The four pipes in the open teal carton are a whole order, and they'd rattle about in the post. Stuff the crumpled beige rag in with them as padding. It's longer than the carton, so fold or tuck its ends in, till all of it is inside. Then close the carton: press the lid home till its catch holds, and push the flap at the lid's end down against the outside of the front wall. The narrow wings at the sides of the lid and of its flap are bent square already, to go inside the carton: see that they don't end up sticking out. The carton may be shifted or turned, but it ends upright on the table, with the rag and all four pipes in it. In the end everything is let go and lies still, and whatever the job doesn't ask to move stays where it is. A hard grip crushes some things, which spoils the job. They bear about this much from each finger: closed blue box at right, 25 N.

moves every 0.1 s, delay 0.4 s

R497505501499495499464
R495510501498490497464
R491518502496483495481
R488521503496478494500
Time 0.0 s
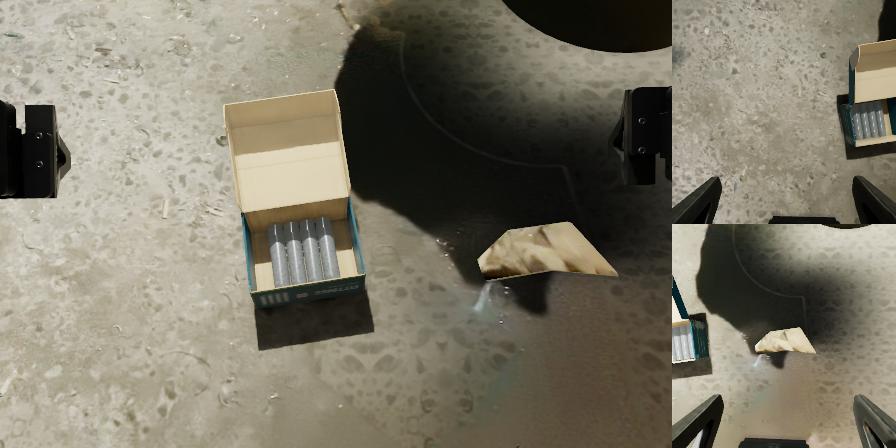C564 R567609319499587549600501501094 L430609317497589546600502501094

R486522504496474494500
R486522505496472494500
R485523506496471494500
R483524506496470494500
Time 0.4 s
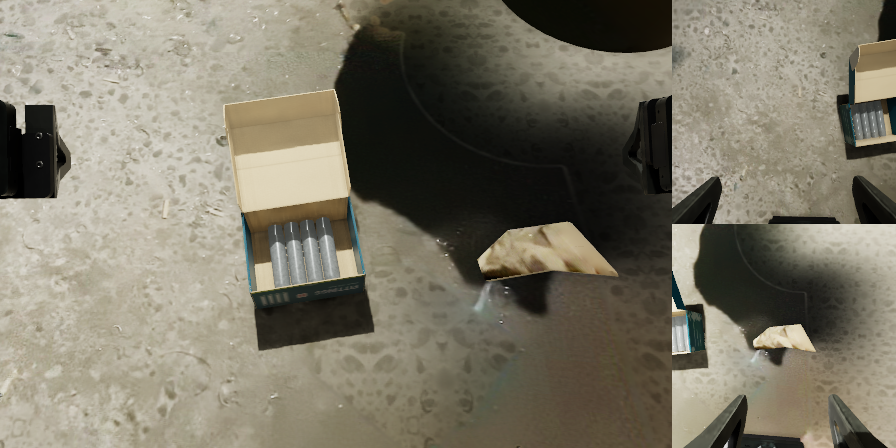C564 R566612318497589545600498509058 L430609317497589546600502501094

R483524505496470494500
R483523505496471495500
R484523505496471495500
R484524504496471495500
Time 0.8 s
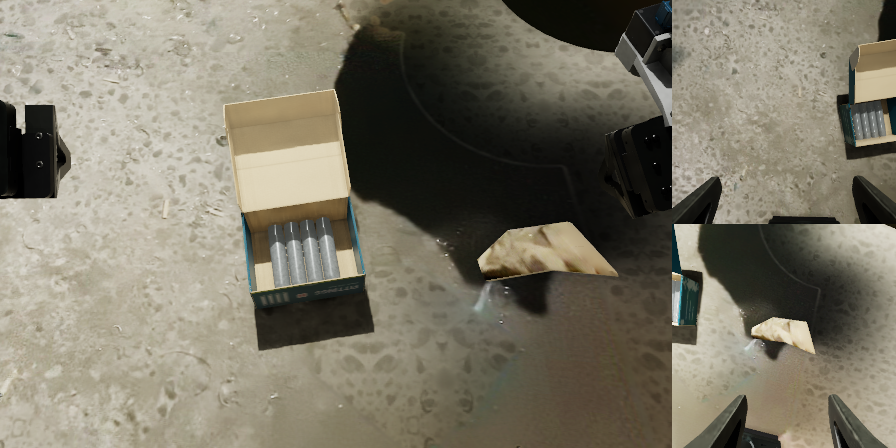C564 R563619319493592539594493532058 L430609317497589546600502501094

R483525503495471495500
R483525502495471495500
R484525502495471495500
R486525501494471494500
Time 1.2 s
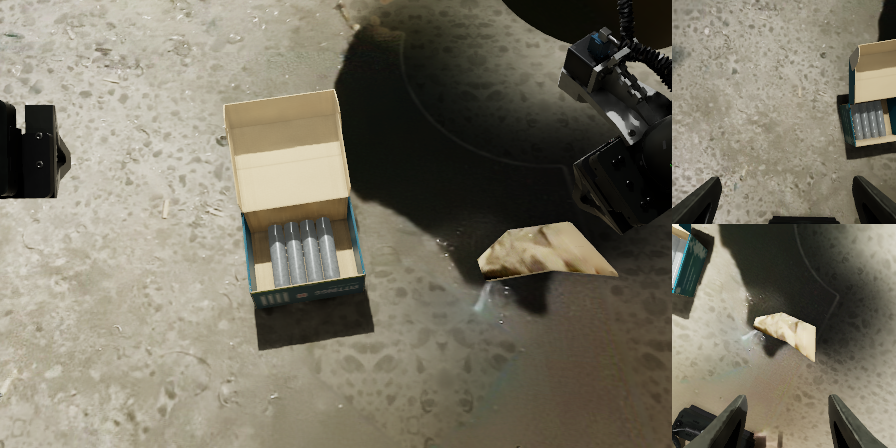C564 R559626320490594532582490556058 L430609317497589546600502501094

R486525501494471494500
R487526501494472493500
R489527499494472492500
R490527499494472492500
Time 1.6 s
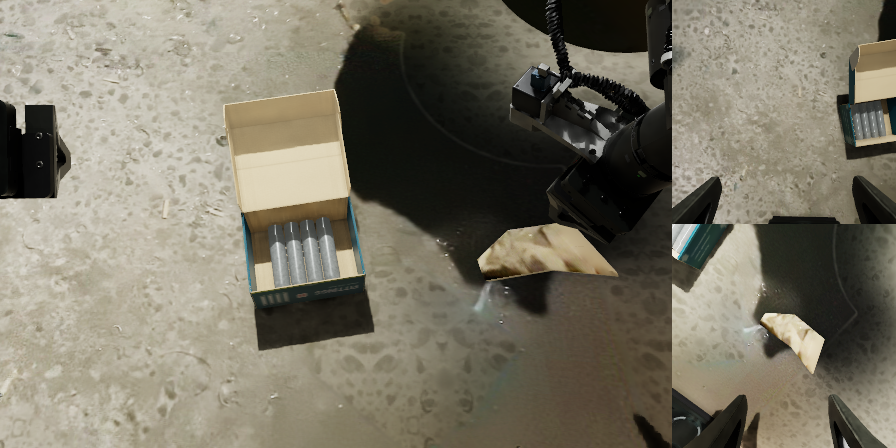C564 R555634321488596524564489576058 L430609317497589546600502501094

R491526499493472492500
R491527499493472492500
R491528498493472491500
R492530496493472491500
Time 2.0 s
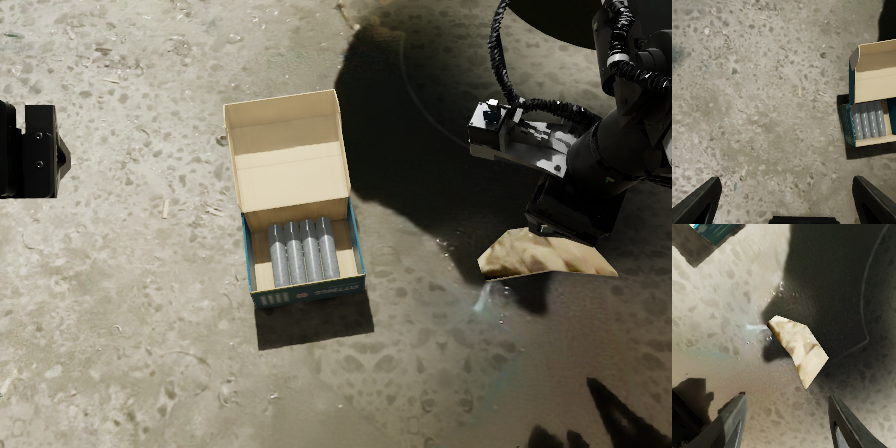C564 R550641322487598516541490591058 L430609317497589546600502501094

R492532496492472491500
R493535496492473491500
R495537496493477492500
R498535495495482494500
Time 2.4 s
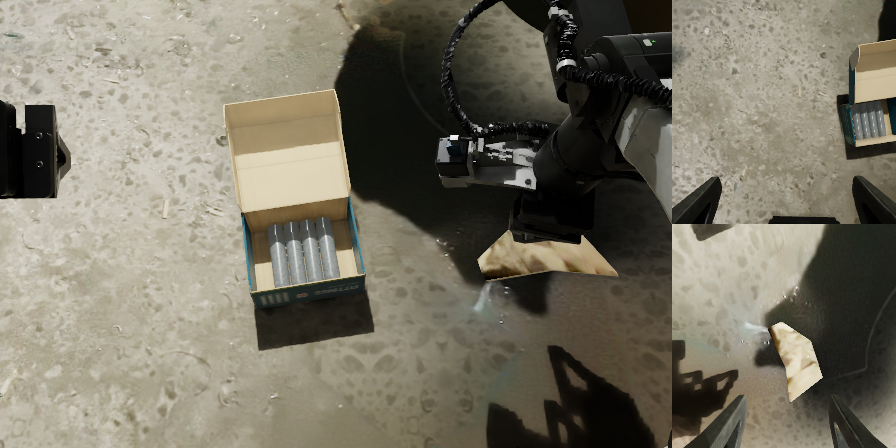C564 R547648323490599510516492598058 L430609317497589546600502501094

R500530496496487495500
R500525497497490496500
R500521497497492496500
R501518495497494497500
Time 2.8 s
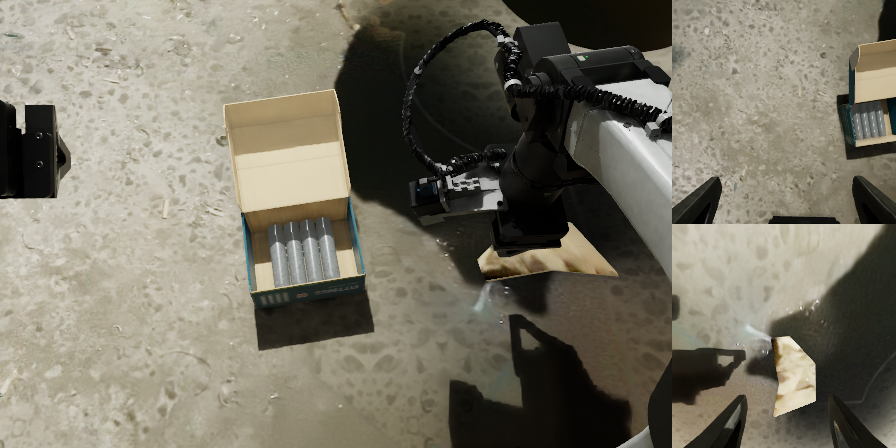C564 R543658323495600503492497600058 L430609317497589546600502501094

R502516494496496497500
R502515493496497498500
R502515493496497498500
R502515492496497498500
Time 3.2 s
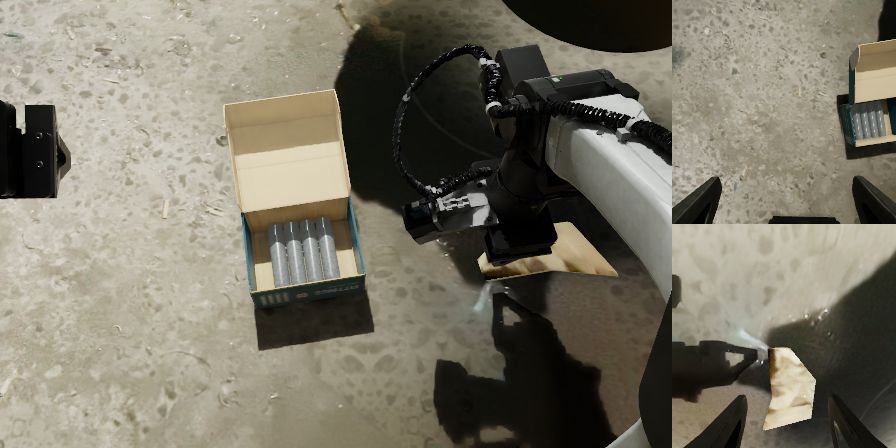C564 R543665324497600502484497599058 L430609317497589546600502501094

R502515492496497498500
R502512491495497498500
R502510491495498498500
R502507491495498498500
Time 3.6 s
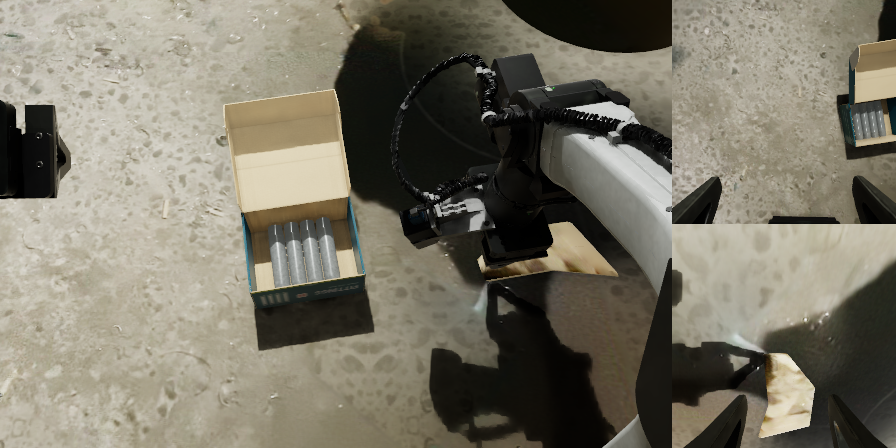C564 R543668325497600503483497598058 L430609317497589546600502501094

R502506490495498498500
R502506490495498498500
R502506489495498498500
R502505490495498498500
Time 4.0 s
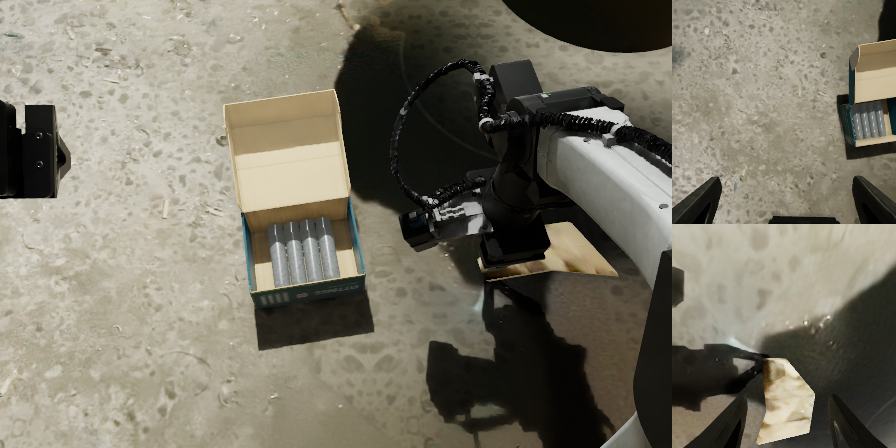C564 R543670325497600503482496598058 L430609317497589546600502501094

R501503491496498498500
R501501493497499499500
R501500494497499499500
R501500495
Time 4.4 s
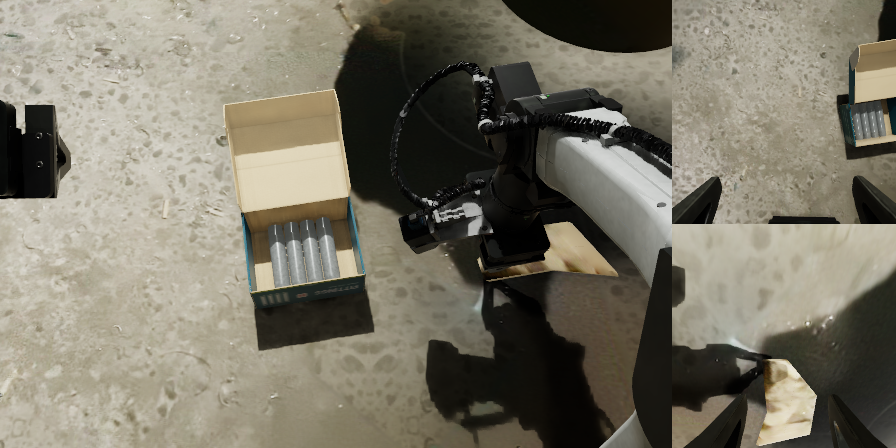C564 R543671324498600502482497598058 L430609317497589546600502501094

R501500496
hold
hold
hold
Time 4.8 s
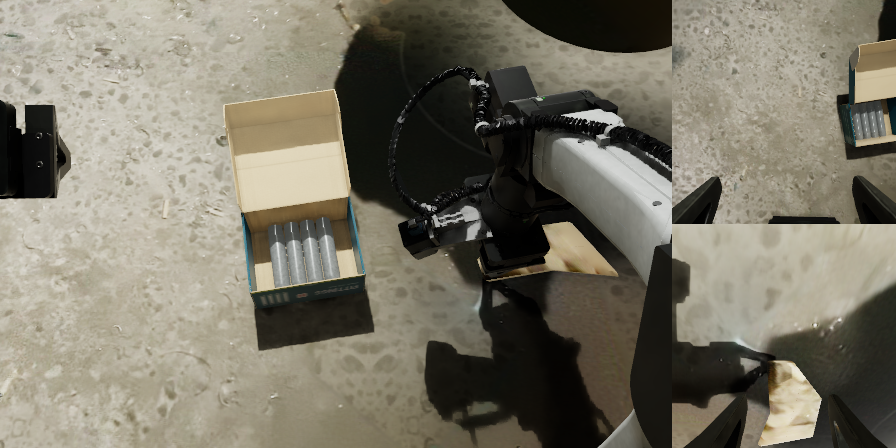C564 R543672323499600500480500598058 L430609317497589546600502501094

hold
hold
R499508503501502500500
R499516504
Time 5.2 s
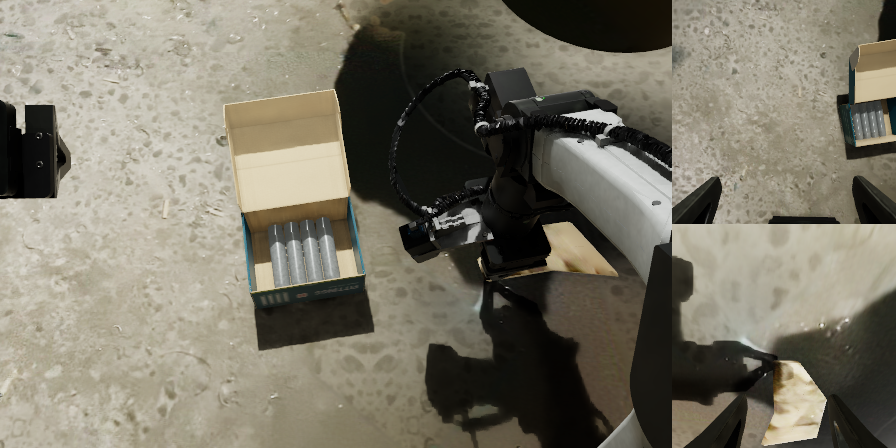C564 R543672322499600499480501598058 L430609317497589546600502501094

R499516504501503500500
R498517507502503500500
R498514511504504501500
R498514512505504501500
R498514511504504501500
R498511511505504501500
R498510510505504501500
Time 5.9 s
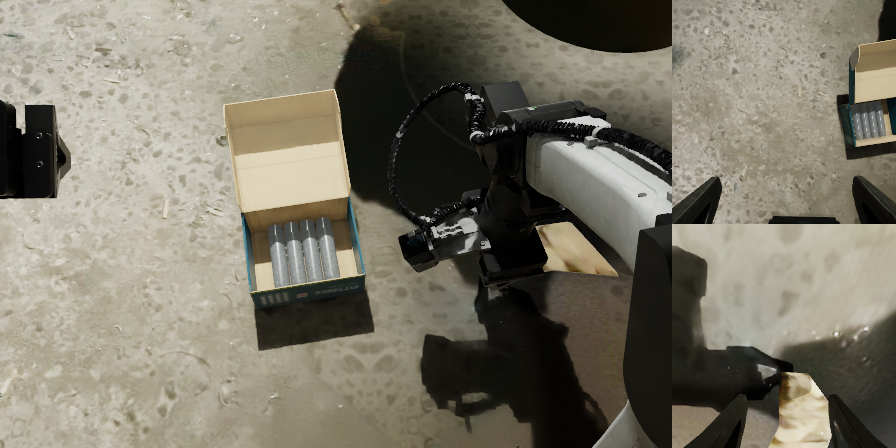C564 R543676321500600495480505598058 L430609317497589546600502501094

R498510509504504501500
R498510509504504501500
R498509509504503501500
R498506508504503501495
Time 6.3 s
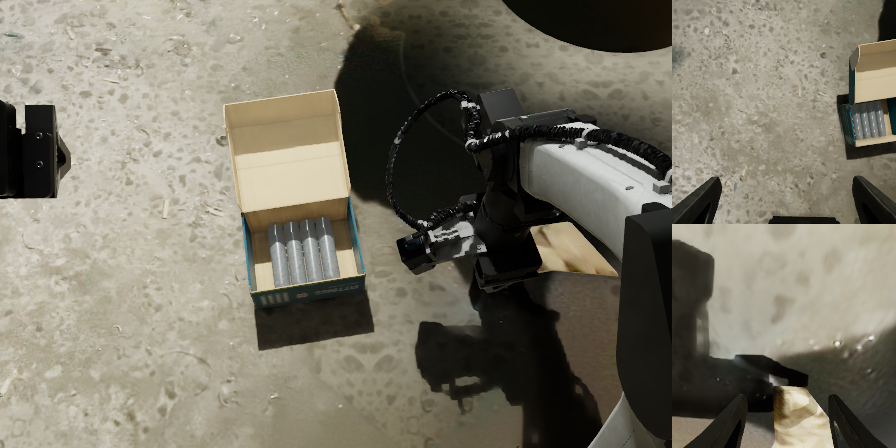C564 R543680321500600495480504598058 L430609317497589546600502501094

R498504508504503501495
R498503508504503501494
R499503507503503501494
R499502507503503501494
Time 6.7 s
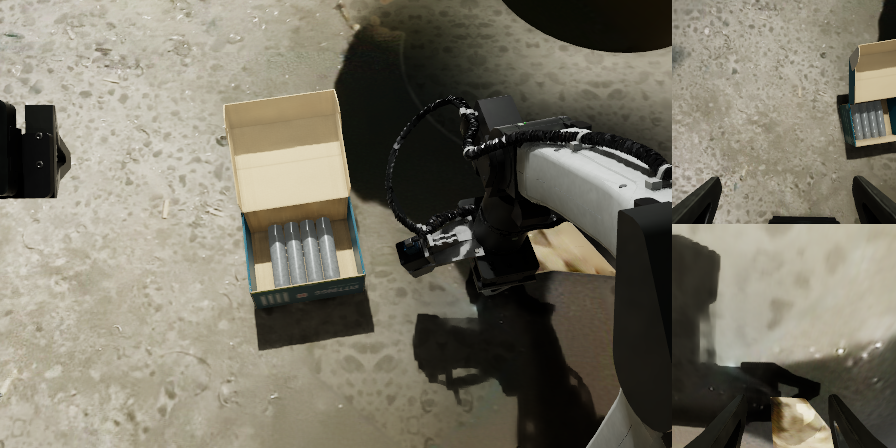C564 R543683321500600496481504598057 L430609317497589546600502501094

R499502507503503501494
R499501506503503500494
R499501504502503500494
R500501502501502500494
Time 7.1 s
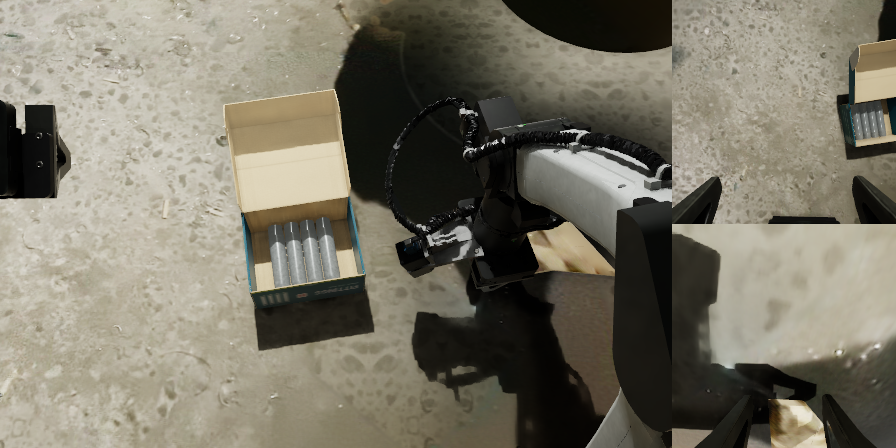C564 R543683322500600496481504598049 L430609317497589546600502501094

R500500501501501500494
R500500500500500500494
R500500500500500500494
R500499500500500500494
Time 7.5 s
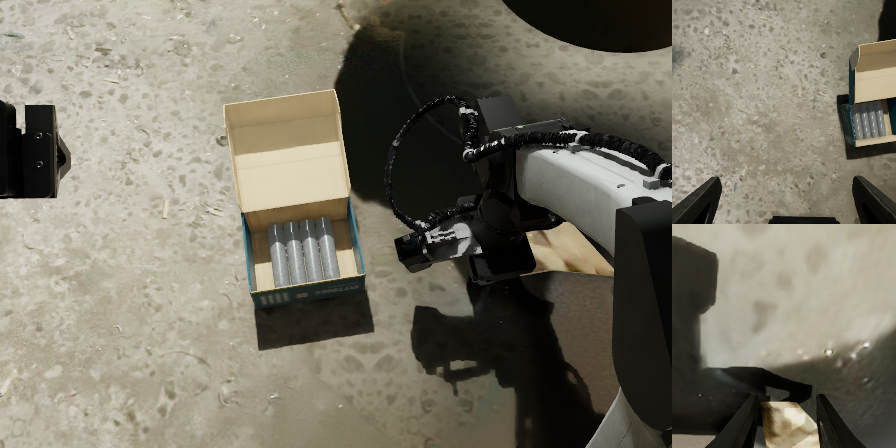C564 R543683323499600499483501599040 L430609317497589546600502501094

R500499500500499500494
R500499500500499500494
R500499500500499500494
R500499501500499500495
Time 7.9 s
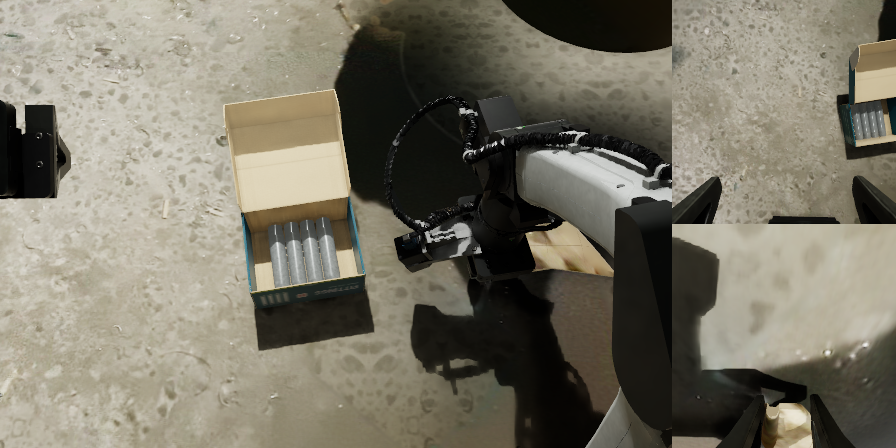C564 R543684323499600499484501599032 L430609317497589546600502501094

R500499500500499500495
R500499500500499500507
hold
hold
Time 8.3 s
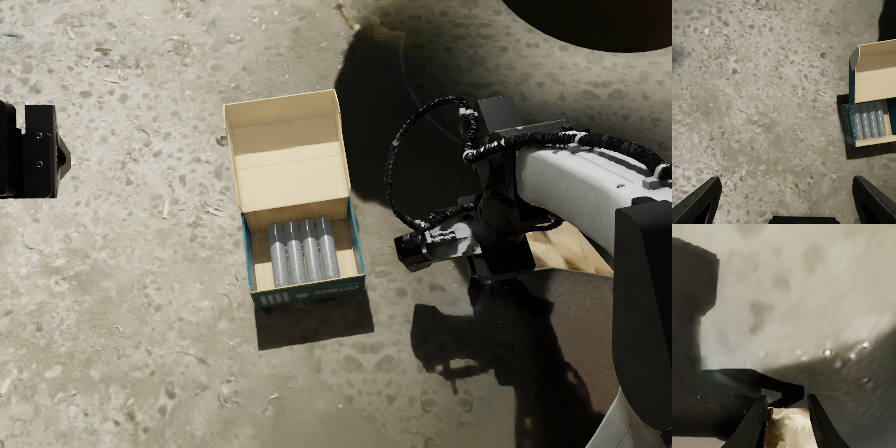C564 R543684323499600499484501599029 L430609317497589546600502501094

hold
R500487500500499501500
R500474501500499502500
R497454500500499505500
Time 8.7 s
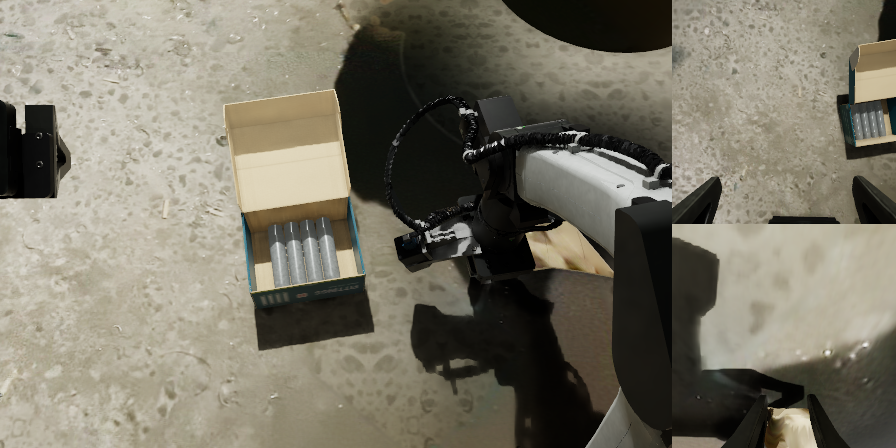C564 R543684323499600499484501599029 L430609317497589546600502501094

R494437501501498508500
R487424498502497513500
R481419494500497518500
R475420489498496521500
R470422485496496522500
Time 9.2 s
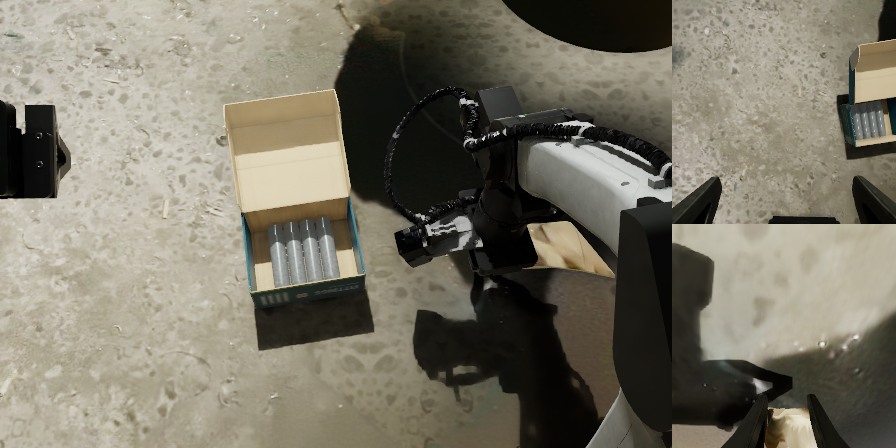C564 R543679324499600498483501599029 L430609317497589546600502501094

R459428482495495523500
R450432481495495523500
R440440481495496523500
R431448481494496523500
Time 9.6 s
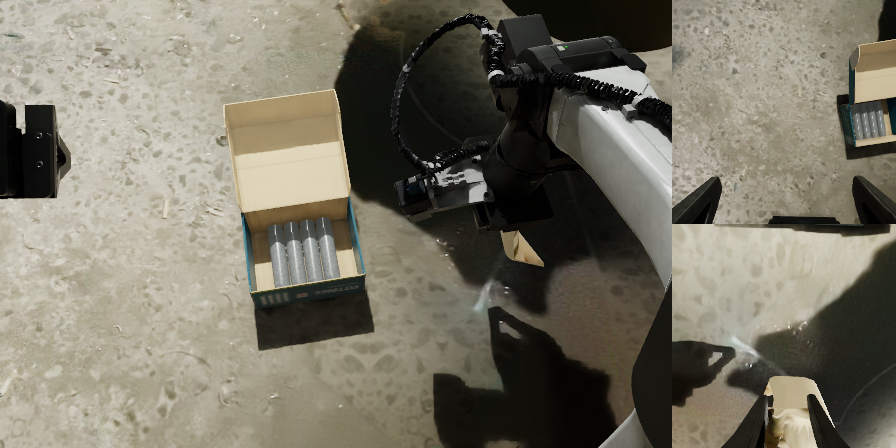C564 R537656328486599502480495598028 L430609317497589546600502501094

R435462483492498520500
R442473487491500517500
R448480490492502515500
R462484492493503512500
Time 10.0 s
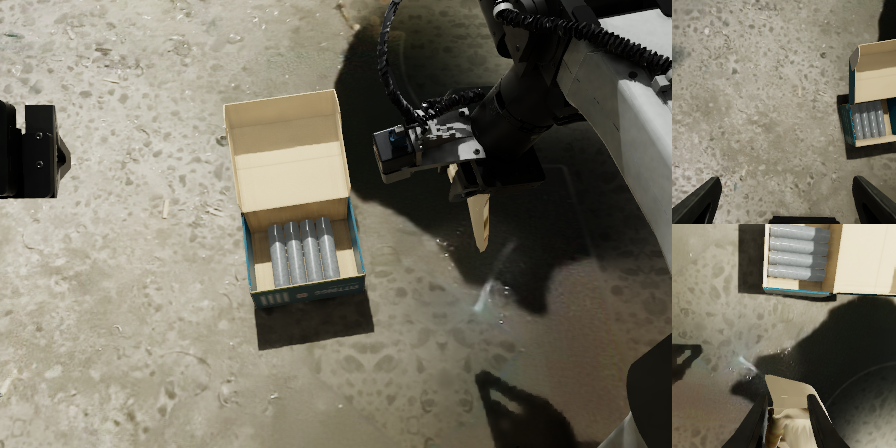C564 R524637327469595502475489596028 L430609317497589546600502501094

R461485494495503512500
R457486497496503512500
R448487498497501513500
R456488501498501513500
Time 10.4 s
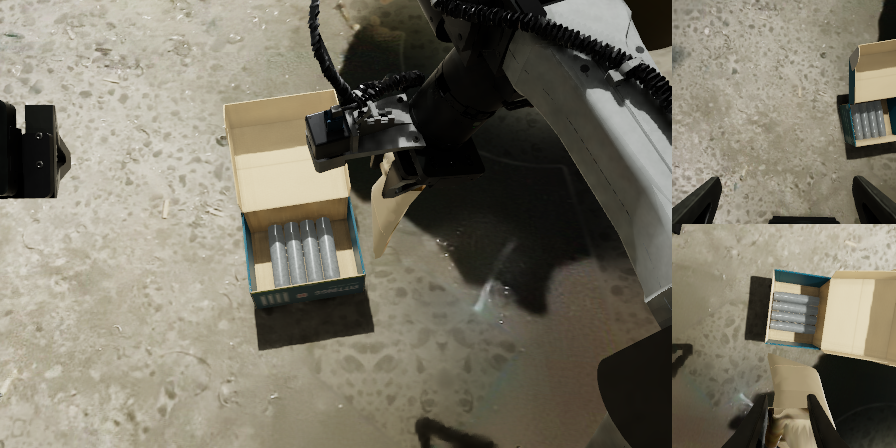C564 R507630323458591496471490595028 L430609317497589546600502501094

R457488504499502513500
R460488506499503513500
R459487506500502512500
R460487504500501512500
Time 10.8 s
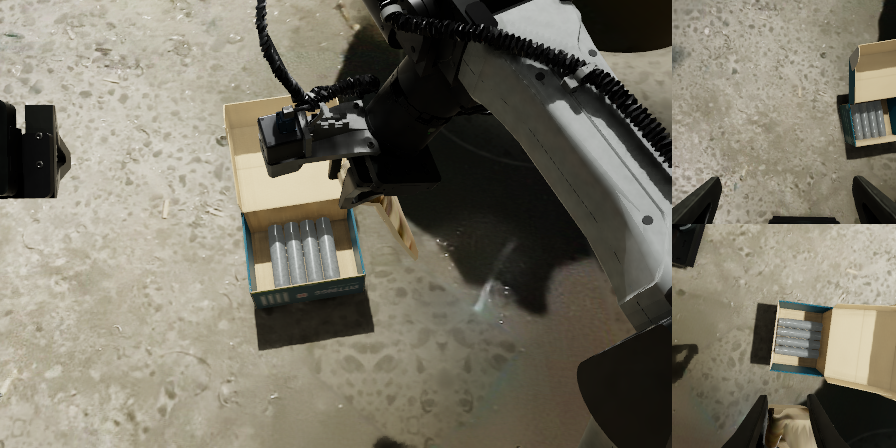C564 R497629320454588492471493595028 L430609317497589546600502501094

R465487505500501511500
R471487505500502511500
R474487505500502510500
R476487504500501510500
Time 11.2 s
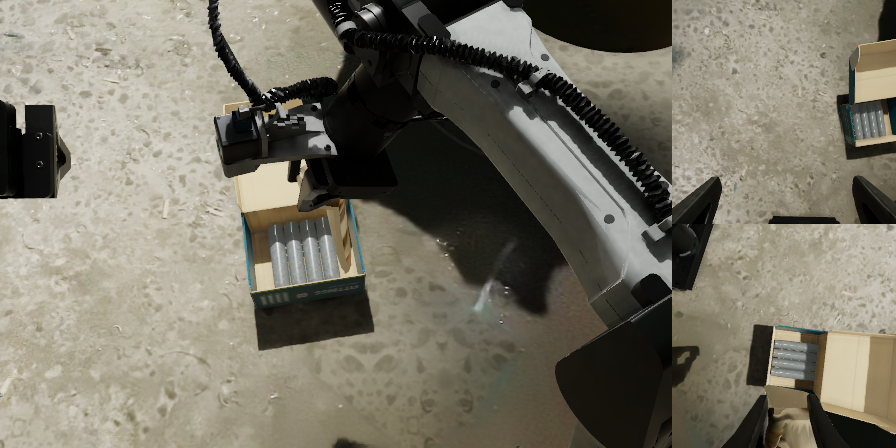C564 R487629320450586491472493596028 L430609317497589546600502501094

R477487504500501509500
R478488504500500509500
R478488503500500509500
R479488503500500509500
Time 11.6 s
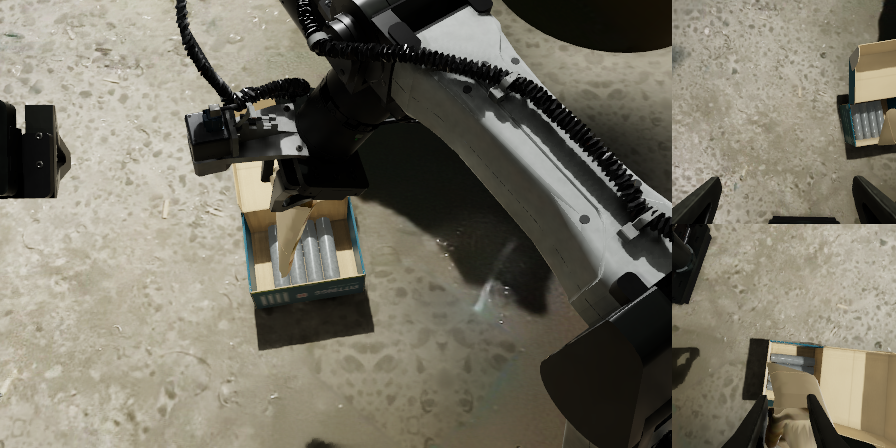C564 R482629320447584491472493596028 L430609317497589546600502501094

R482487503500500509500
R485487503501500509500
R487487503501500508500
R487487503500500508500
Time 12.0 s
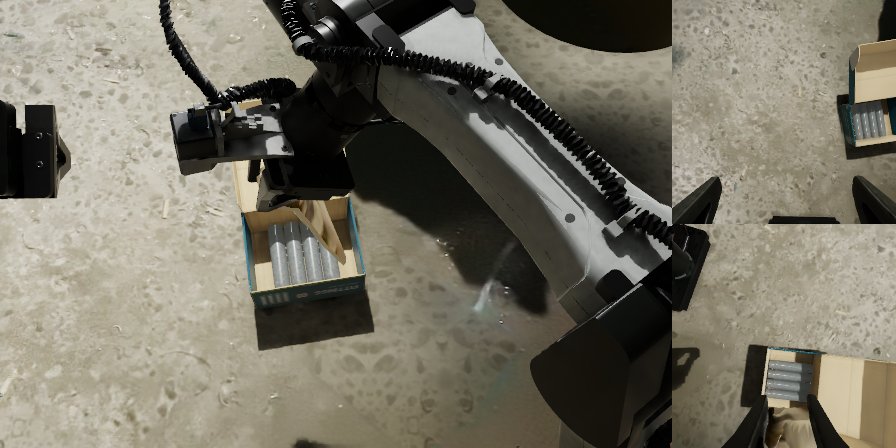C564 R479629320446584491472493596028 L430609317497589546600502501094

R488488502500500508500
R489489502500500507500
R493494501500500505500
R496496501
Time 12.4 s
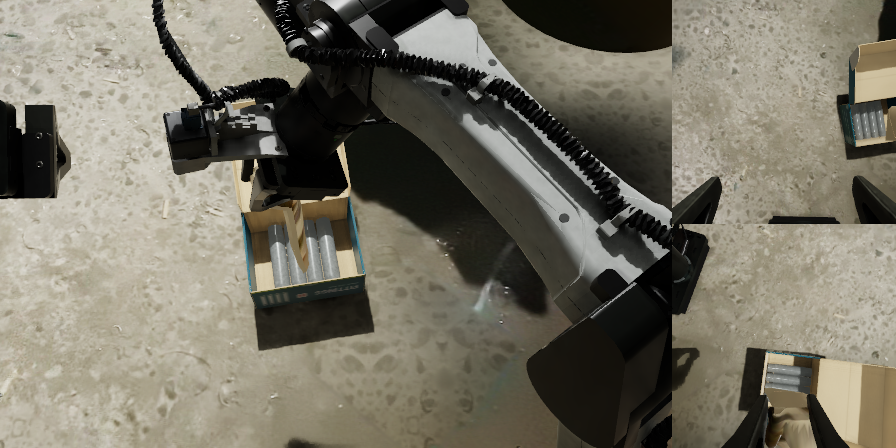C564 R477629320445583491473492596028 L430609317497589546600502501094

R498498501
hold
hold
hold
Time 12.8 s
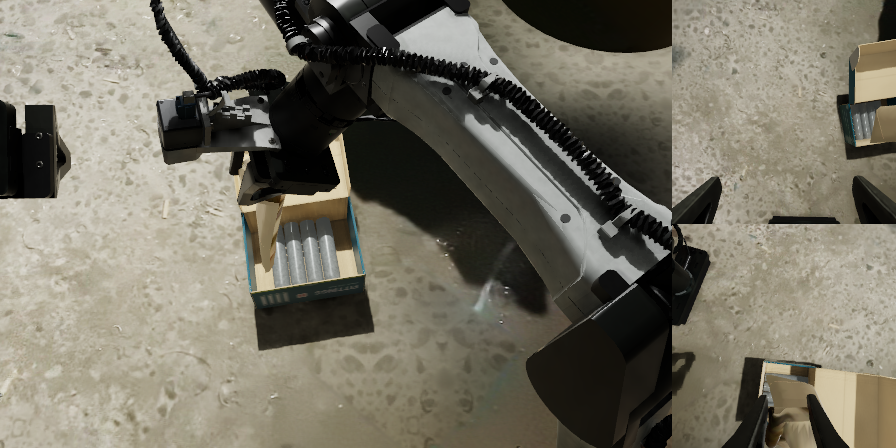C564 R475626320440579491473491596028 L430609317497589546600502501094

hold
hold
hold
hold
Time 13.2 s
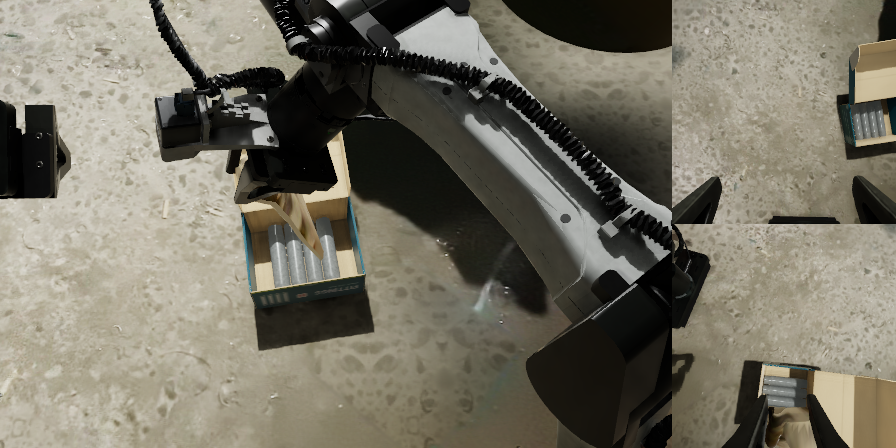C564 R474626320439579491473491596028 L430609317497589546600502501094

hold
hold
hold
hold
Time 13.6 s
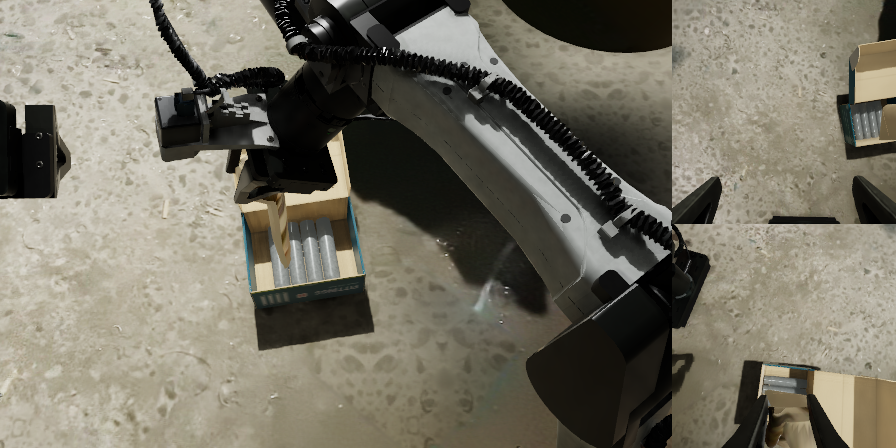C564 R474626320439579491473491596028 L430609317497589546600502501094

hold
hold
hold
hold
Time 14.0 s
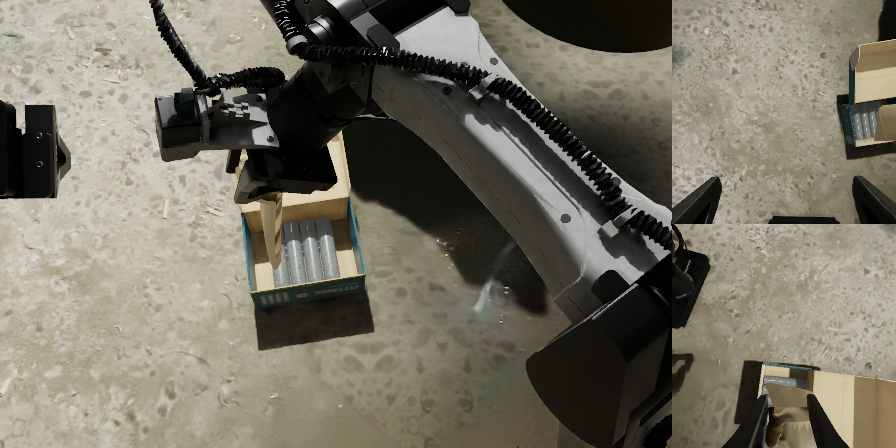C564 R474626320439579491473491596028 L430609317497589546600502501094

hold
hold
hold
hold
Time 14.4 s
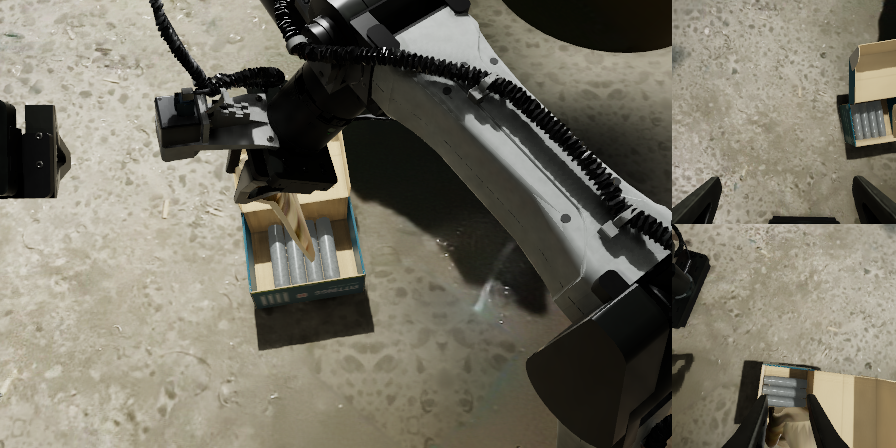C564 R474626320439579491473491596028 L430609317497589546600502501094

hold
hold
hold
hold
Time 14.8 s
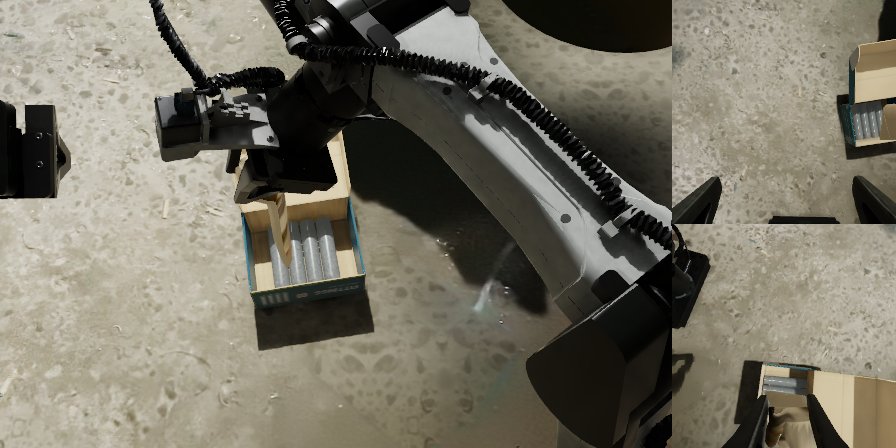C564 R474626320439579491473491596028 L430609317497589546600502501094

hold
hold
hold
hold
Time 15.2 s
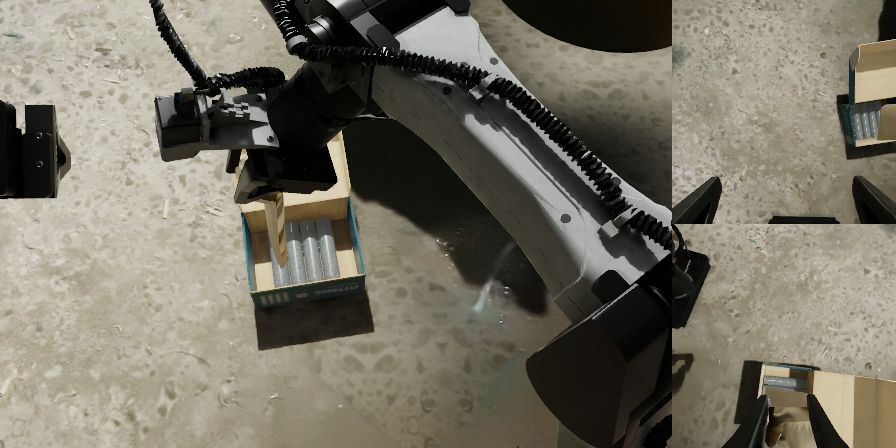C564 R474626320439579491473491596028 L430609317497589546600502501094

hold
hold
hold
hold
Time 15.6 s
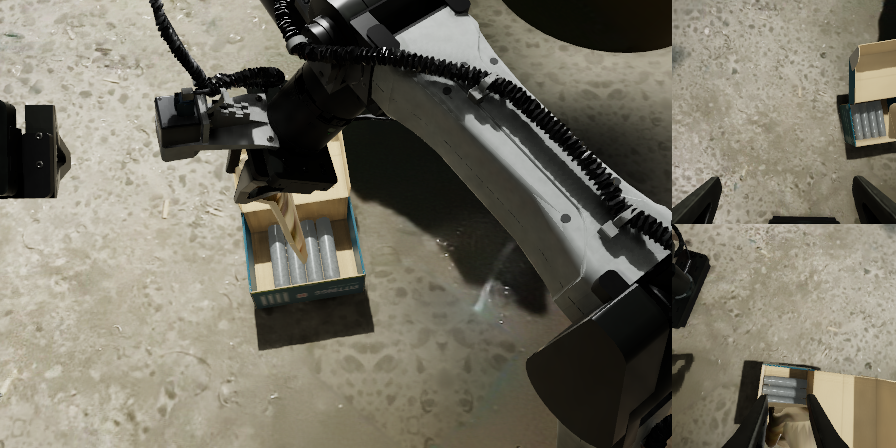C564 R474626320439579491473491596028 L430609317497589546600502501094

hold
hold
hold
hold
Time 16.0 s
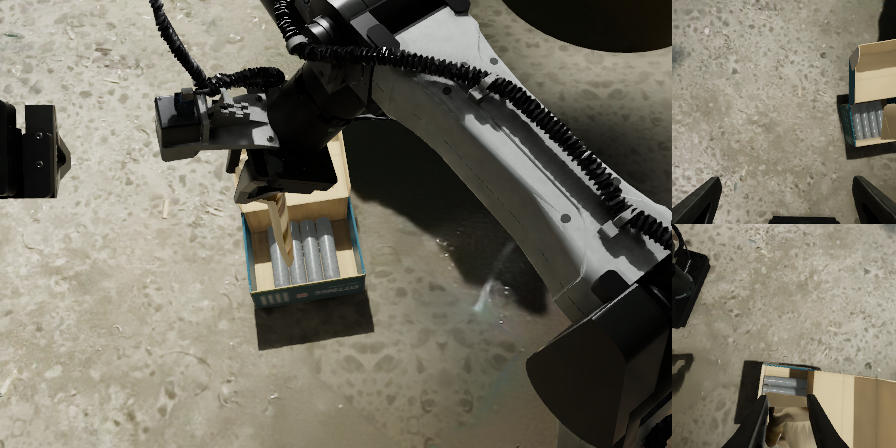C564 R474626320439579491473491596028 L430609317497589546600502501094

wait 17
R494507498
R487515497501500500500
R485524497
R486530498
R485525501502502501500
R483518503504502502500
R478514502504502503500
R476514501503502502500
R484520502502502502500
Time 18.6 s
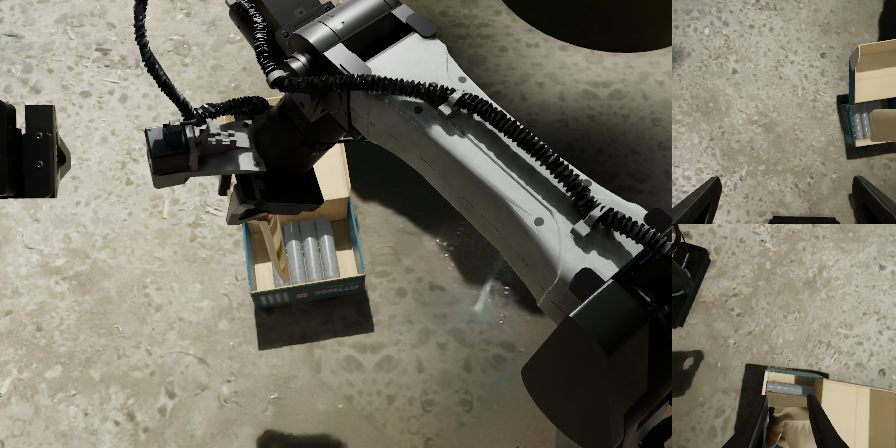C564 R471634318441580488472493596028 L430609317497589546600502501094

R492527504
R506530505
R515523507501502499500
R521514508
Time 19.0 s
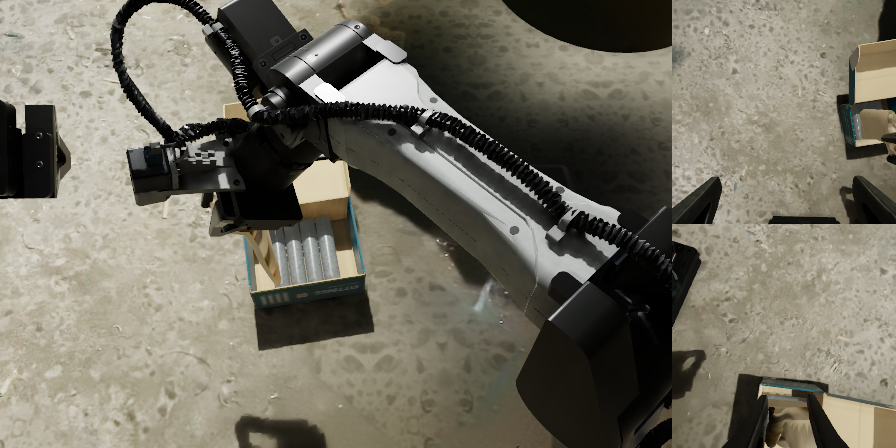C564 R465638317440580491472490595028 L430609317497589546600502501094

R527507510503501499500
R531504509504500499500
R532500506505499499500
R533501502504499499500
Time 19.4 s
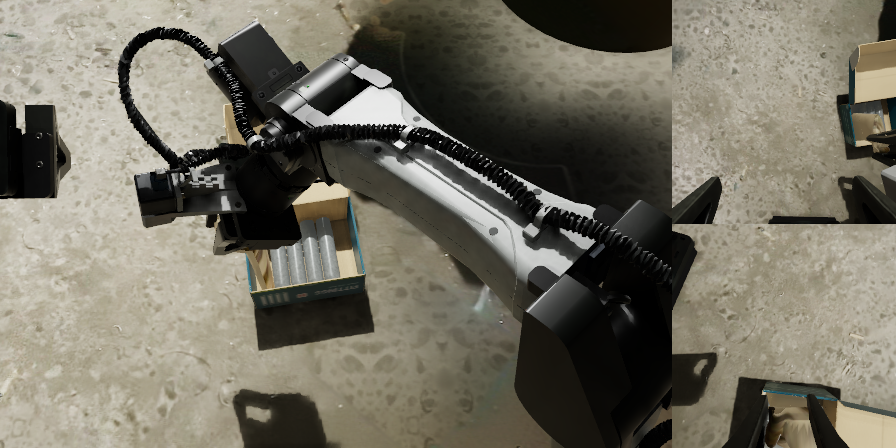C564 R466646316442581489472493596028 L430609317497589546600502501094

R533502501504498499500
R533505500504498498500
R532508500504498498500
R531510499503498498500
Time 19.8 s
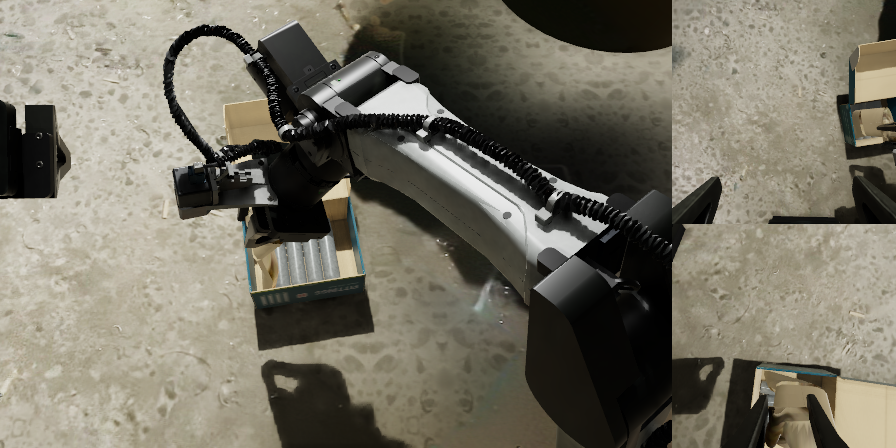C564 R474650320444582490474493596028 L430609317497589546600502501094

R530510500504498498500
R528511501504498498500
R527512501504498498500
R510507499505498497500
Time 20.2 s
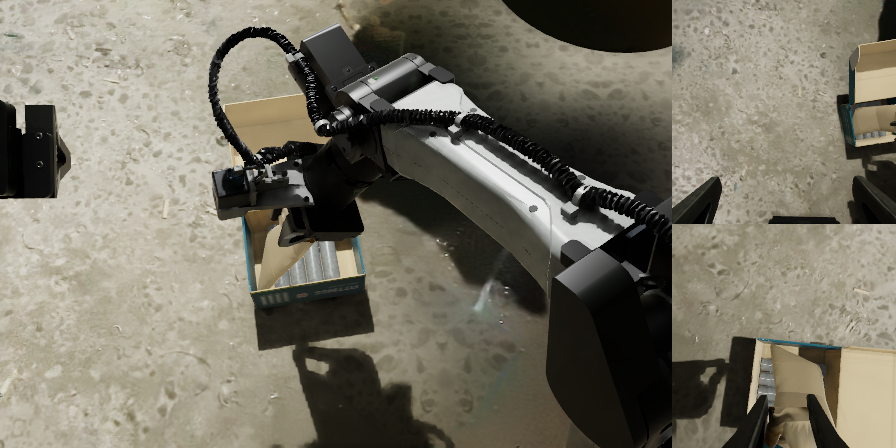C564 R483654322446583491474493596028 L430609317497589546600502501094

R493504498505499497500
R481503497505499497500
R474505496504499497500
R475511498503501497500
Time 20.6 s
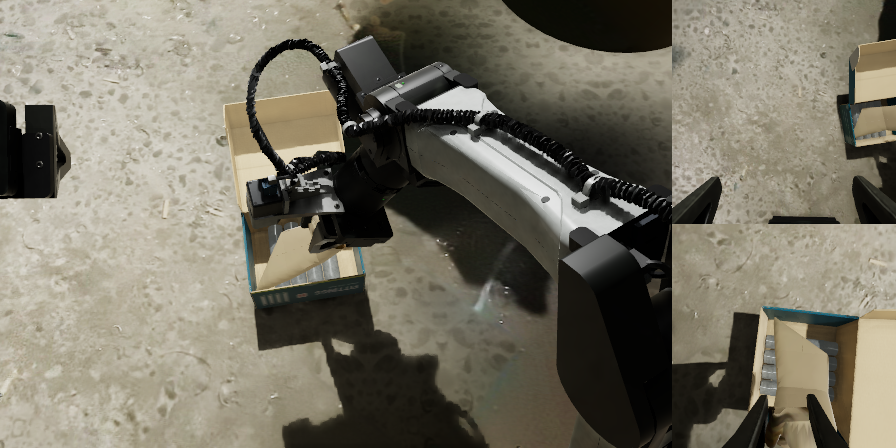C564 R490660322449585490473495596028 L430609317497589546600502501094

R478516501502503496500
R485515504501504497500
R489515505501503497500
R492514506502503497500
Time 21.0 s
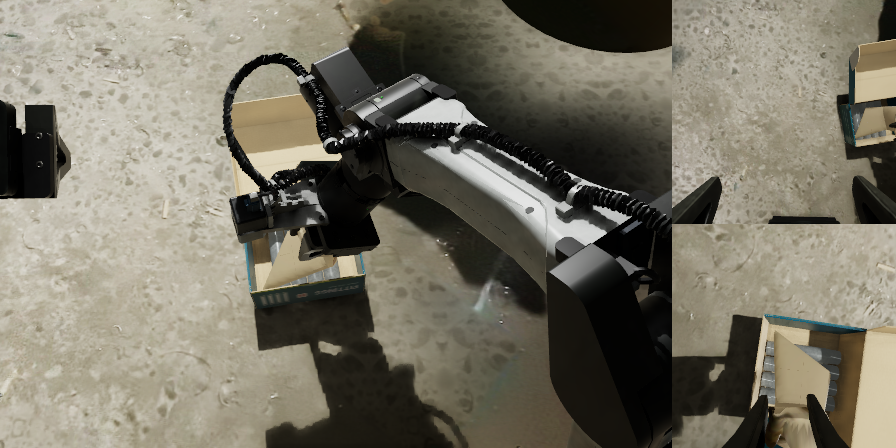C564 R486661320452587491469492595028 L430609317497589546600502501094

R493515505502503497500
R493515504502503497500
R496512504501502497500
R498513503501502497500
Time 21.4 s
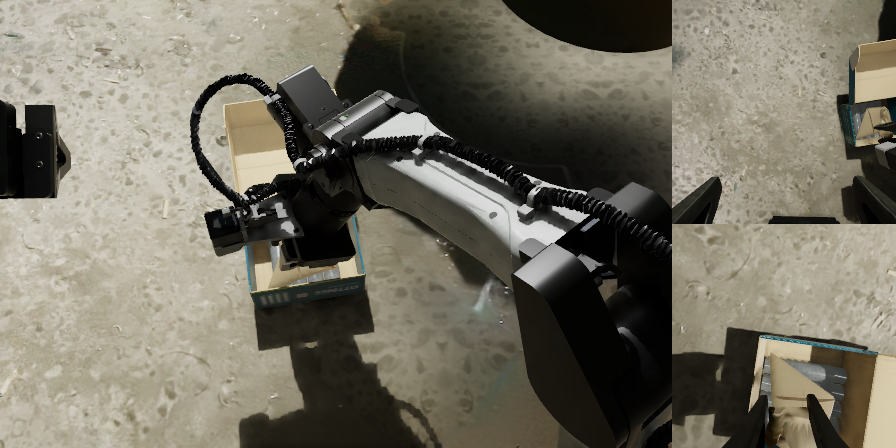C564 R481665319455589492470493595028 L430609317497589546600502501094

R498513503501502496500
R497512503501502496500
R497513502501502495500
R498512503501502496500
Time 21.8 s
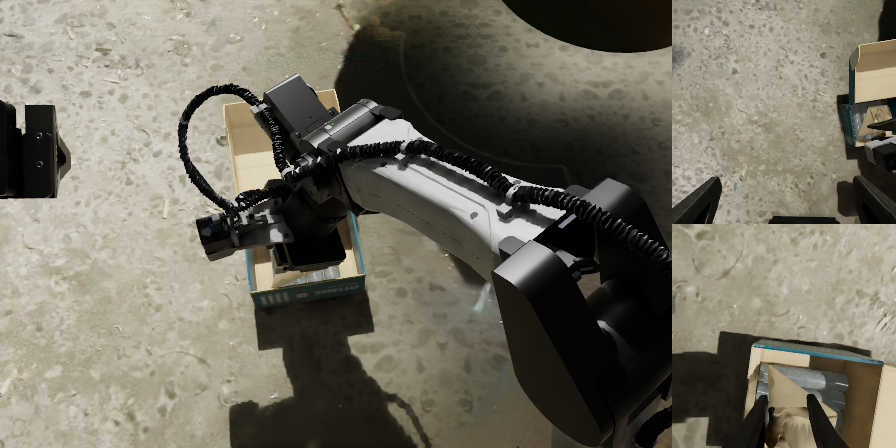C564 R479668320457590493470493595028 L430609317497589546600502501094

R499510502501502497500
R500508503501502498500
R501507503
R501507503
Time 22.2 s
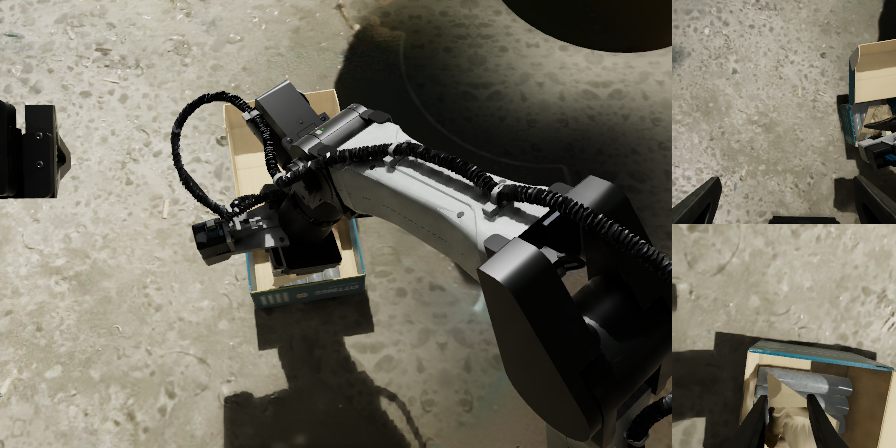C564 R478670319460591494470493595028 L430609317497589546600502501094

R501507502
R501507502
R501506501
R502505501
R502504500
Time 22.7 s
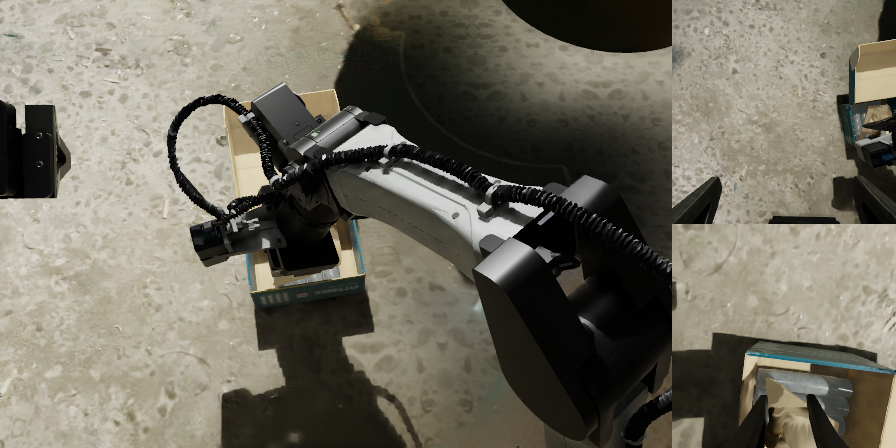C564 R478671320461592494470493595028 L430609317497589546600502501094

R503503499
R502502498
R502502498
R501501497498500500507
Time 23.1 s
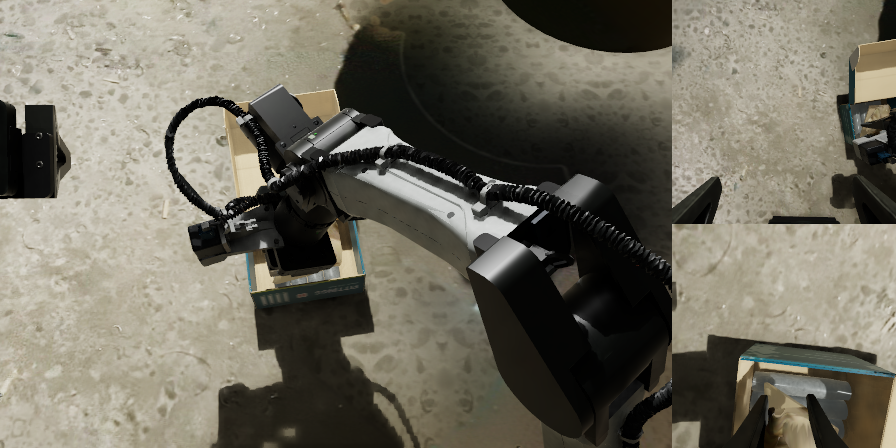C564 R478671320461592495471492595027 L430609317497589546600502501094

R501500497
R500500497
R500499497
R500499497
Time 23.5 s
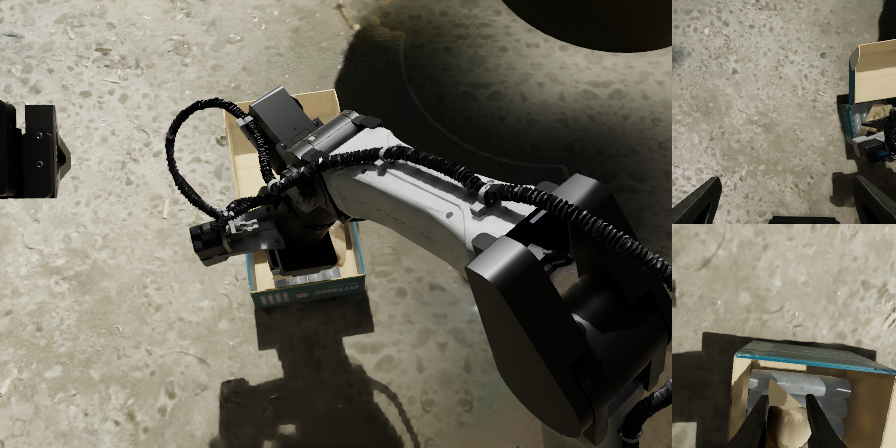C564 R478672321462592497471492595026 L430609317497589546600502501094

R499499498
R499499498
R499499498
R499498498
R499498498
R498498500499499501522
R499497501499499500522
R499497501500499500513
R498495502
R499485504
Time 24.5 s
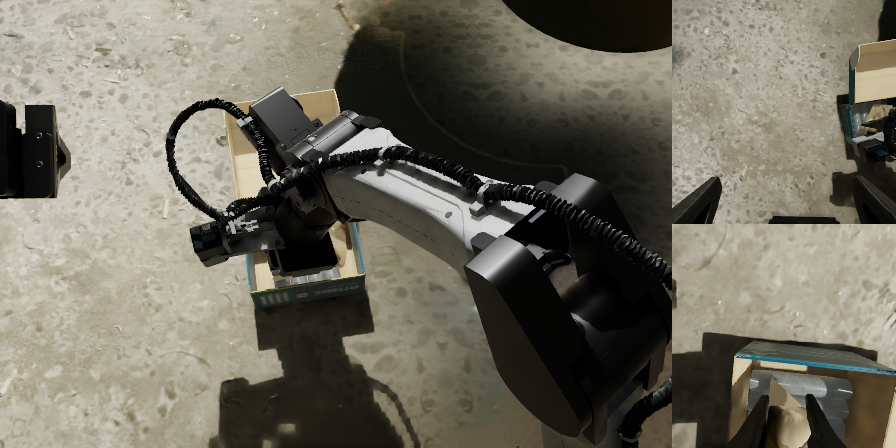C564 R478672321462592496471492595030 L430609317497589546600502501094

R502476506
R506466507501500501500
R510460508
R522460512499504503500
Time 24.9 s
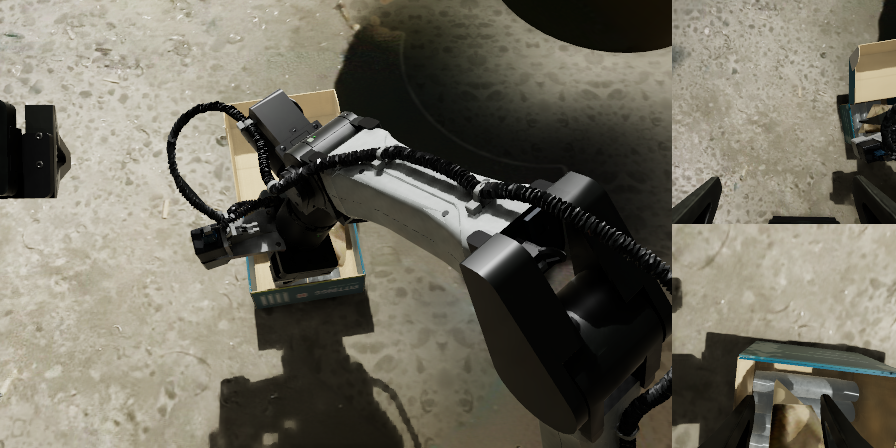C564 R478673320463593494471494596047 L430609317497589546600502501094

R532460514496507504500
R534462513496508504500
R535461513496509505500
R535461511496510506500
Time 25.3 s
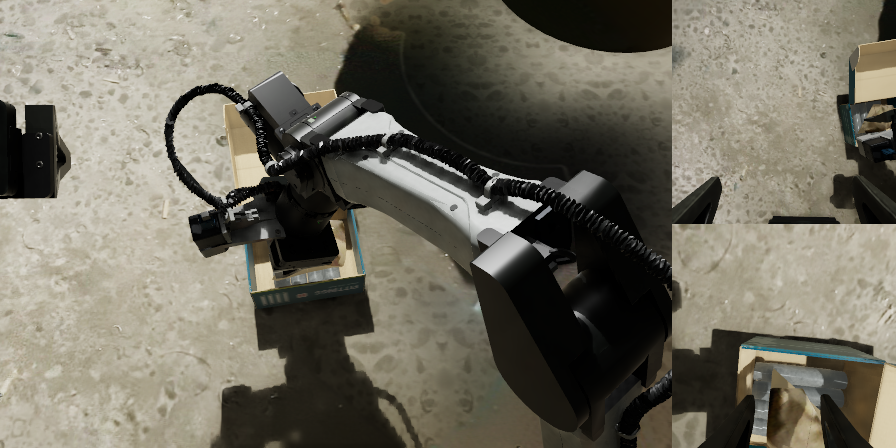C564 R480668321463593493473496596047 L430609317497589546600502501094

R533463510496509506500
R534464513494512506500
R532466514493514507500
R528473514490516507460
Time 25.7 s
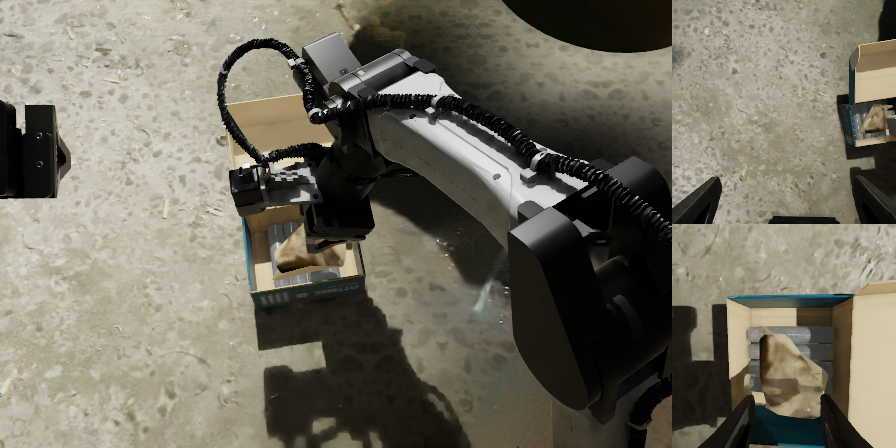C564 R490664327461592490485505599047 L430609317497589546600502501094

R526482512487517506460
R521491512484519506472
R517496511483519506494
R515498511483520506500
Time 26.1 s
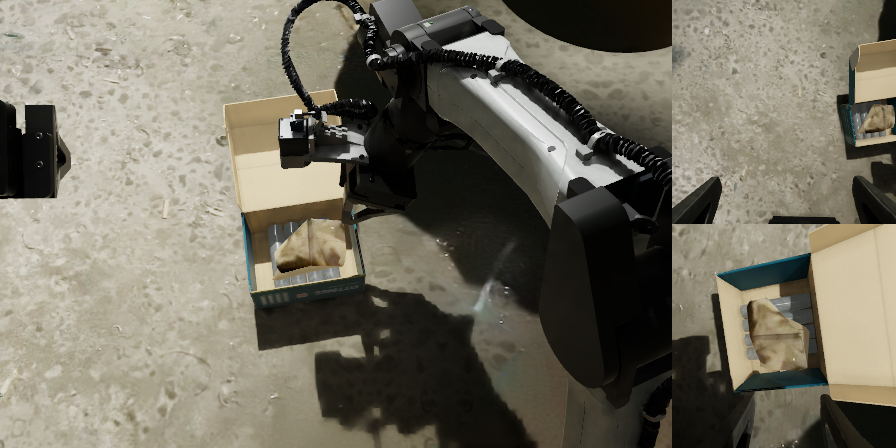C564 R501657333456589490500511599038 L430609317497589546600502501094

R514496512483521506500
R514495514484521506500
R514496515484522506500
R513497515483522506500
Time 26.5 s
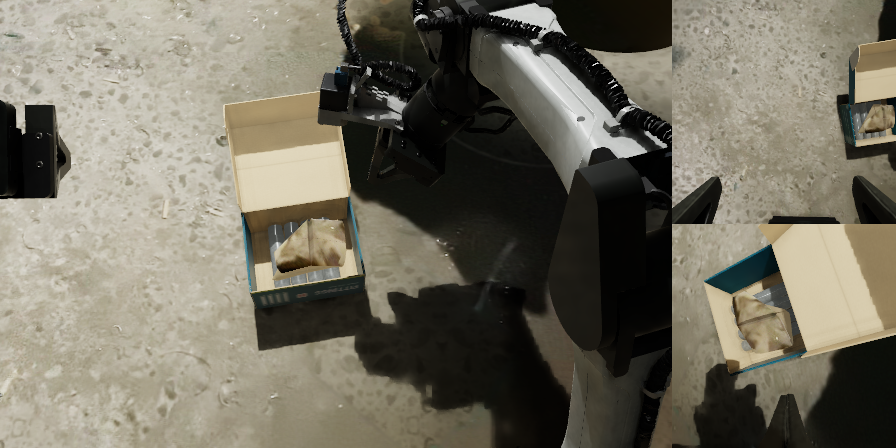C564 R508656339449585487518525595000 L430609317497589546600502501094

R512497514483522506500
R510498515483522506500
R509498514483522506500
R507500515483522506500
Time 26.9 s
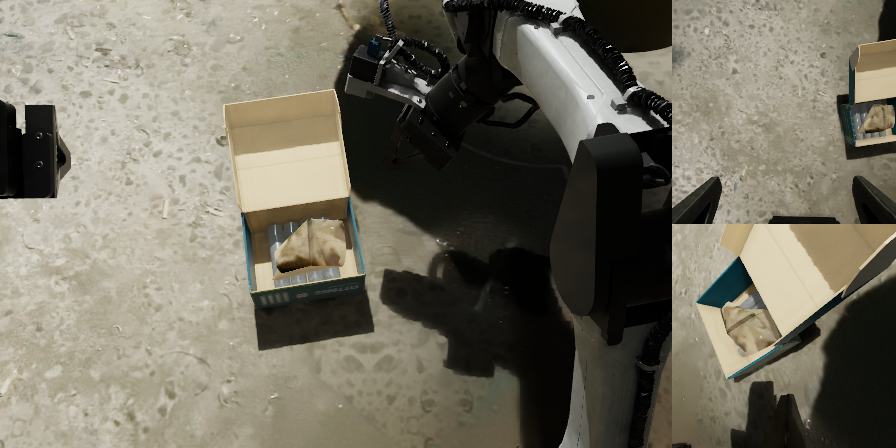C564 R513657344443581486536539585000 L430609317497589546600502501094

R505501516483522507500
R501503516483522507500
R499504518484522507500
R495505520485522506500
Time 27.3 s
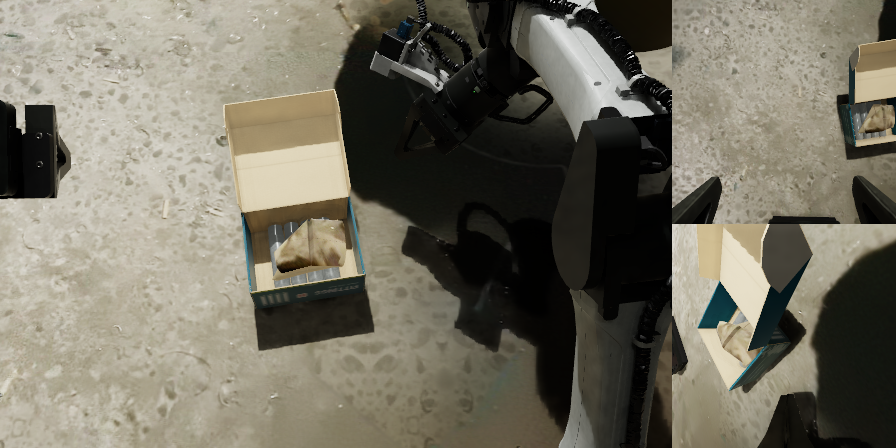C564 R516659350437577487550553568000 L430609317497589546600502501094

R493505523488521506500
R494502521492517505500
R494501520494515504500
R494502517495513504500
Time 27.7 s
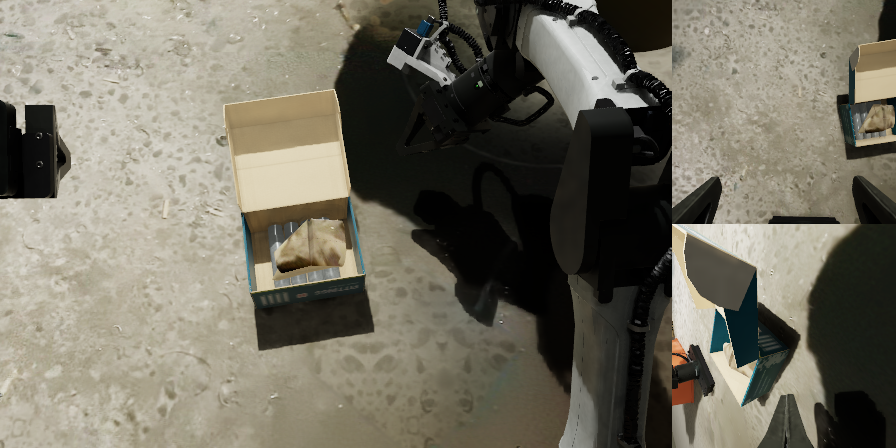C564 R516662353432572487560566545000 L430609317497589546600502501094

R494503516496511503500
R494505513496510503500
R495506510496508503500
R495507509496507503500
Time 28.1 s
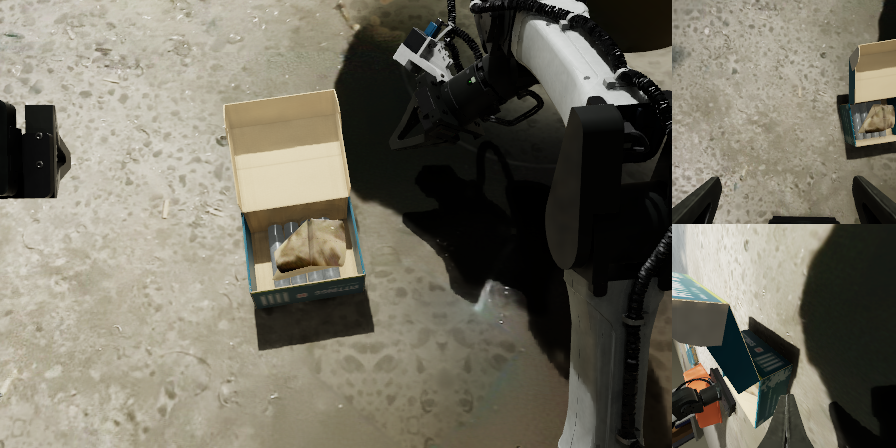C564 R514665357428569490565571527000 L430609317497589546600502501094

R495507509496507503500
R495507508497506503500
R496505506498505502500
R497503505500503502500
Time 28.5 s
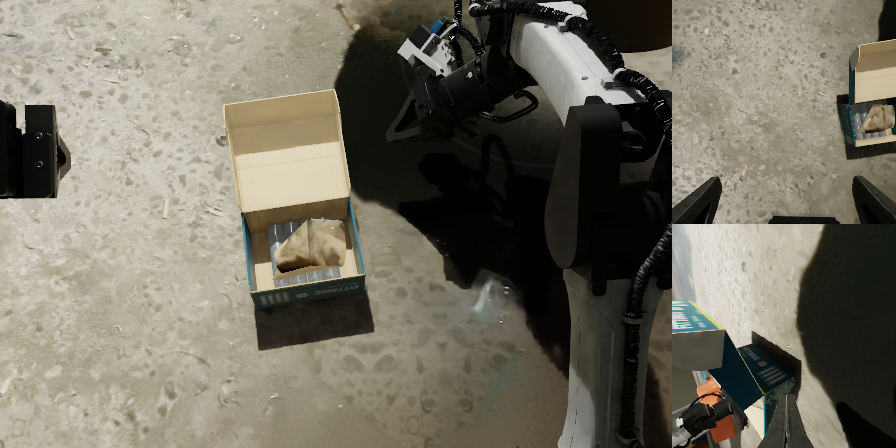C564 R513665360427568494566573517000 L430609317497589546600502501094

R497502504
R497501503
R497500502
R497500502
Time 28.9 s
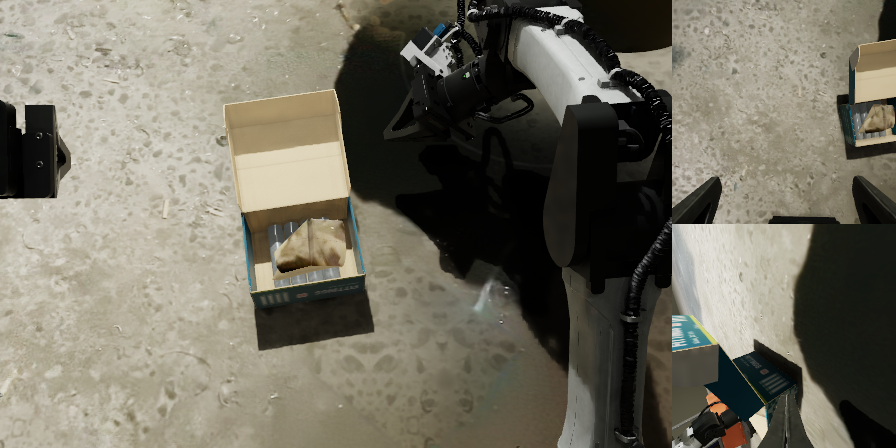C564 R513667361426567496566574510000 L430609317497589546600502501094

R497499502
R498498501
R498499500
hold
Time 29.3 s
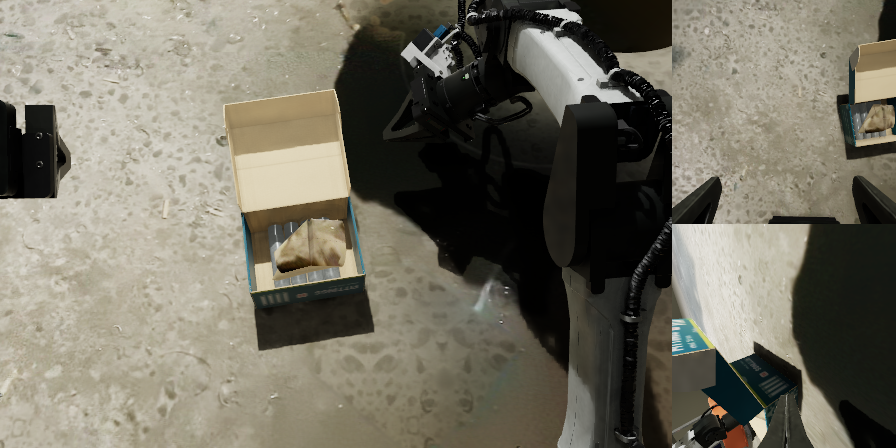C564 R513668362425566497566575509000 L430609317497589546600502501094

hold
hold
hold
hold
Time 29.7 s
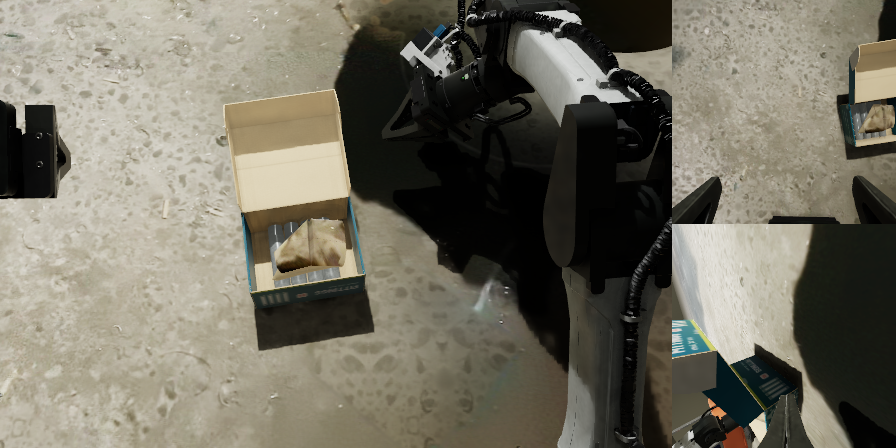C564 R512668362425566498565575509000 L430609317497589546600502501094

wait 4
R489502500
R478506499
R465510498
R458509500
R458506503
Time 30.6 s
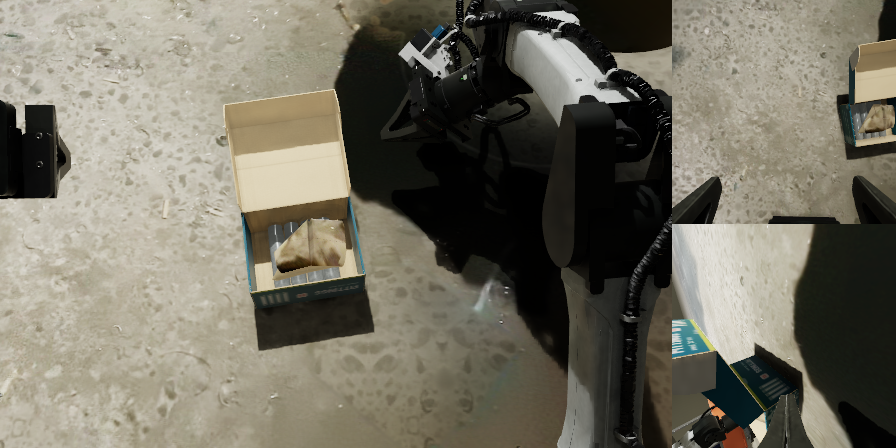C564 R512668362425566497565575510000 L430609317497589546600502501094

R469486504504502500500
R479467504504503499500
R492451499505503499500
R500437493506503499500
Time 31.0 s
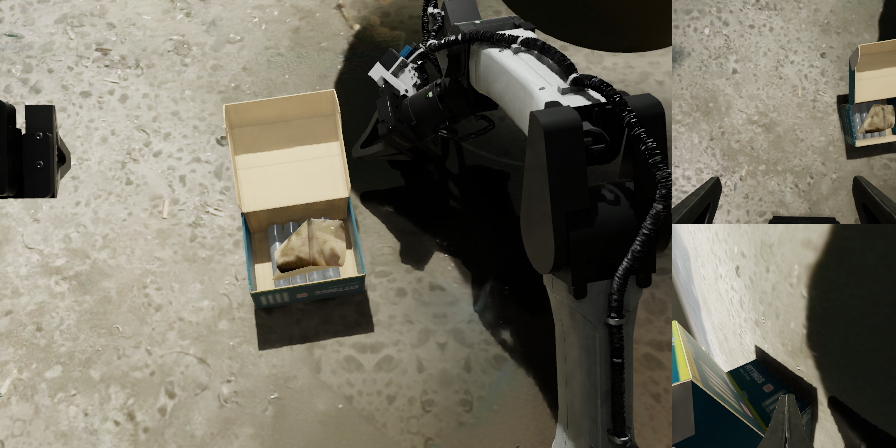C564 R501673358425565493565576508000 L430609317497589546600502501094

R503435481507502498500
R505443468506502496500
R506462458506505491500
R506477457508507487500
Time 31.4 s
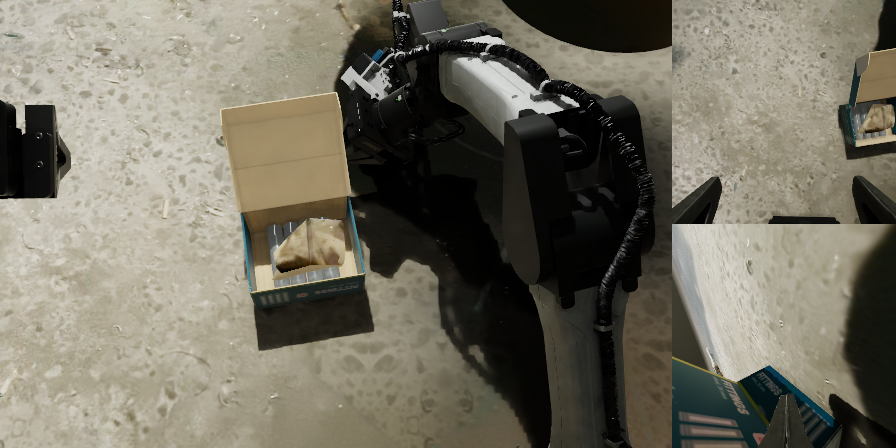C564 R493670356424565493564576507000 L430609317497589546600502501094

R506486472509508487500
R504490481514509486500
R505496483517511485500
R506500486515510486500
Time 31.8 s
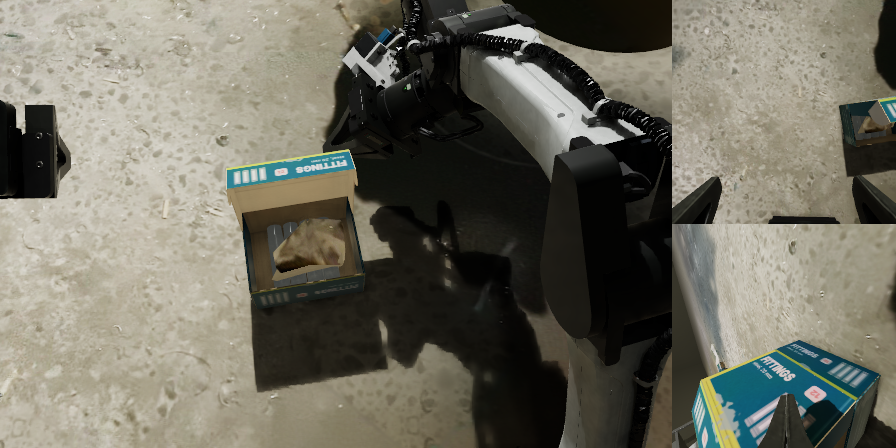C564 R494654345425566496566575509000 L430609317497589546600502501094

R503500488518510485500
R502503493521511483500
R501511489522511479500
R499510492523511477500
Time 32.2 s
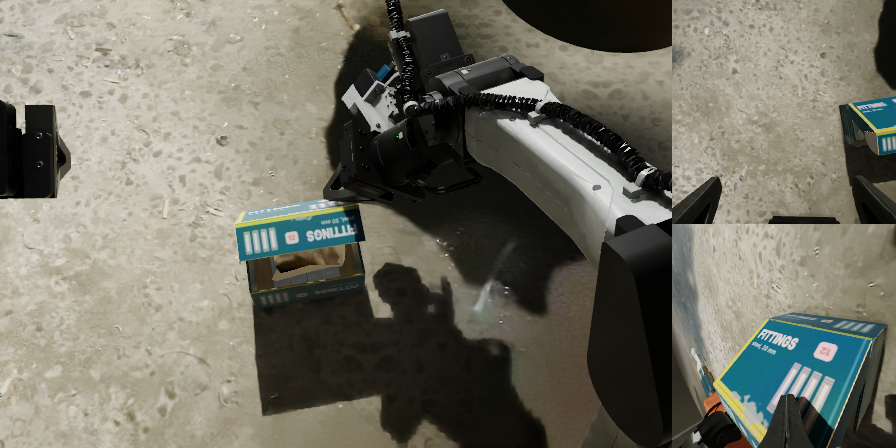C564 R494654330433575502574566510000 L430609317497589546600502501094

R500510502523512479500
R502511507522513482500
R507504515518512488500
R506502517517511490500
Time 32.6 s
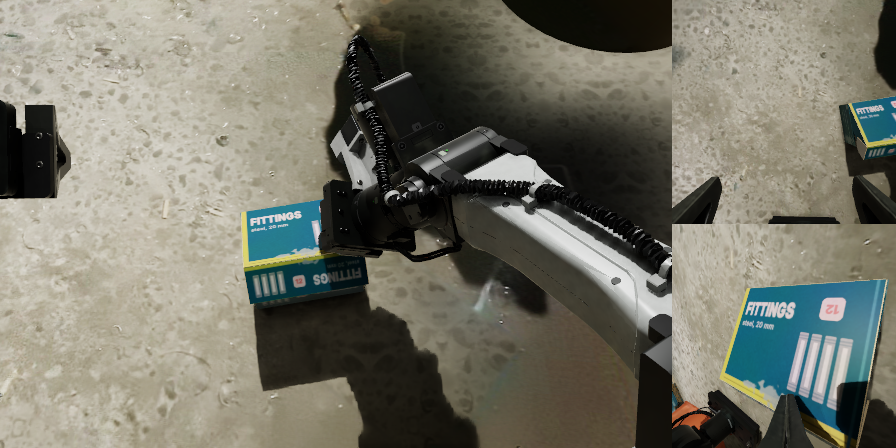C564 R492659318446583512584552516000 L430609317497589546600502501094

R505501517516509492500
R505505514515508492500
R505507514512507494500
R505507514510507496500
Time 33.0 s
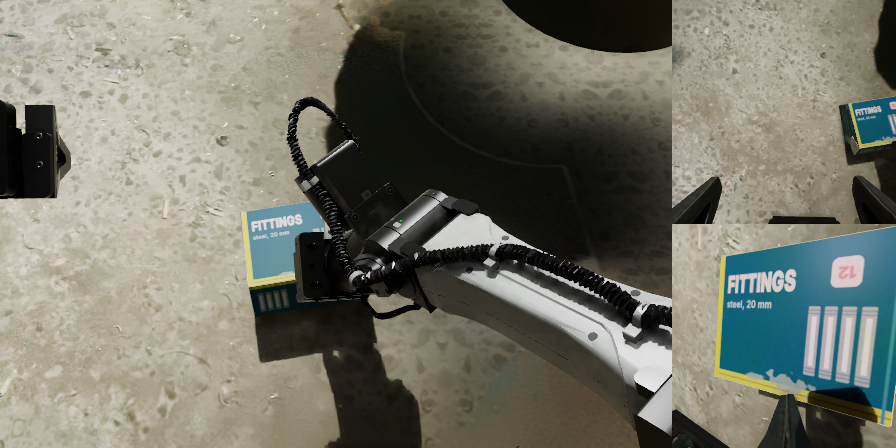C564 R490665313460589523591536518000 L430609317497589546600502501094

R504507514509506496500
R504506514508506496500
R503505514507505497500
R503505515507505497500
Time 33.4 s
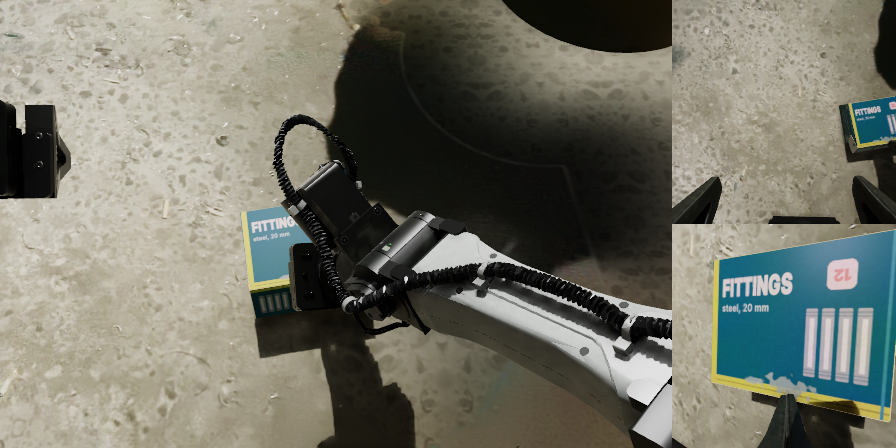C564 R490668313465588531593531518000 L430609317497589546600502501094

R503507514507505497500
R503509514507505497500
R503509514507504497500
R503508514507504498500
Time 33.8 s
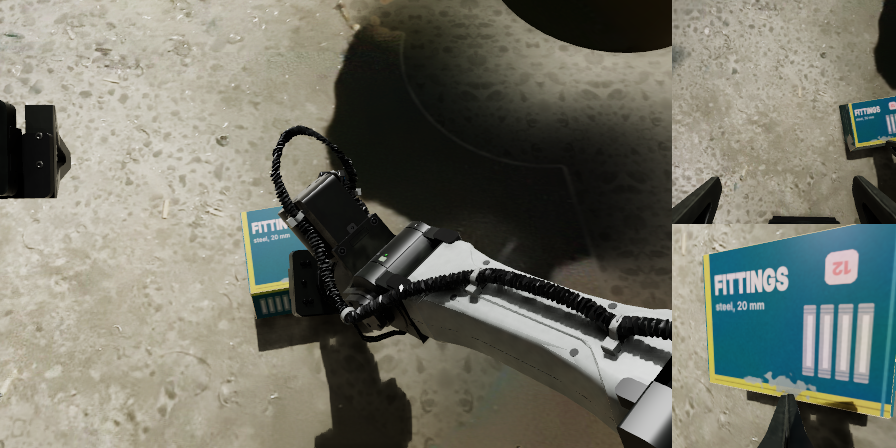C564 R490670312466589532594530518000 L430609317497589546600502501094

R503509514507504497500
R503509514506504497500
R503509514506504497500
R503508514506504497500
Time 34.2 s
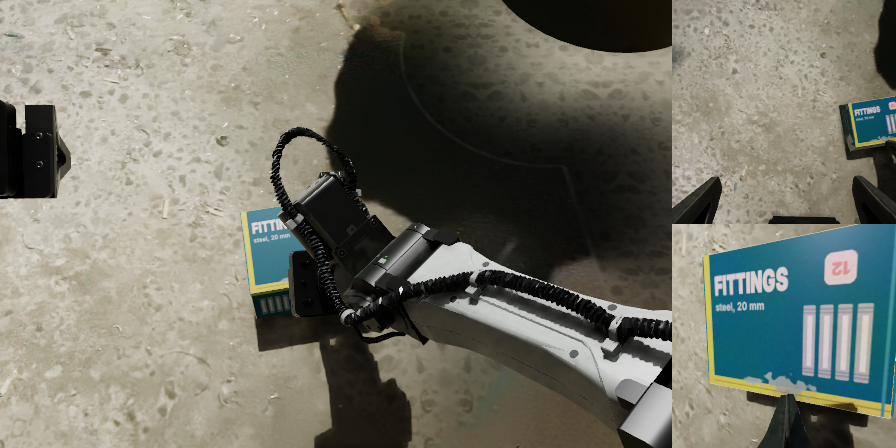C564 R490670312466588533594530517000 L430609317497589546600502501094

R503508514506504497500
R503509514506504497500
R503509514506504497500
R503508514506504497500
R503509514506504497500
R503508514506504497500
R503509514506504497500
R503498512506504497500
R503488510506504497500
R503485501511505496500
R503483491516506494500
R506488482521508493500
R509493483525510493500
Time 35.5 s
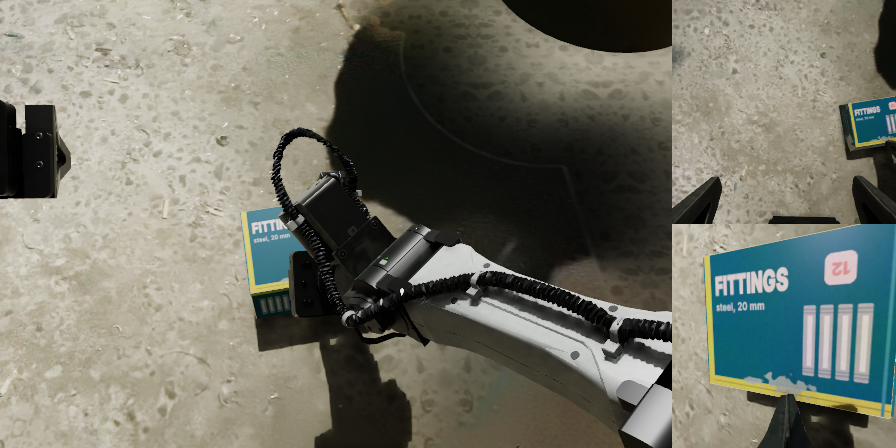C564 R490670312466588533594530517000 L430609317497589546600502501094

R510504500523512496500
R507509515520512498500
R504503524517511501500
R500501531515510502500
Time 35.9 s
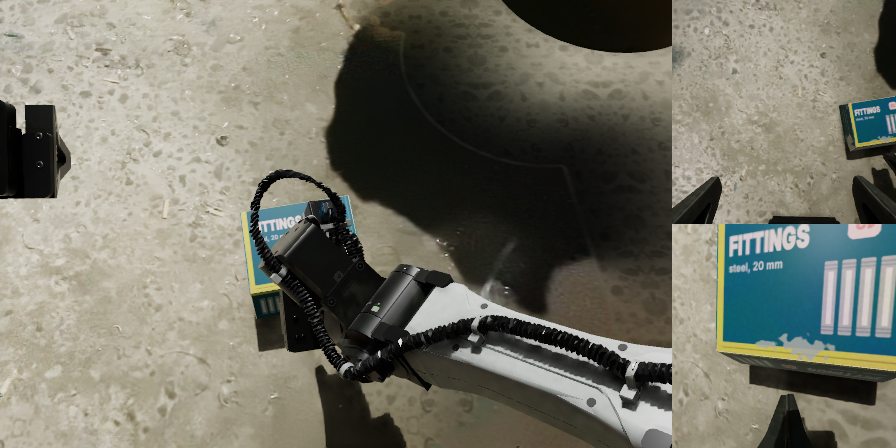C564 R489671303470587538595523522000 L430609317497589546600502501094

R500500532512508502500
R500498531511507501500
R502496530510506500500
R502493529509505500500
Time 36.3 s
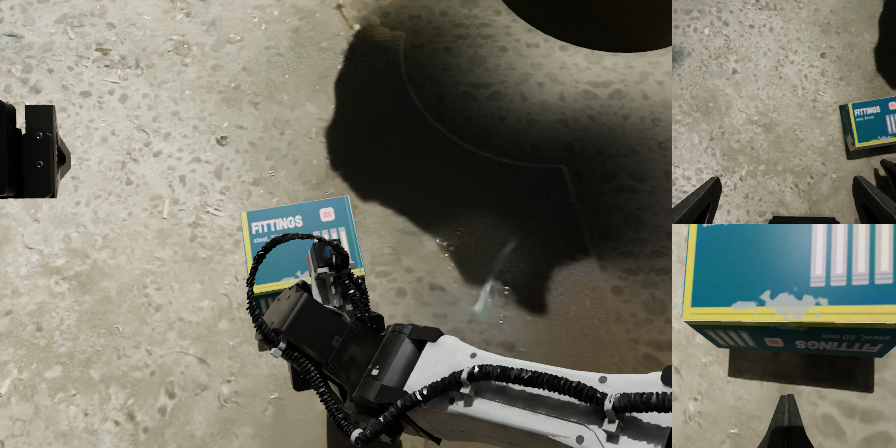C564 R491677300474584548596518521000 L430609317497589546600502501094

R502492529509505499500
R501491526509504499500
R499489525509503500500
R497487527509503500500
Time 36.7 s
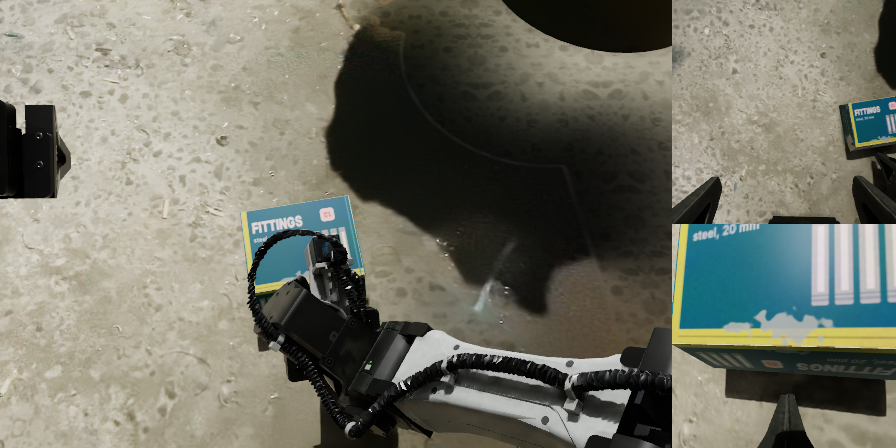C564 R490679303474582550596519519000 L430609317497589546600502501094

R497487529509503500500
R496487528508502500500
R495486525508502501500
R495485522508502501500
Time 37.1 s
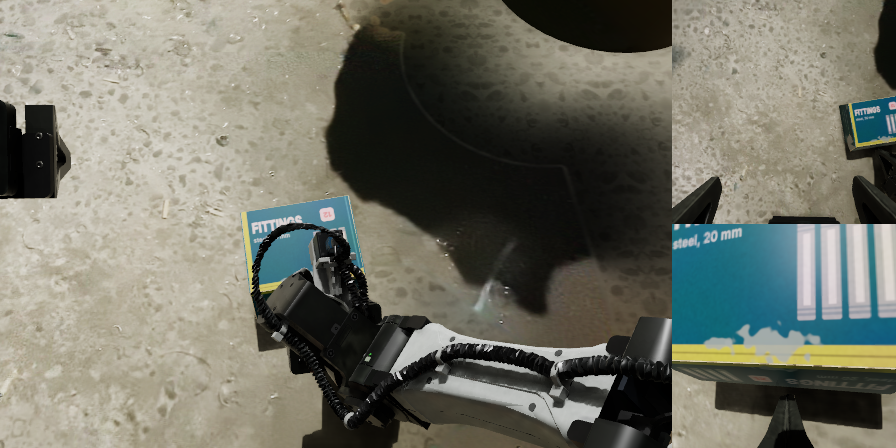C564 R491680305475582551597518518000 L430609317497589546600502501094

R495486520508502501500
R495486519508502501500
R495486519508502501500
R497487517507502501500
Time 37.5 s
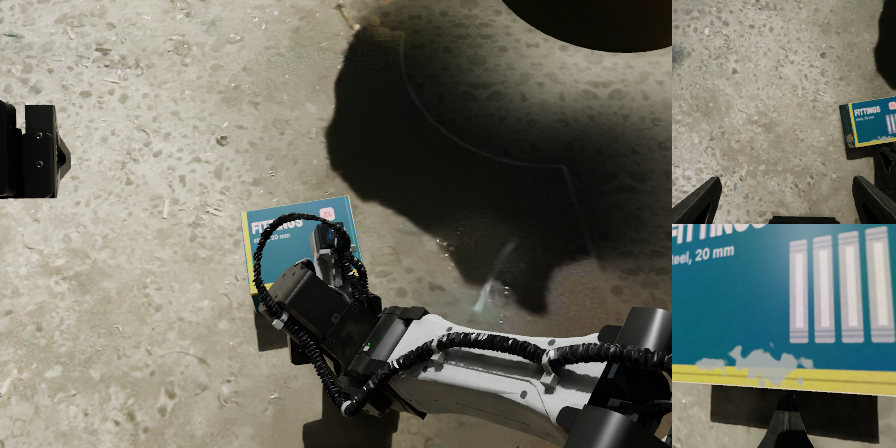C564 R491681308476582552597518517000 L430609317497589546600502501094

R500491513506502500500
R503495509504502499500
R502495508504503499500
R502495508504503499500
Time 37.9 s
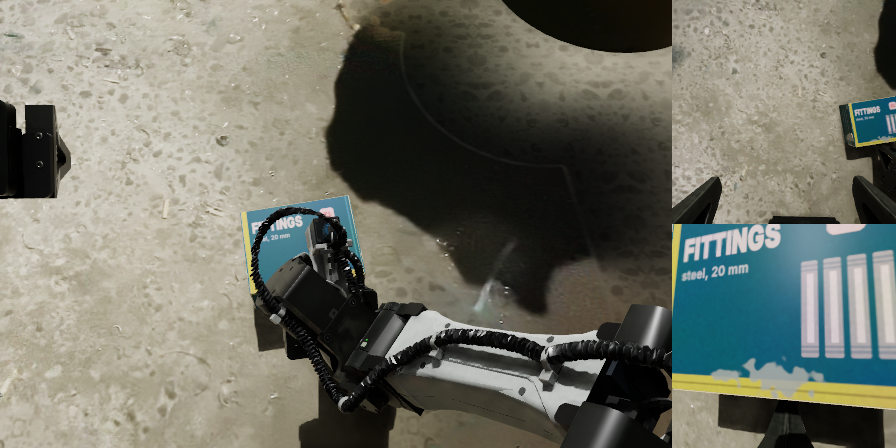C564 R489679310474581553597519518000 L430609317497589546600502501094

R502496508503503500500
R501496506503502500500
R500497504
R500497503
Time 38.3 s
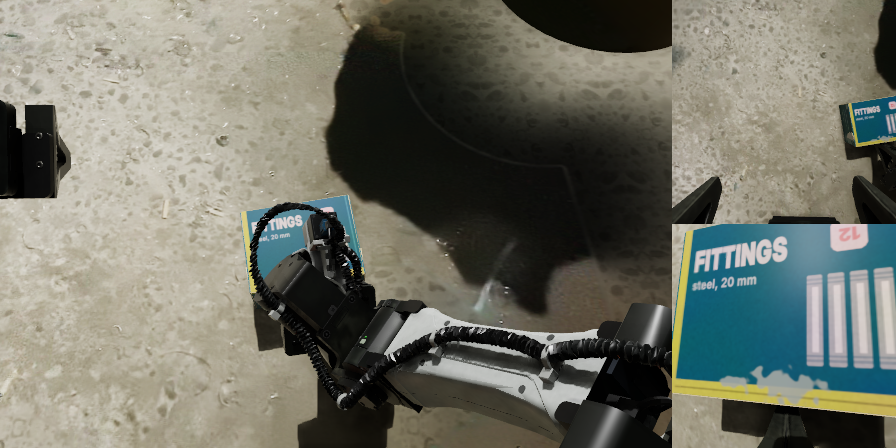C564 R489678311475580554597518519000 L430609317497589546600502501094

R499498501
R498499500
R498499500
hold
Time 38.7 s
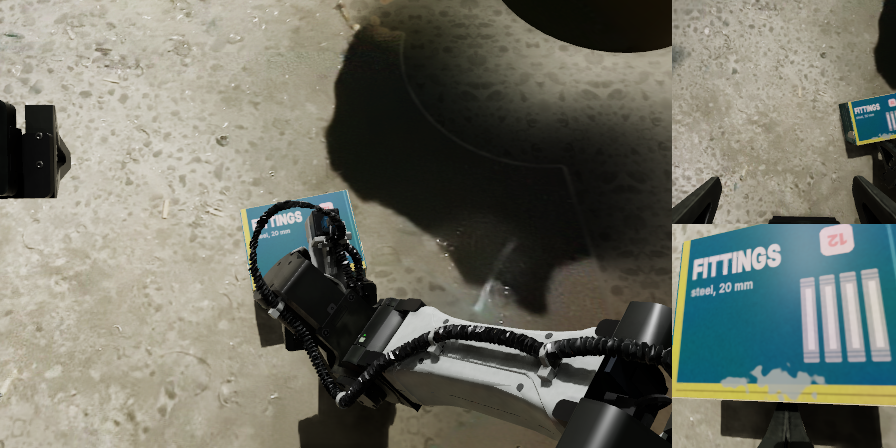C564 R490678312476579557597517517000 L430609317497589546600502501094

R498499500
R498499500
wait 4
R501496490
R504493480
R512486471499500501540
R523480463499500500540
R529490459496500498540
R547498464492500493540
R560502471490499490534
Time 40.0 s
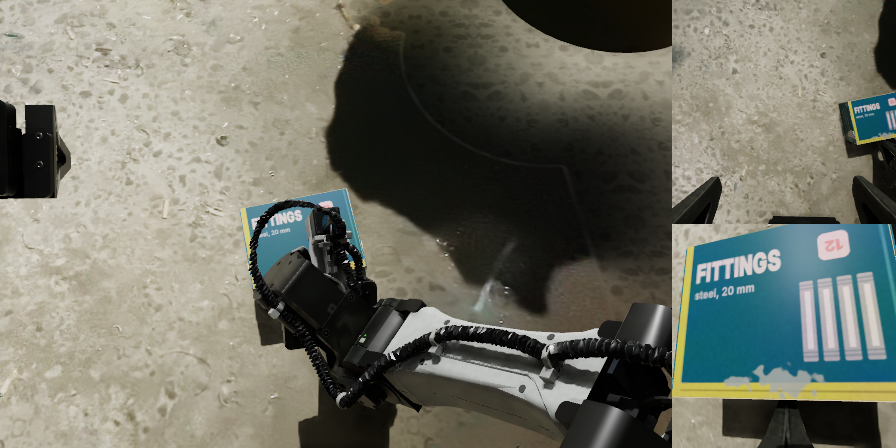C564 R489676313476577559597518517007 L430609317497589546600502501094

R570499476489498490515
R572496479488496490500
R565501475486493490500
R558507471484490489500
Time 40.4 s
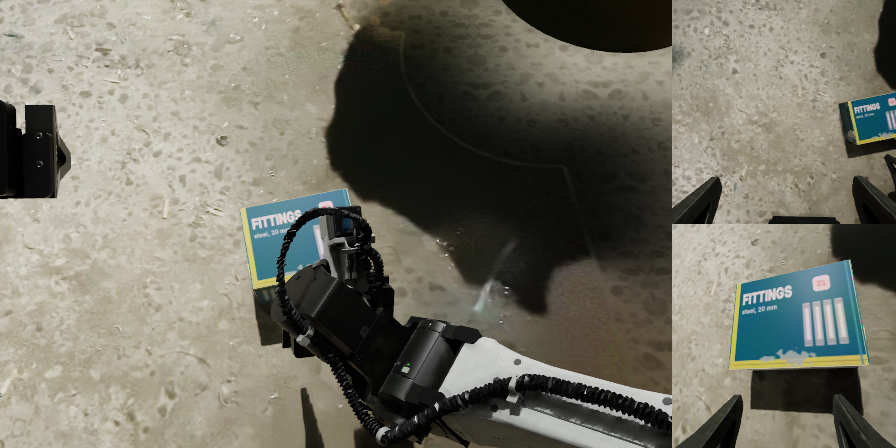C564 R494663309470570565595525517072 L430609317497589546600502501094

R543513469483488491500
R530513469484487493500
R511514470485486496500
R499515472487487498500
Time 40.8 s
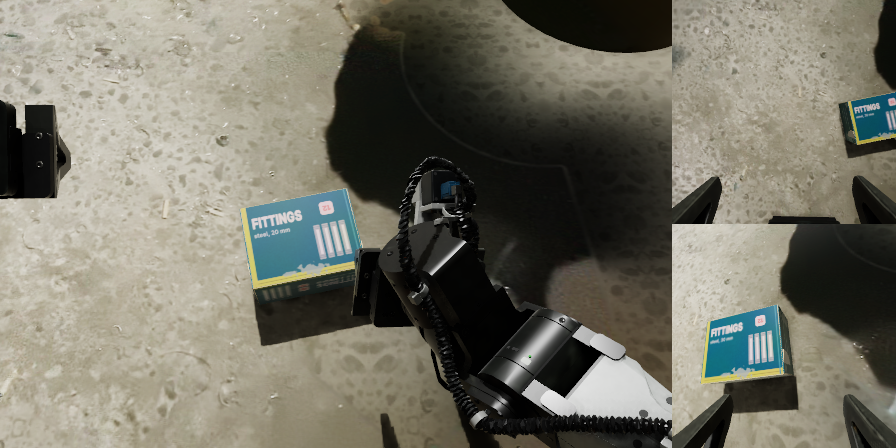C564 R515651313477567570597524509080 L430609317497589546600502501094

R493517473488488499500
R493517475488490500500
R493515477489492500500
R494515478490493501500
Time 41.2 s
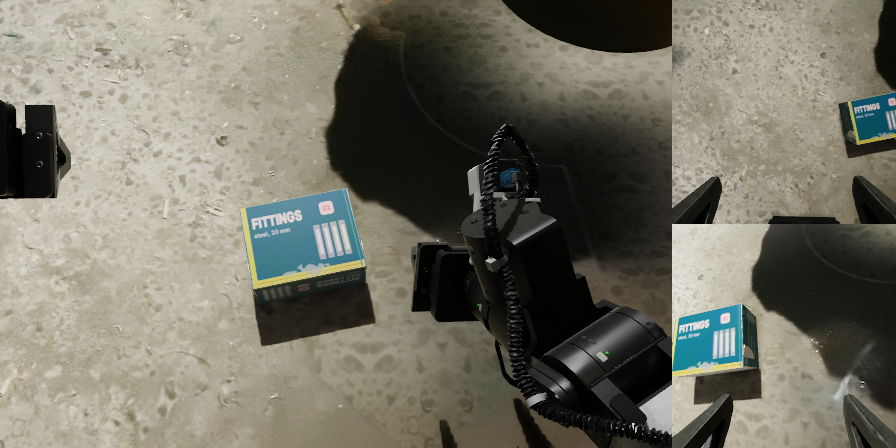C564 R527649313481571567598517509080 L430609317497589546600502501094

R495512480491494501500
R497510484493495500500
R498510488494497500500
R499508492496498499500
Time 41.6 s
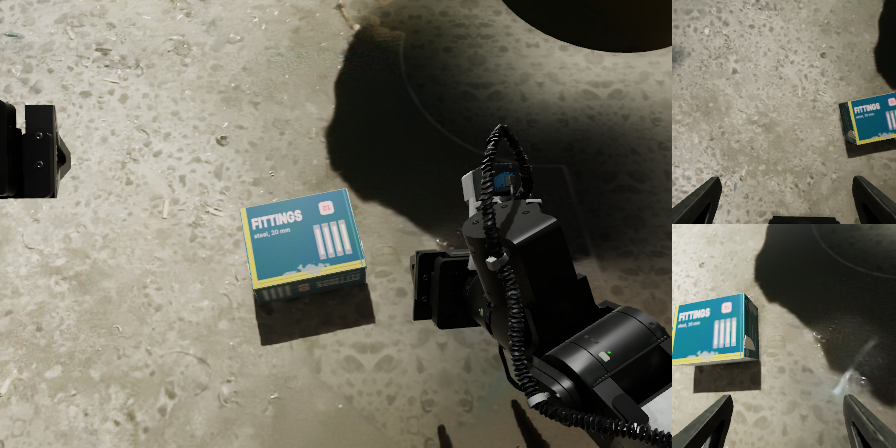C564 R527650311479574564598517513080 L430609317497589546600502501094

R500506496
R500504498
R500503499
R500503500
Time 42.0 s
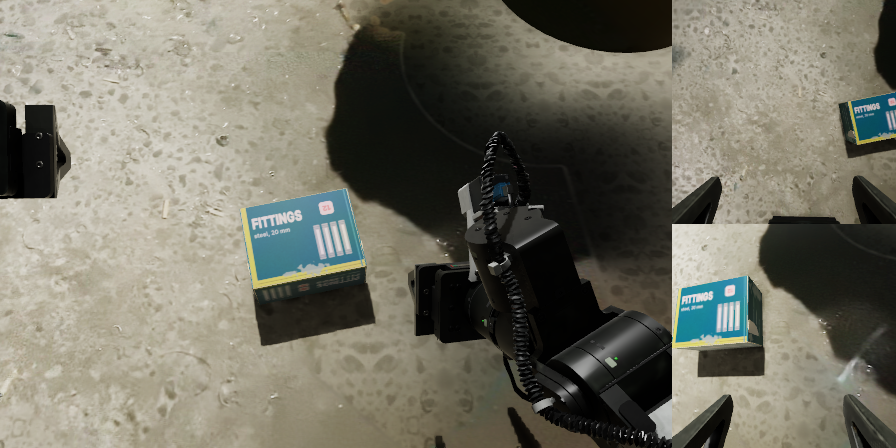C564 R526652307476577559597518516080 L430609317497589546600502501094

R501503500
R501503500
R501502500
hold
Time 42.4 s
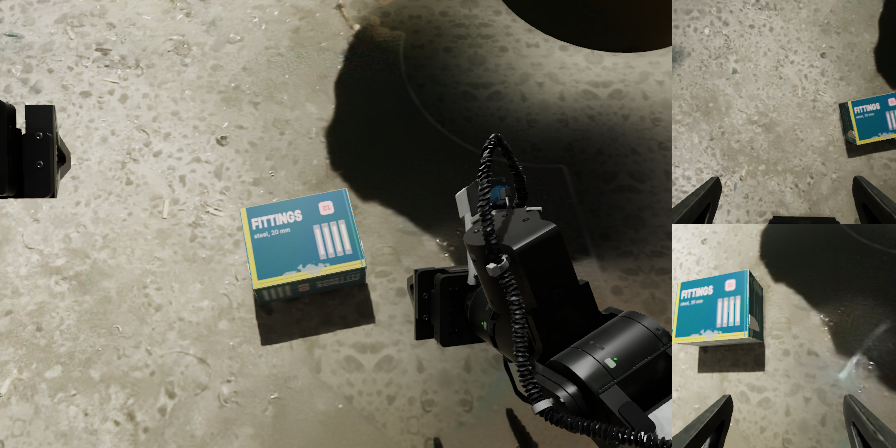C564 R526652306475578558597518516080 L430609317497589546600502501094

hold
hold
hold
hold
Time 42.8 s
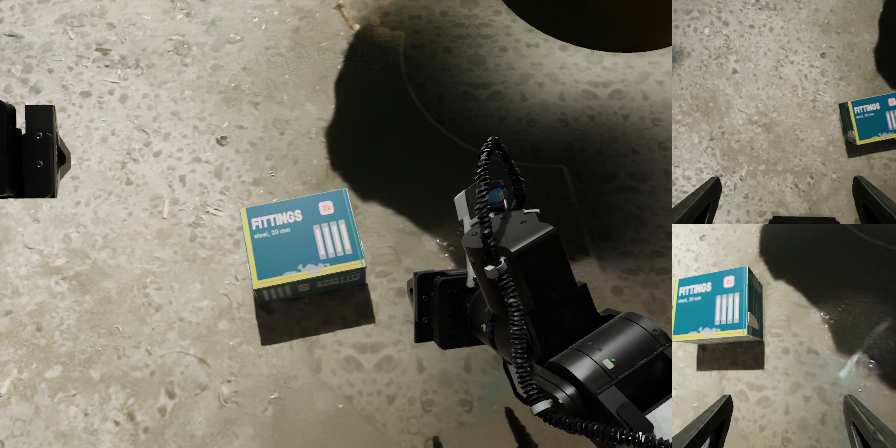C564 R526653306476578557597518516080 L430609317497589546600502501094

hold
hold
hold
hold
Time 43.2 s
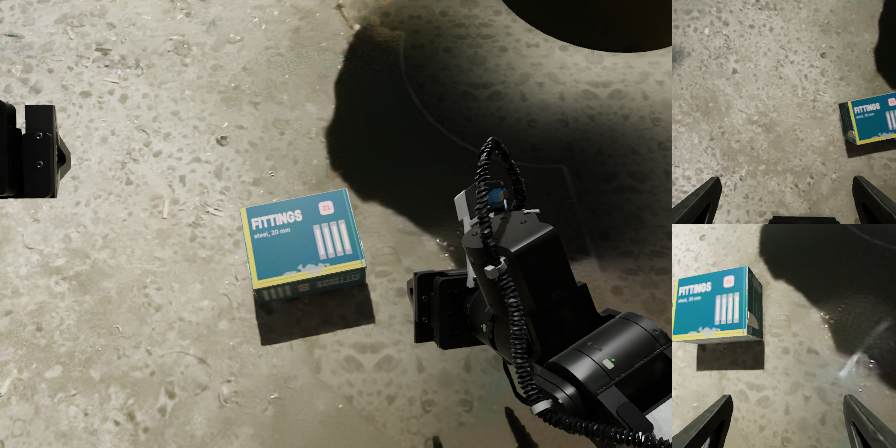C564 R526653306476578557597518516080 L430609317497589546600502501094

hold
hold
hold
hold
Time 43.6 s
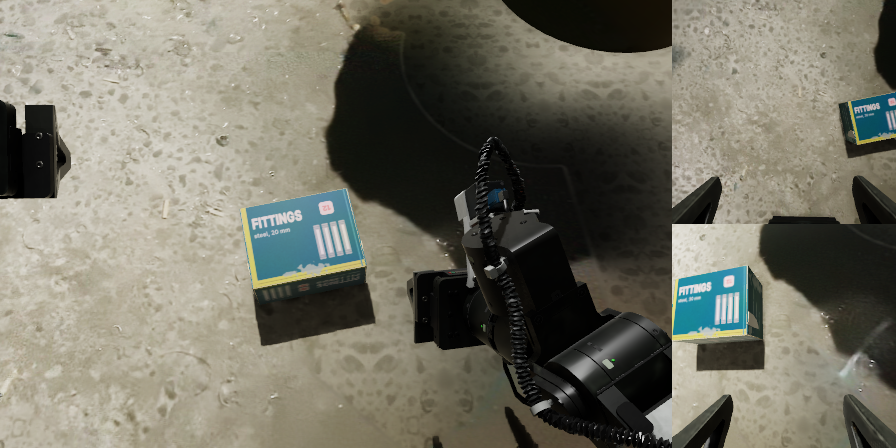C564 R526653306476578557597518517080 L430609317497589546600502501094

done
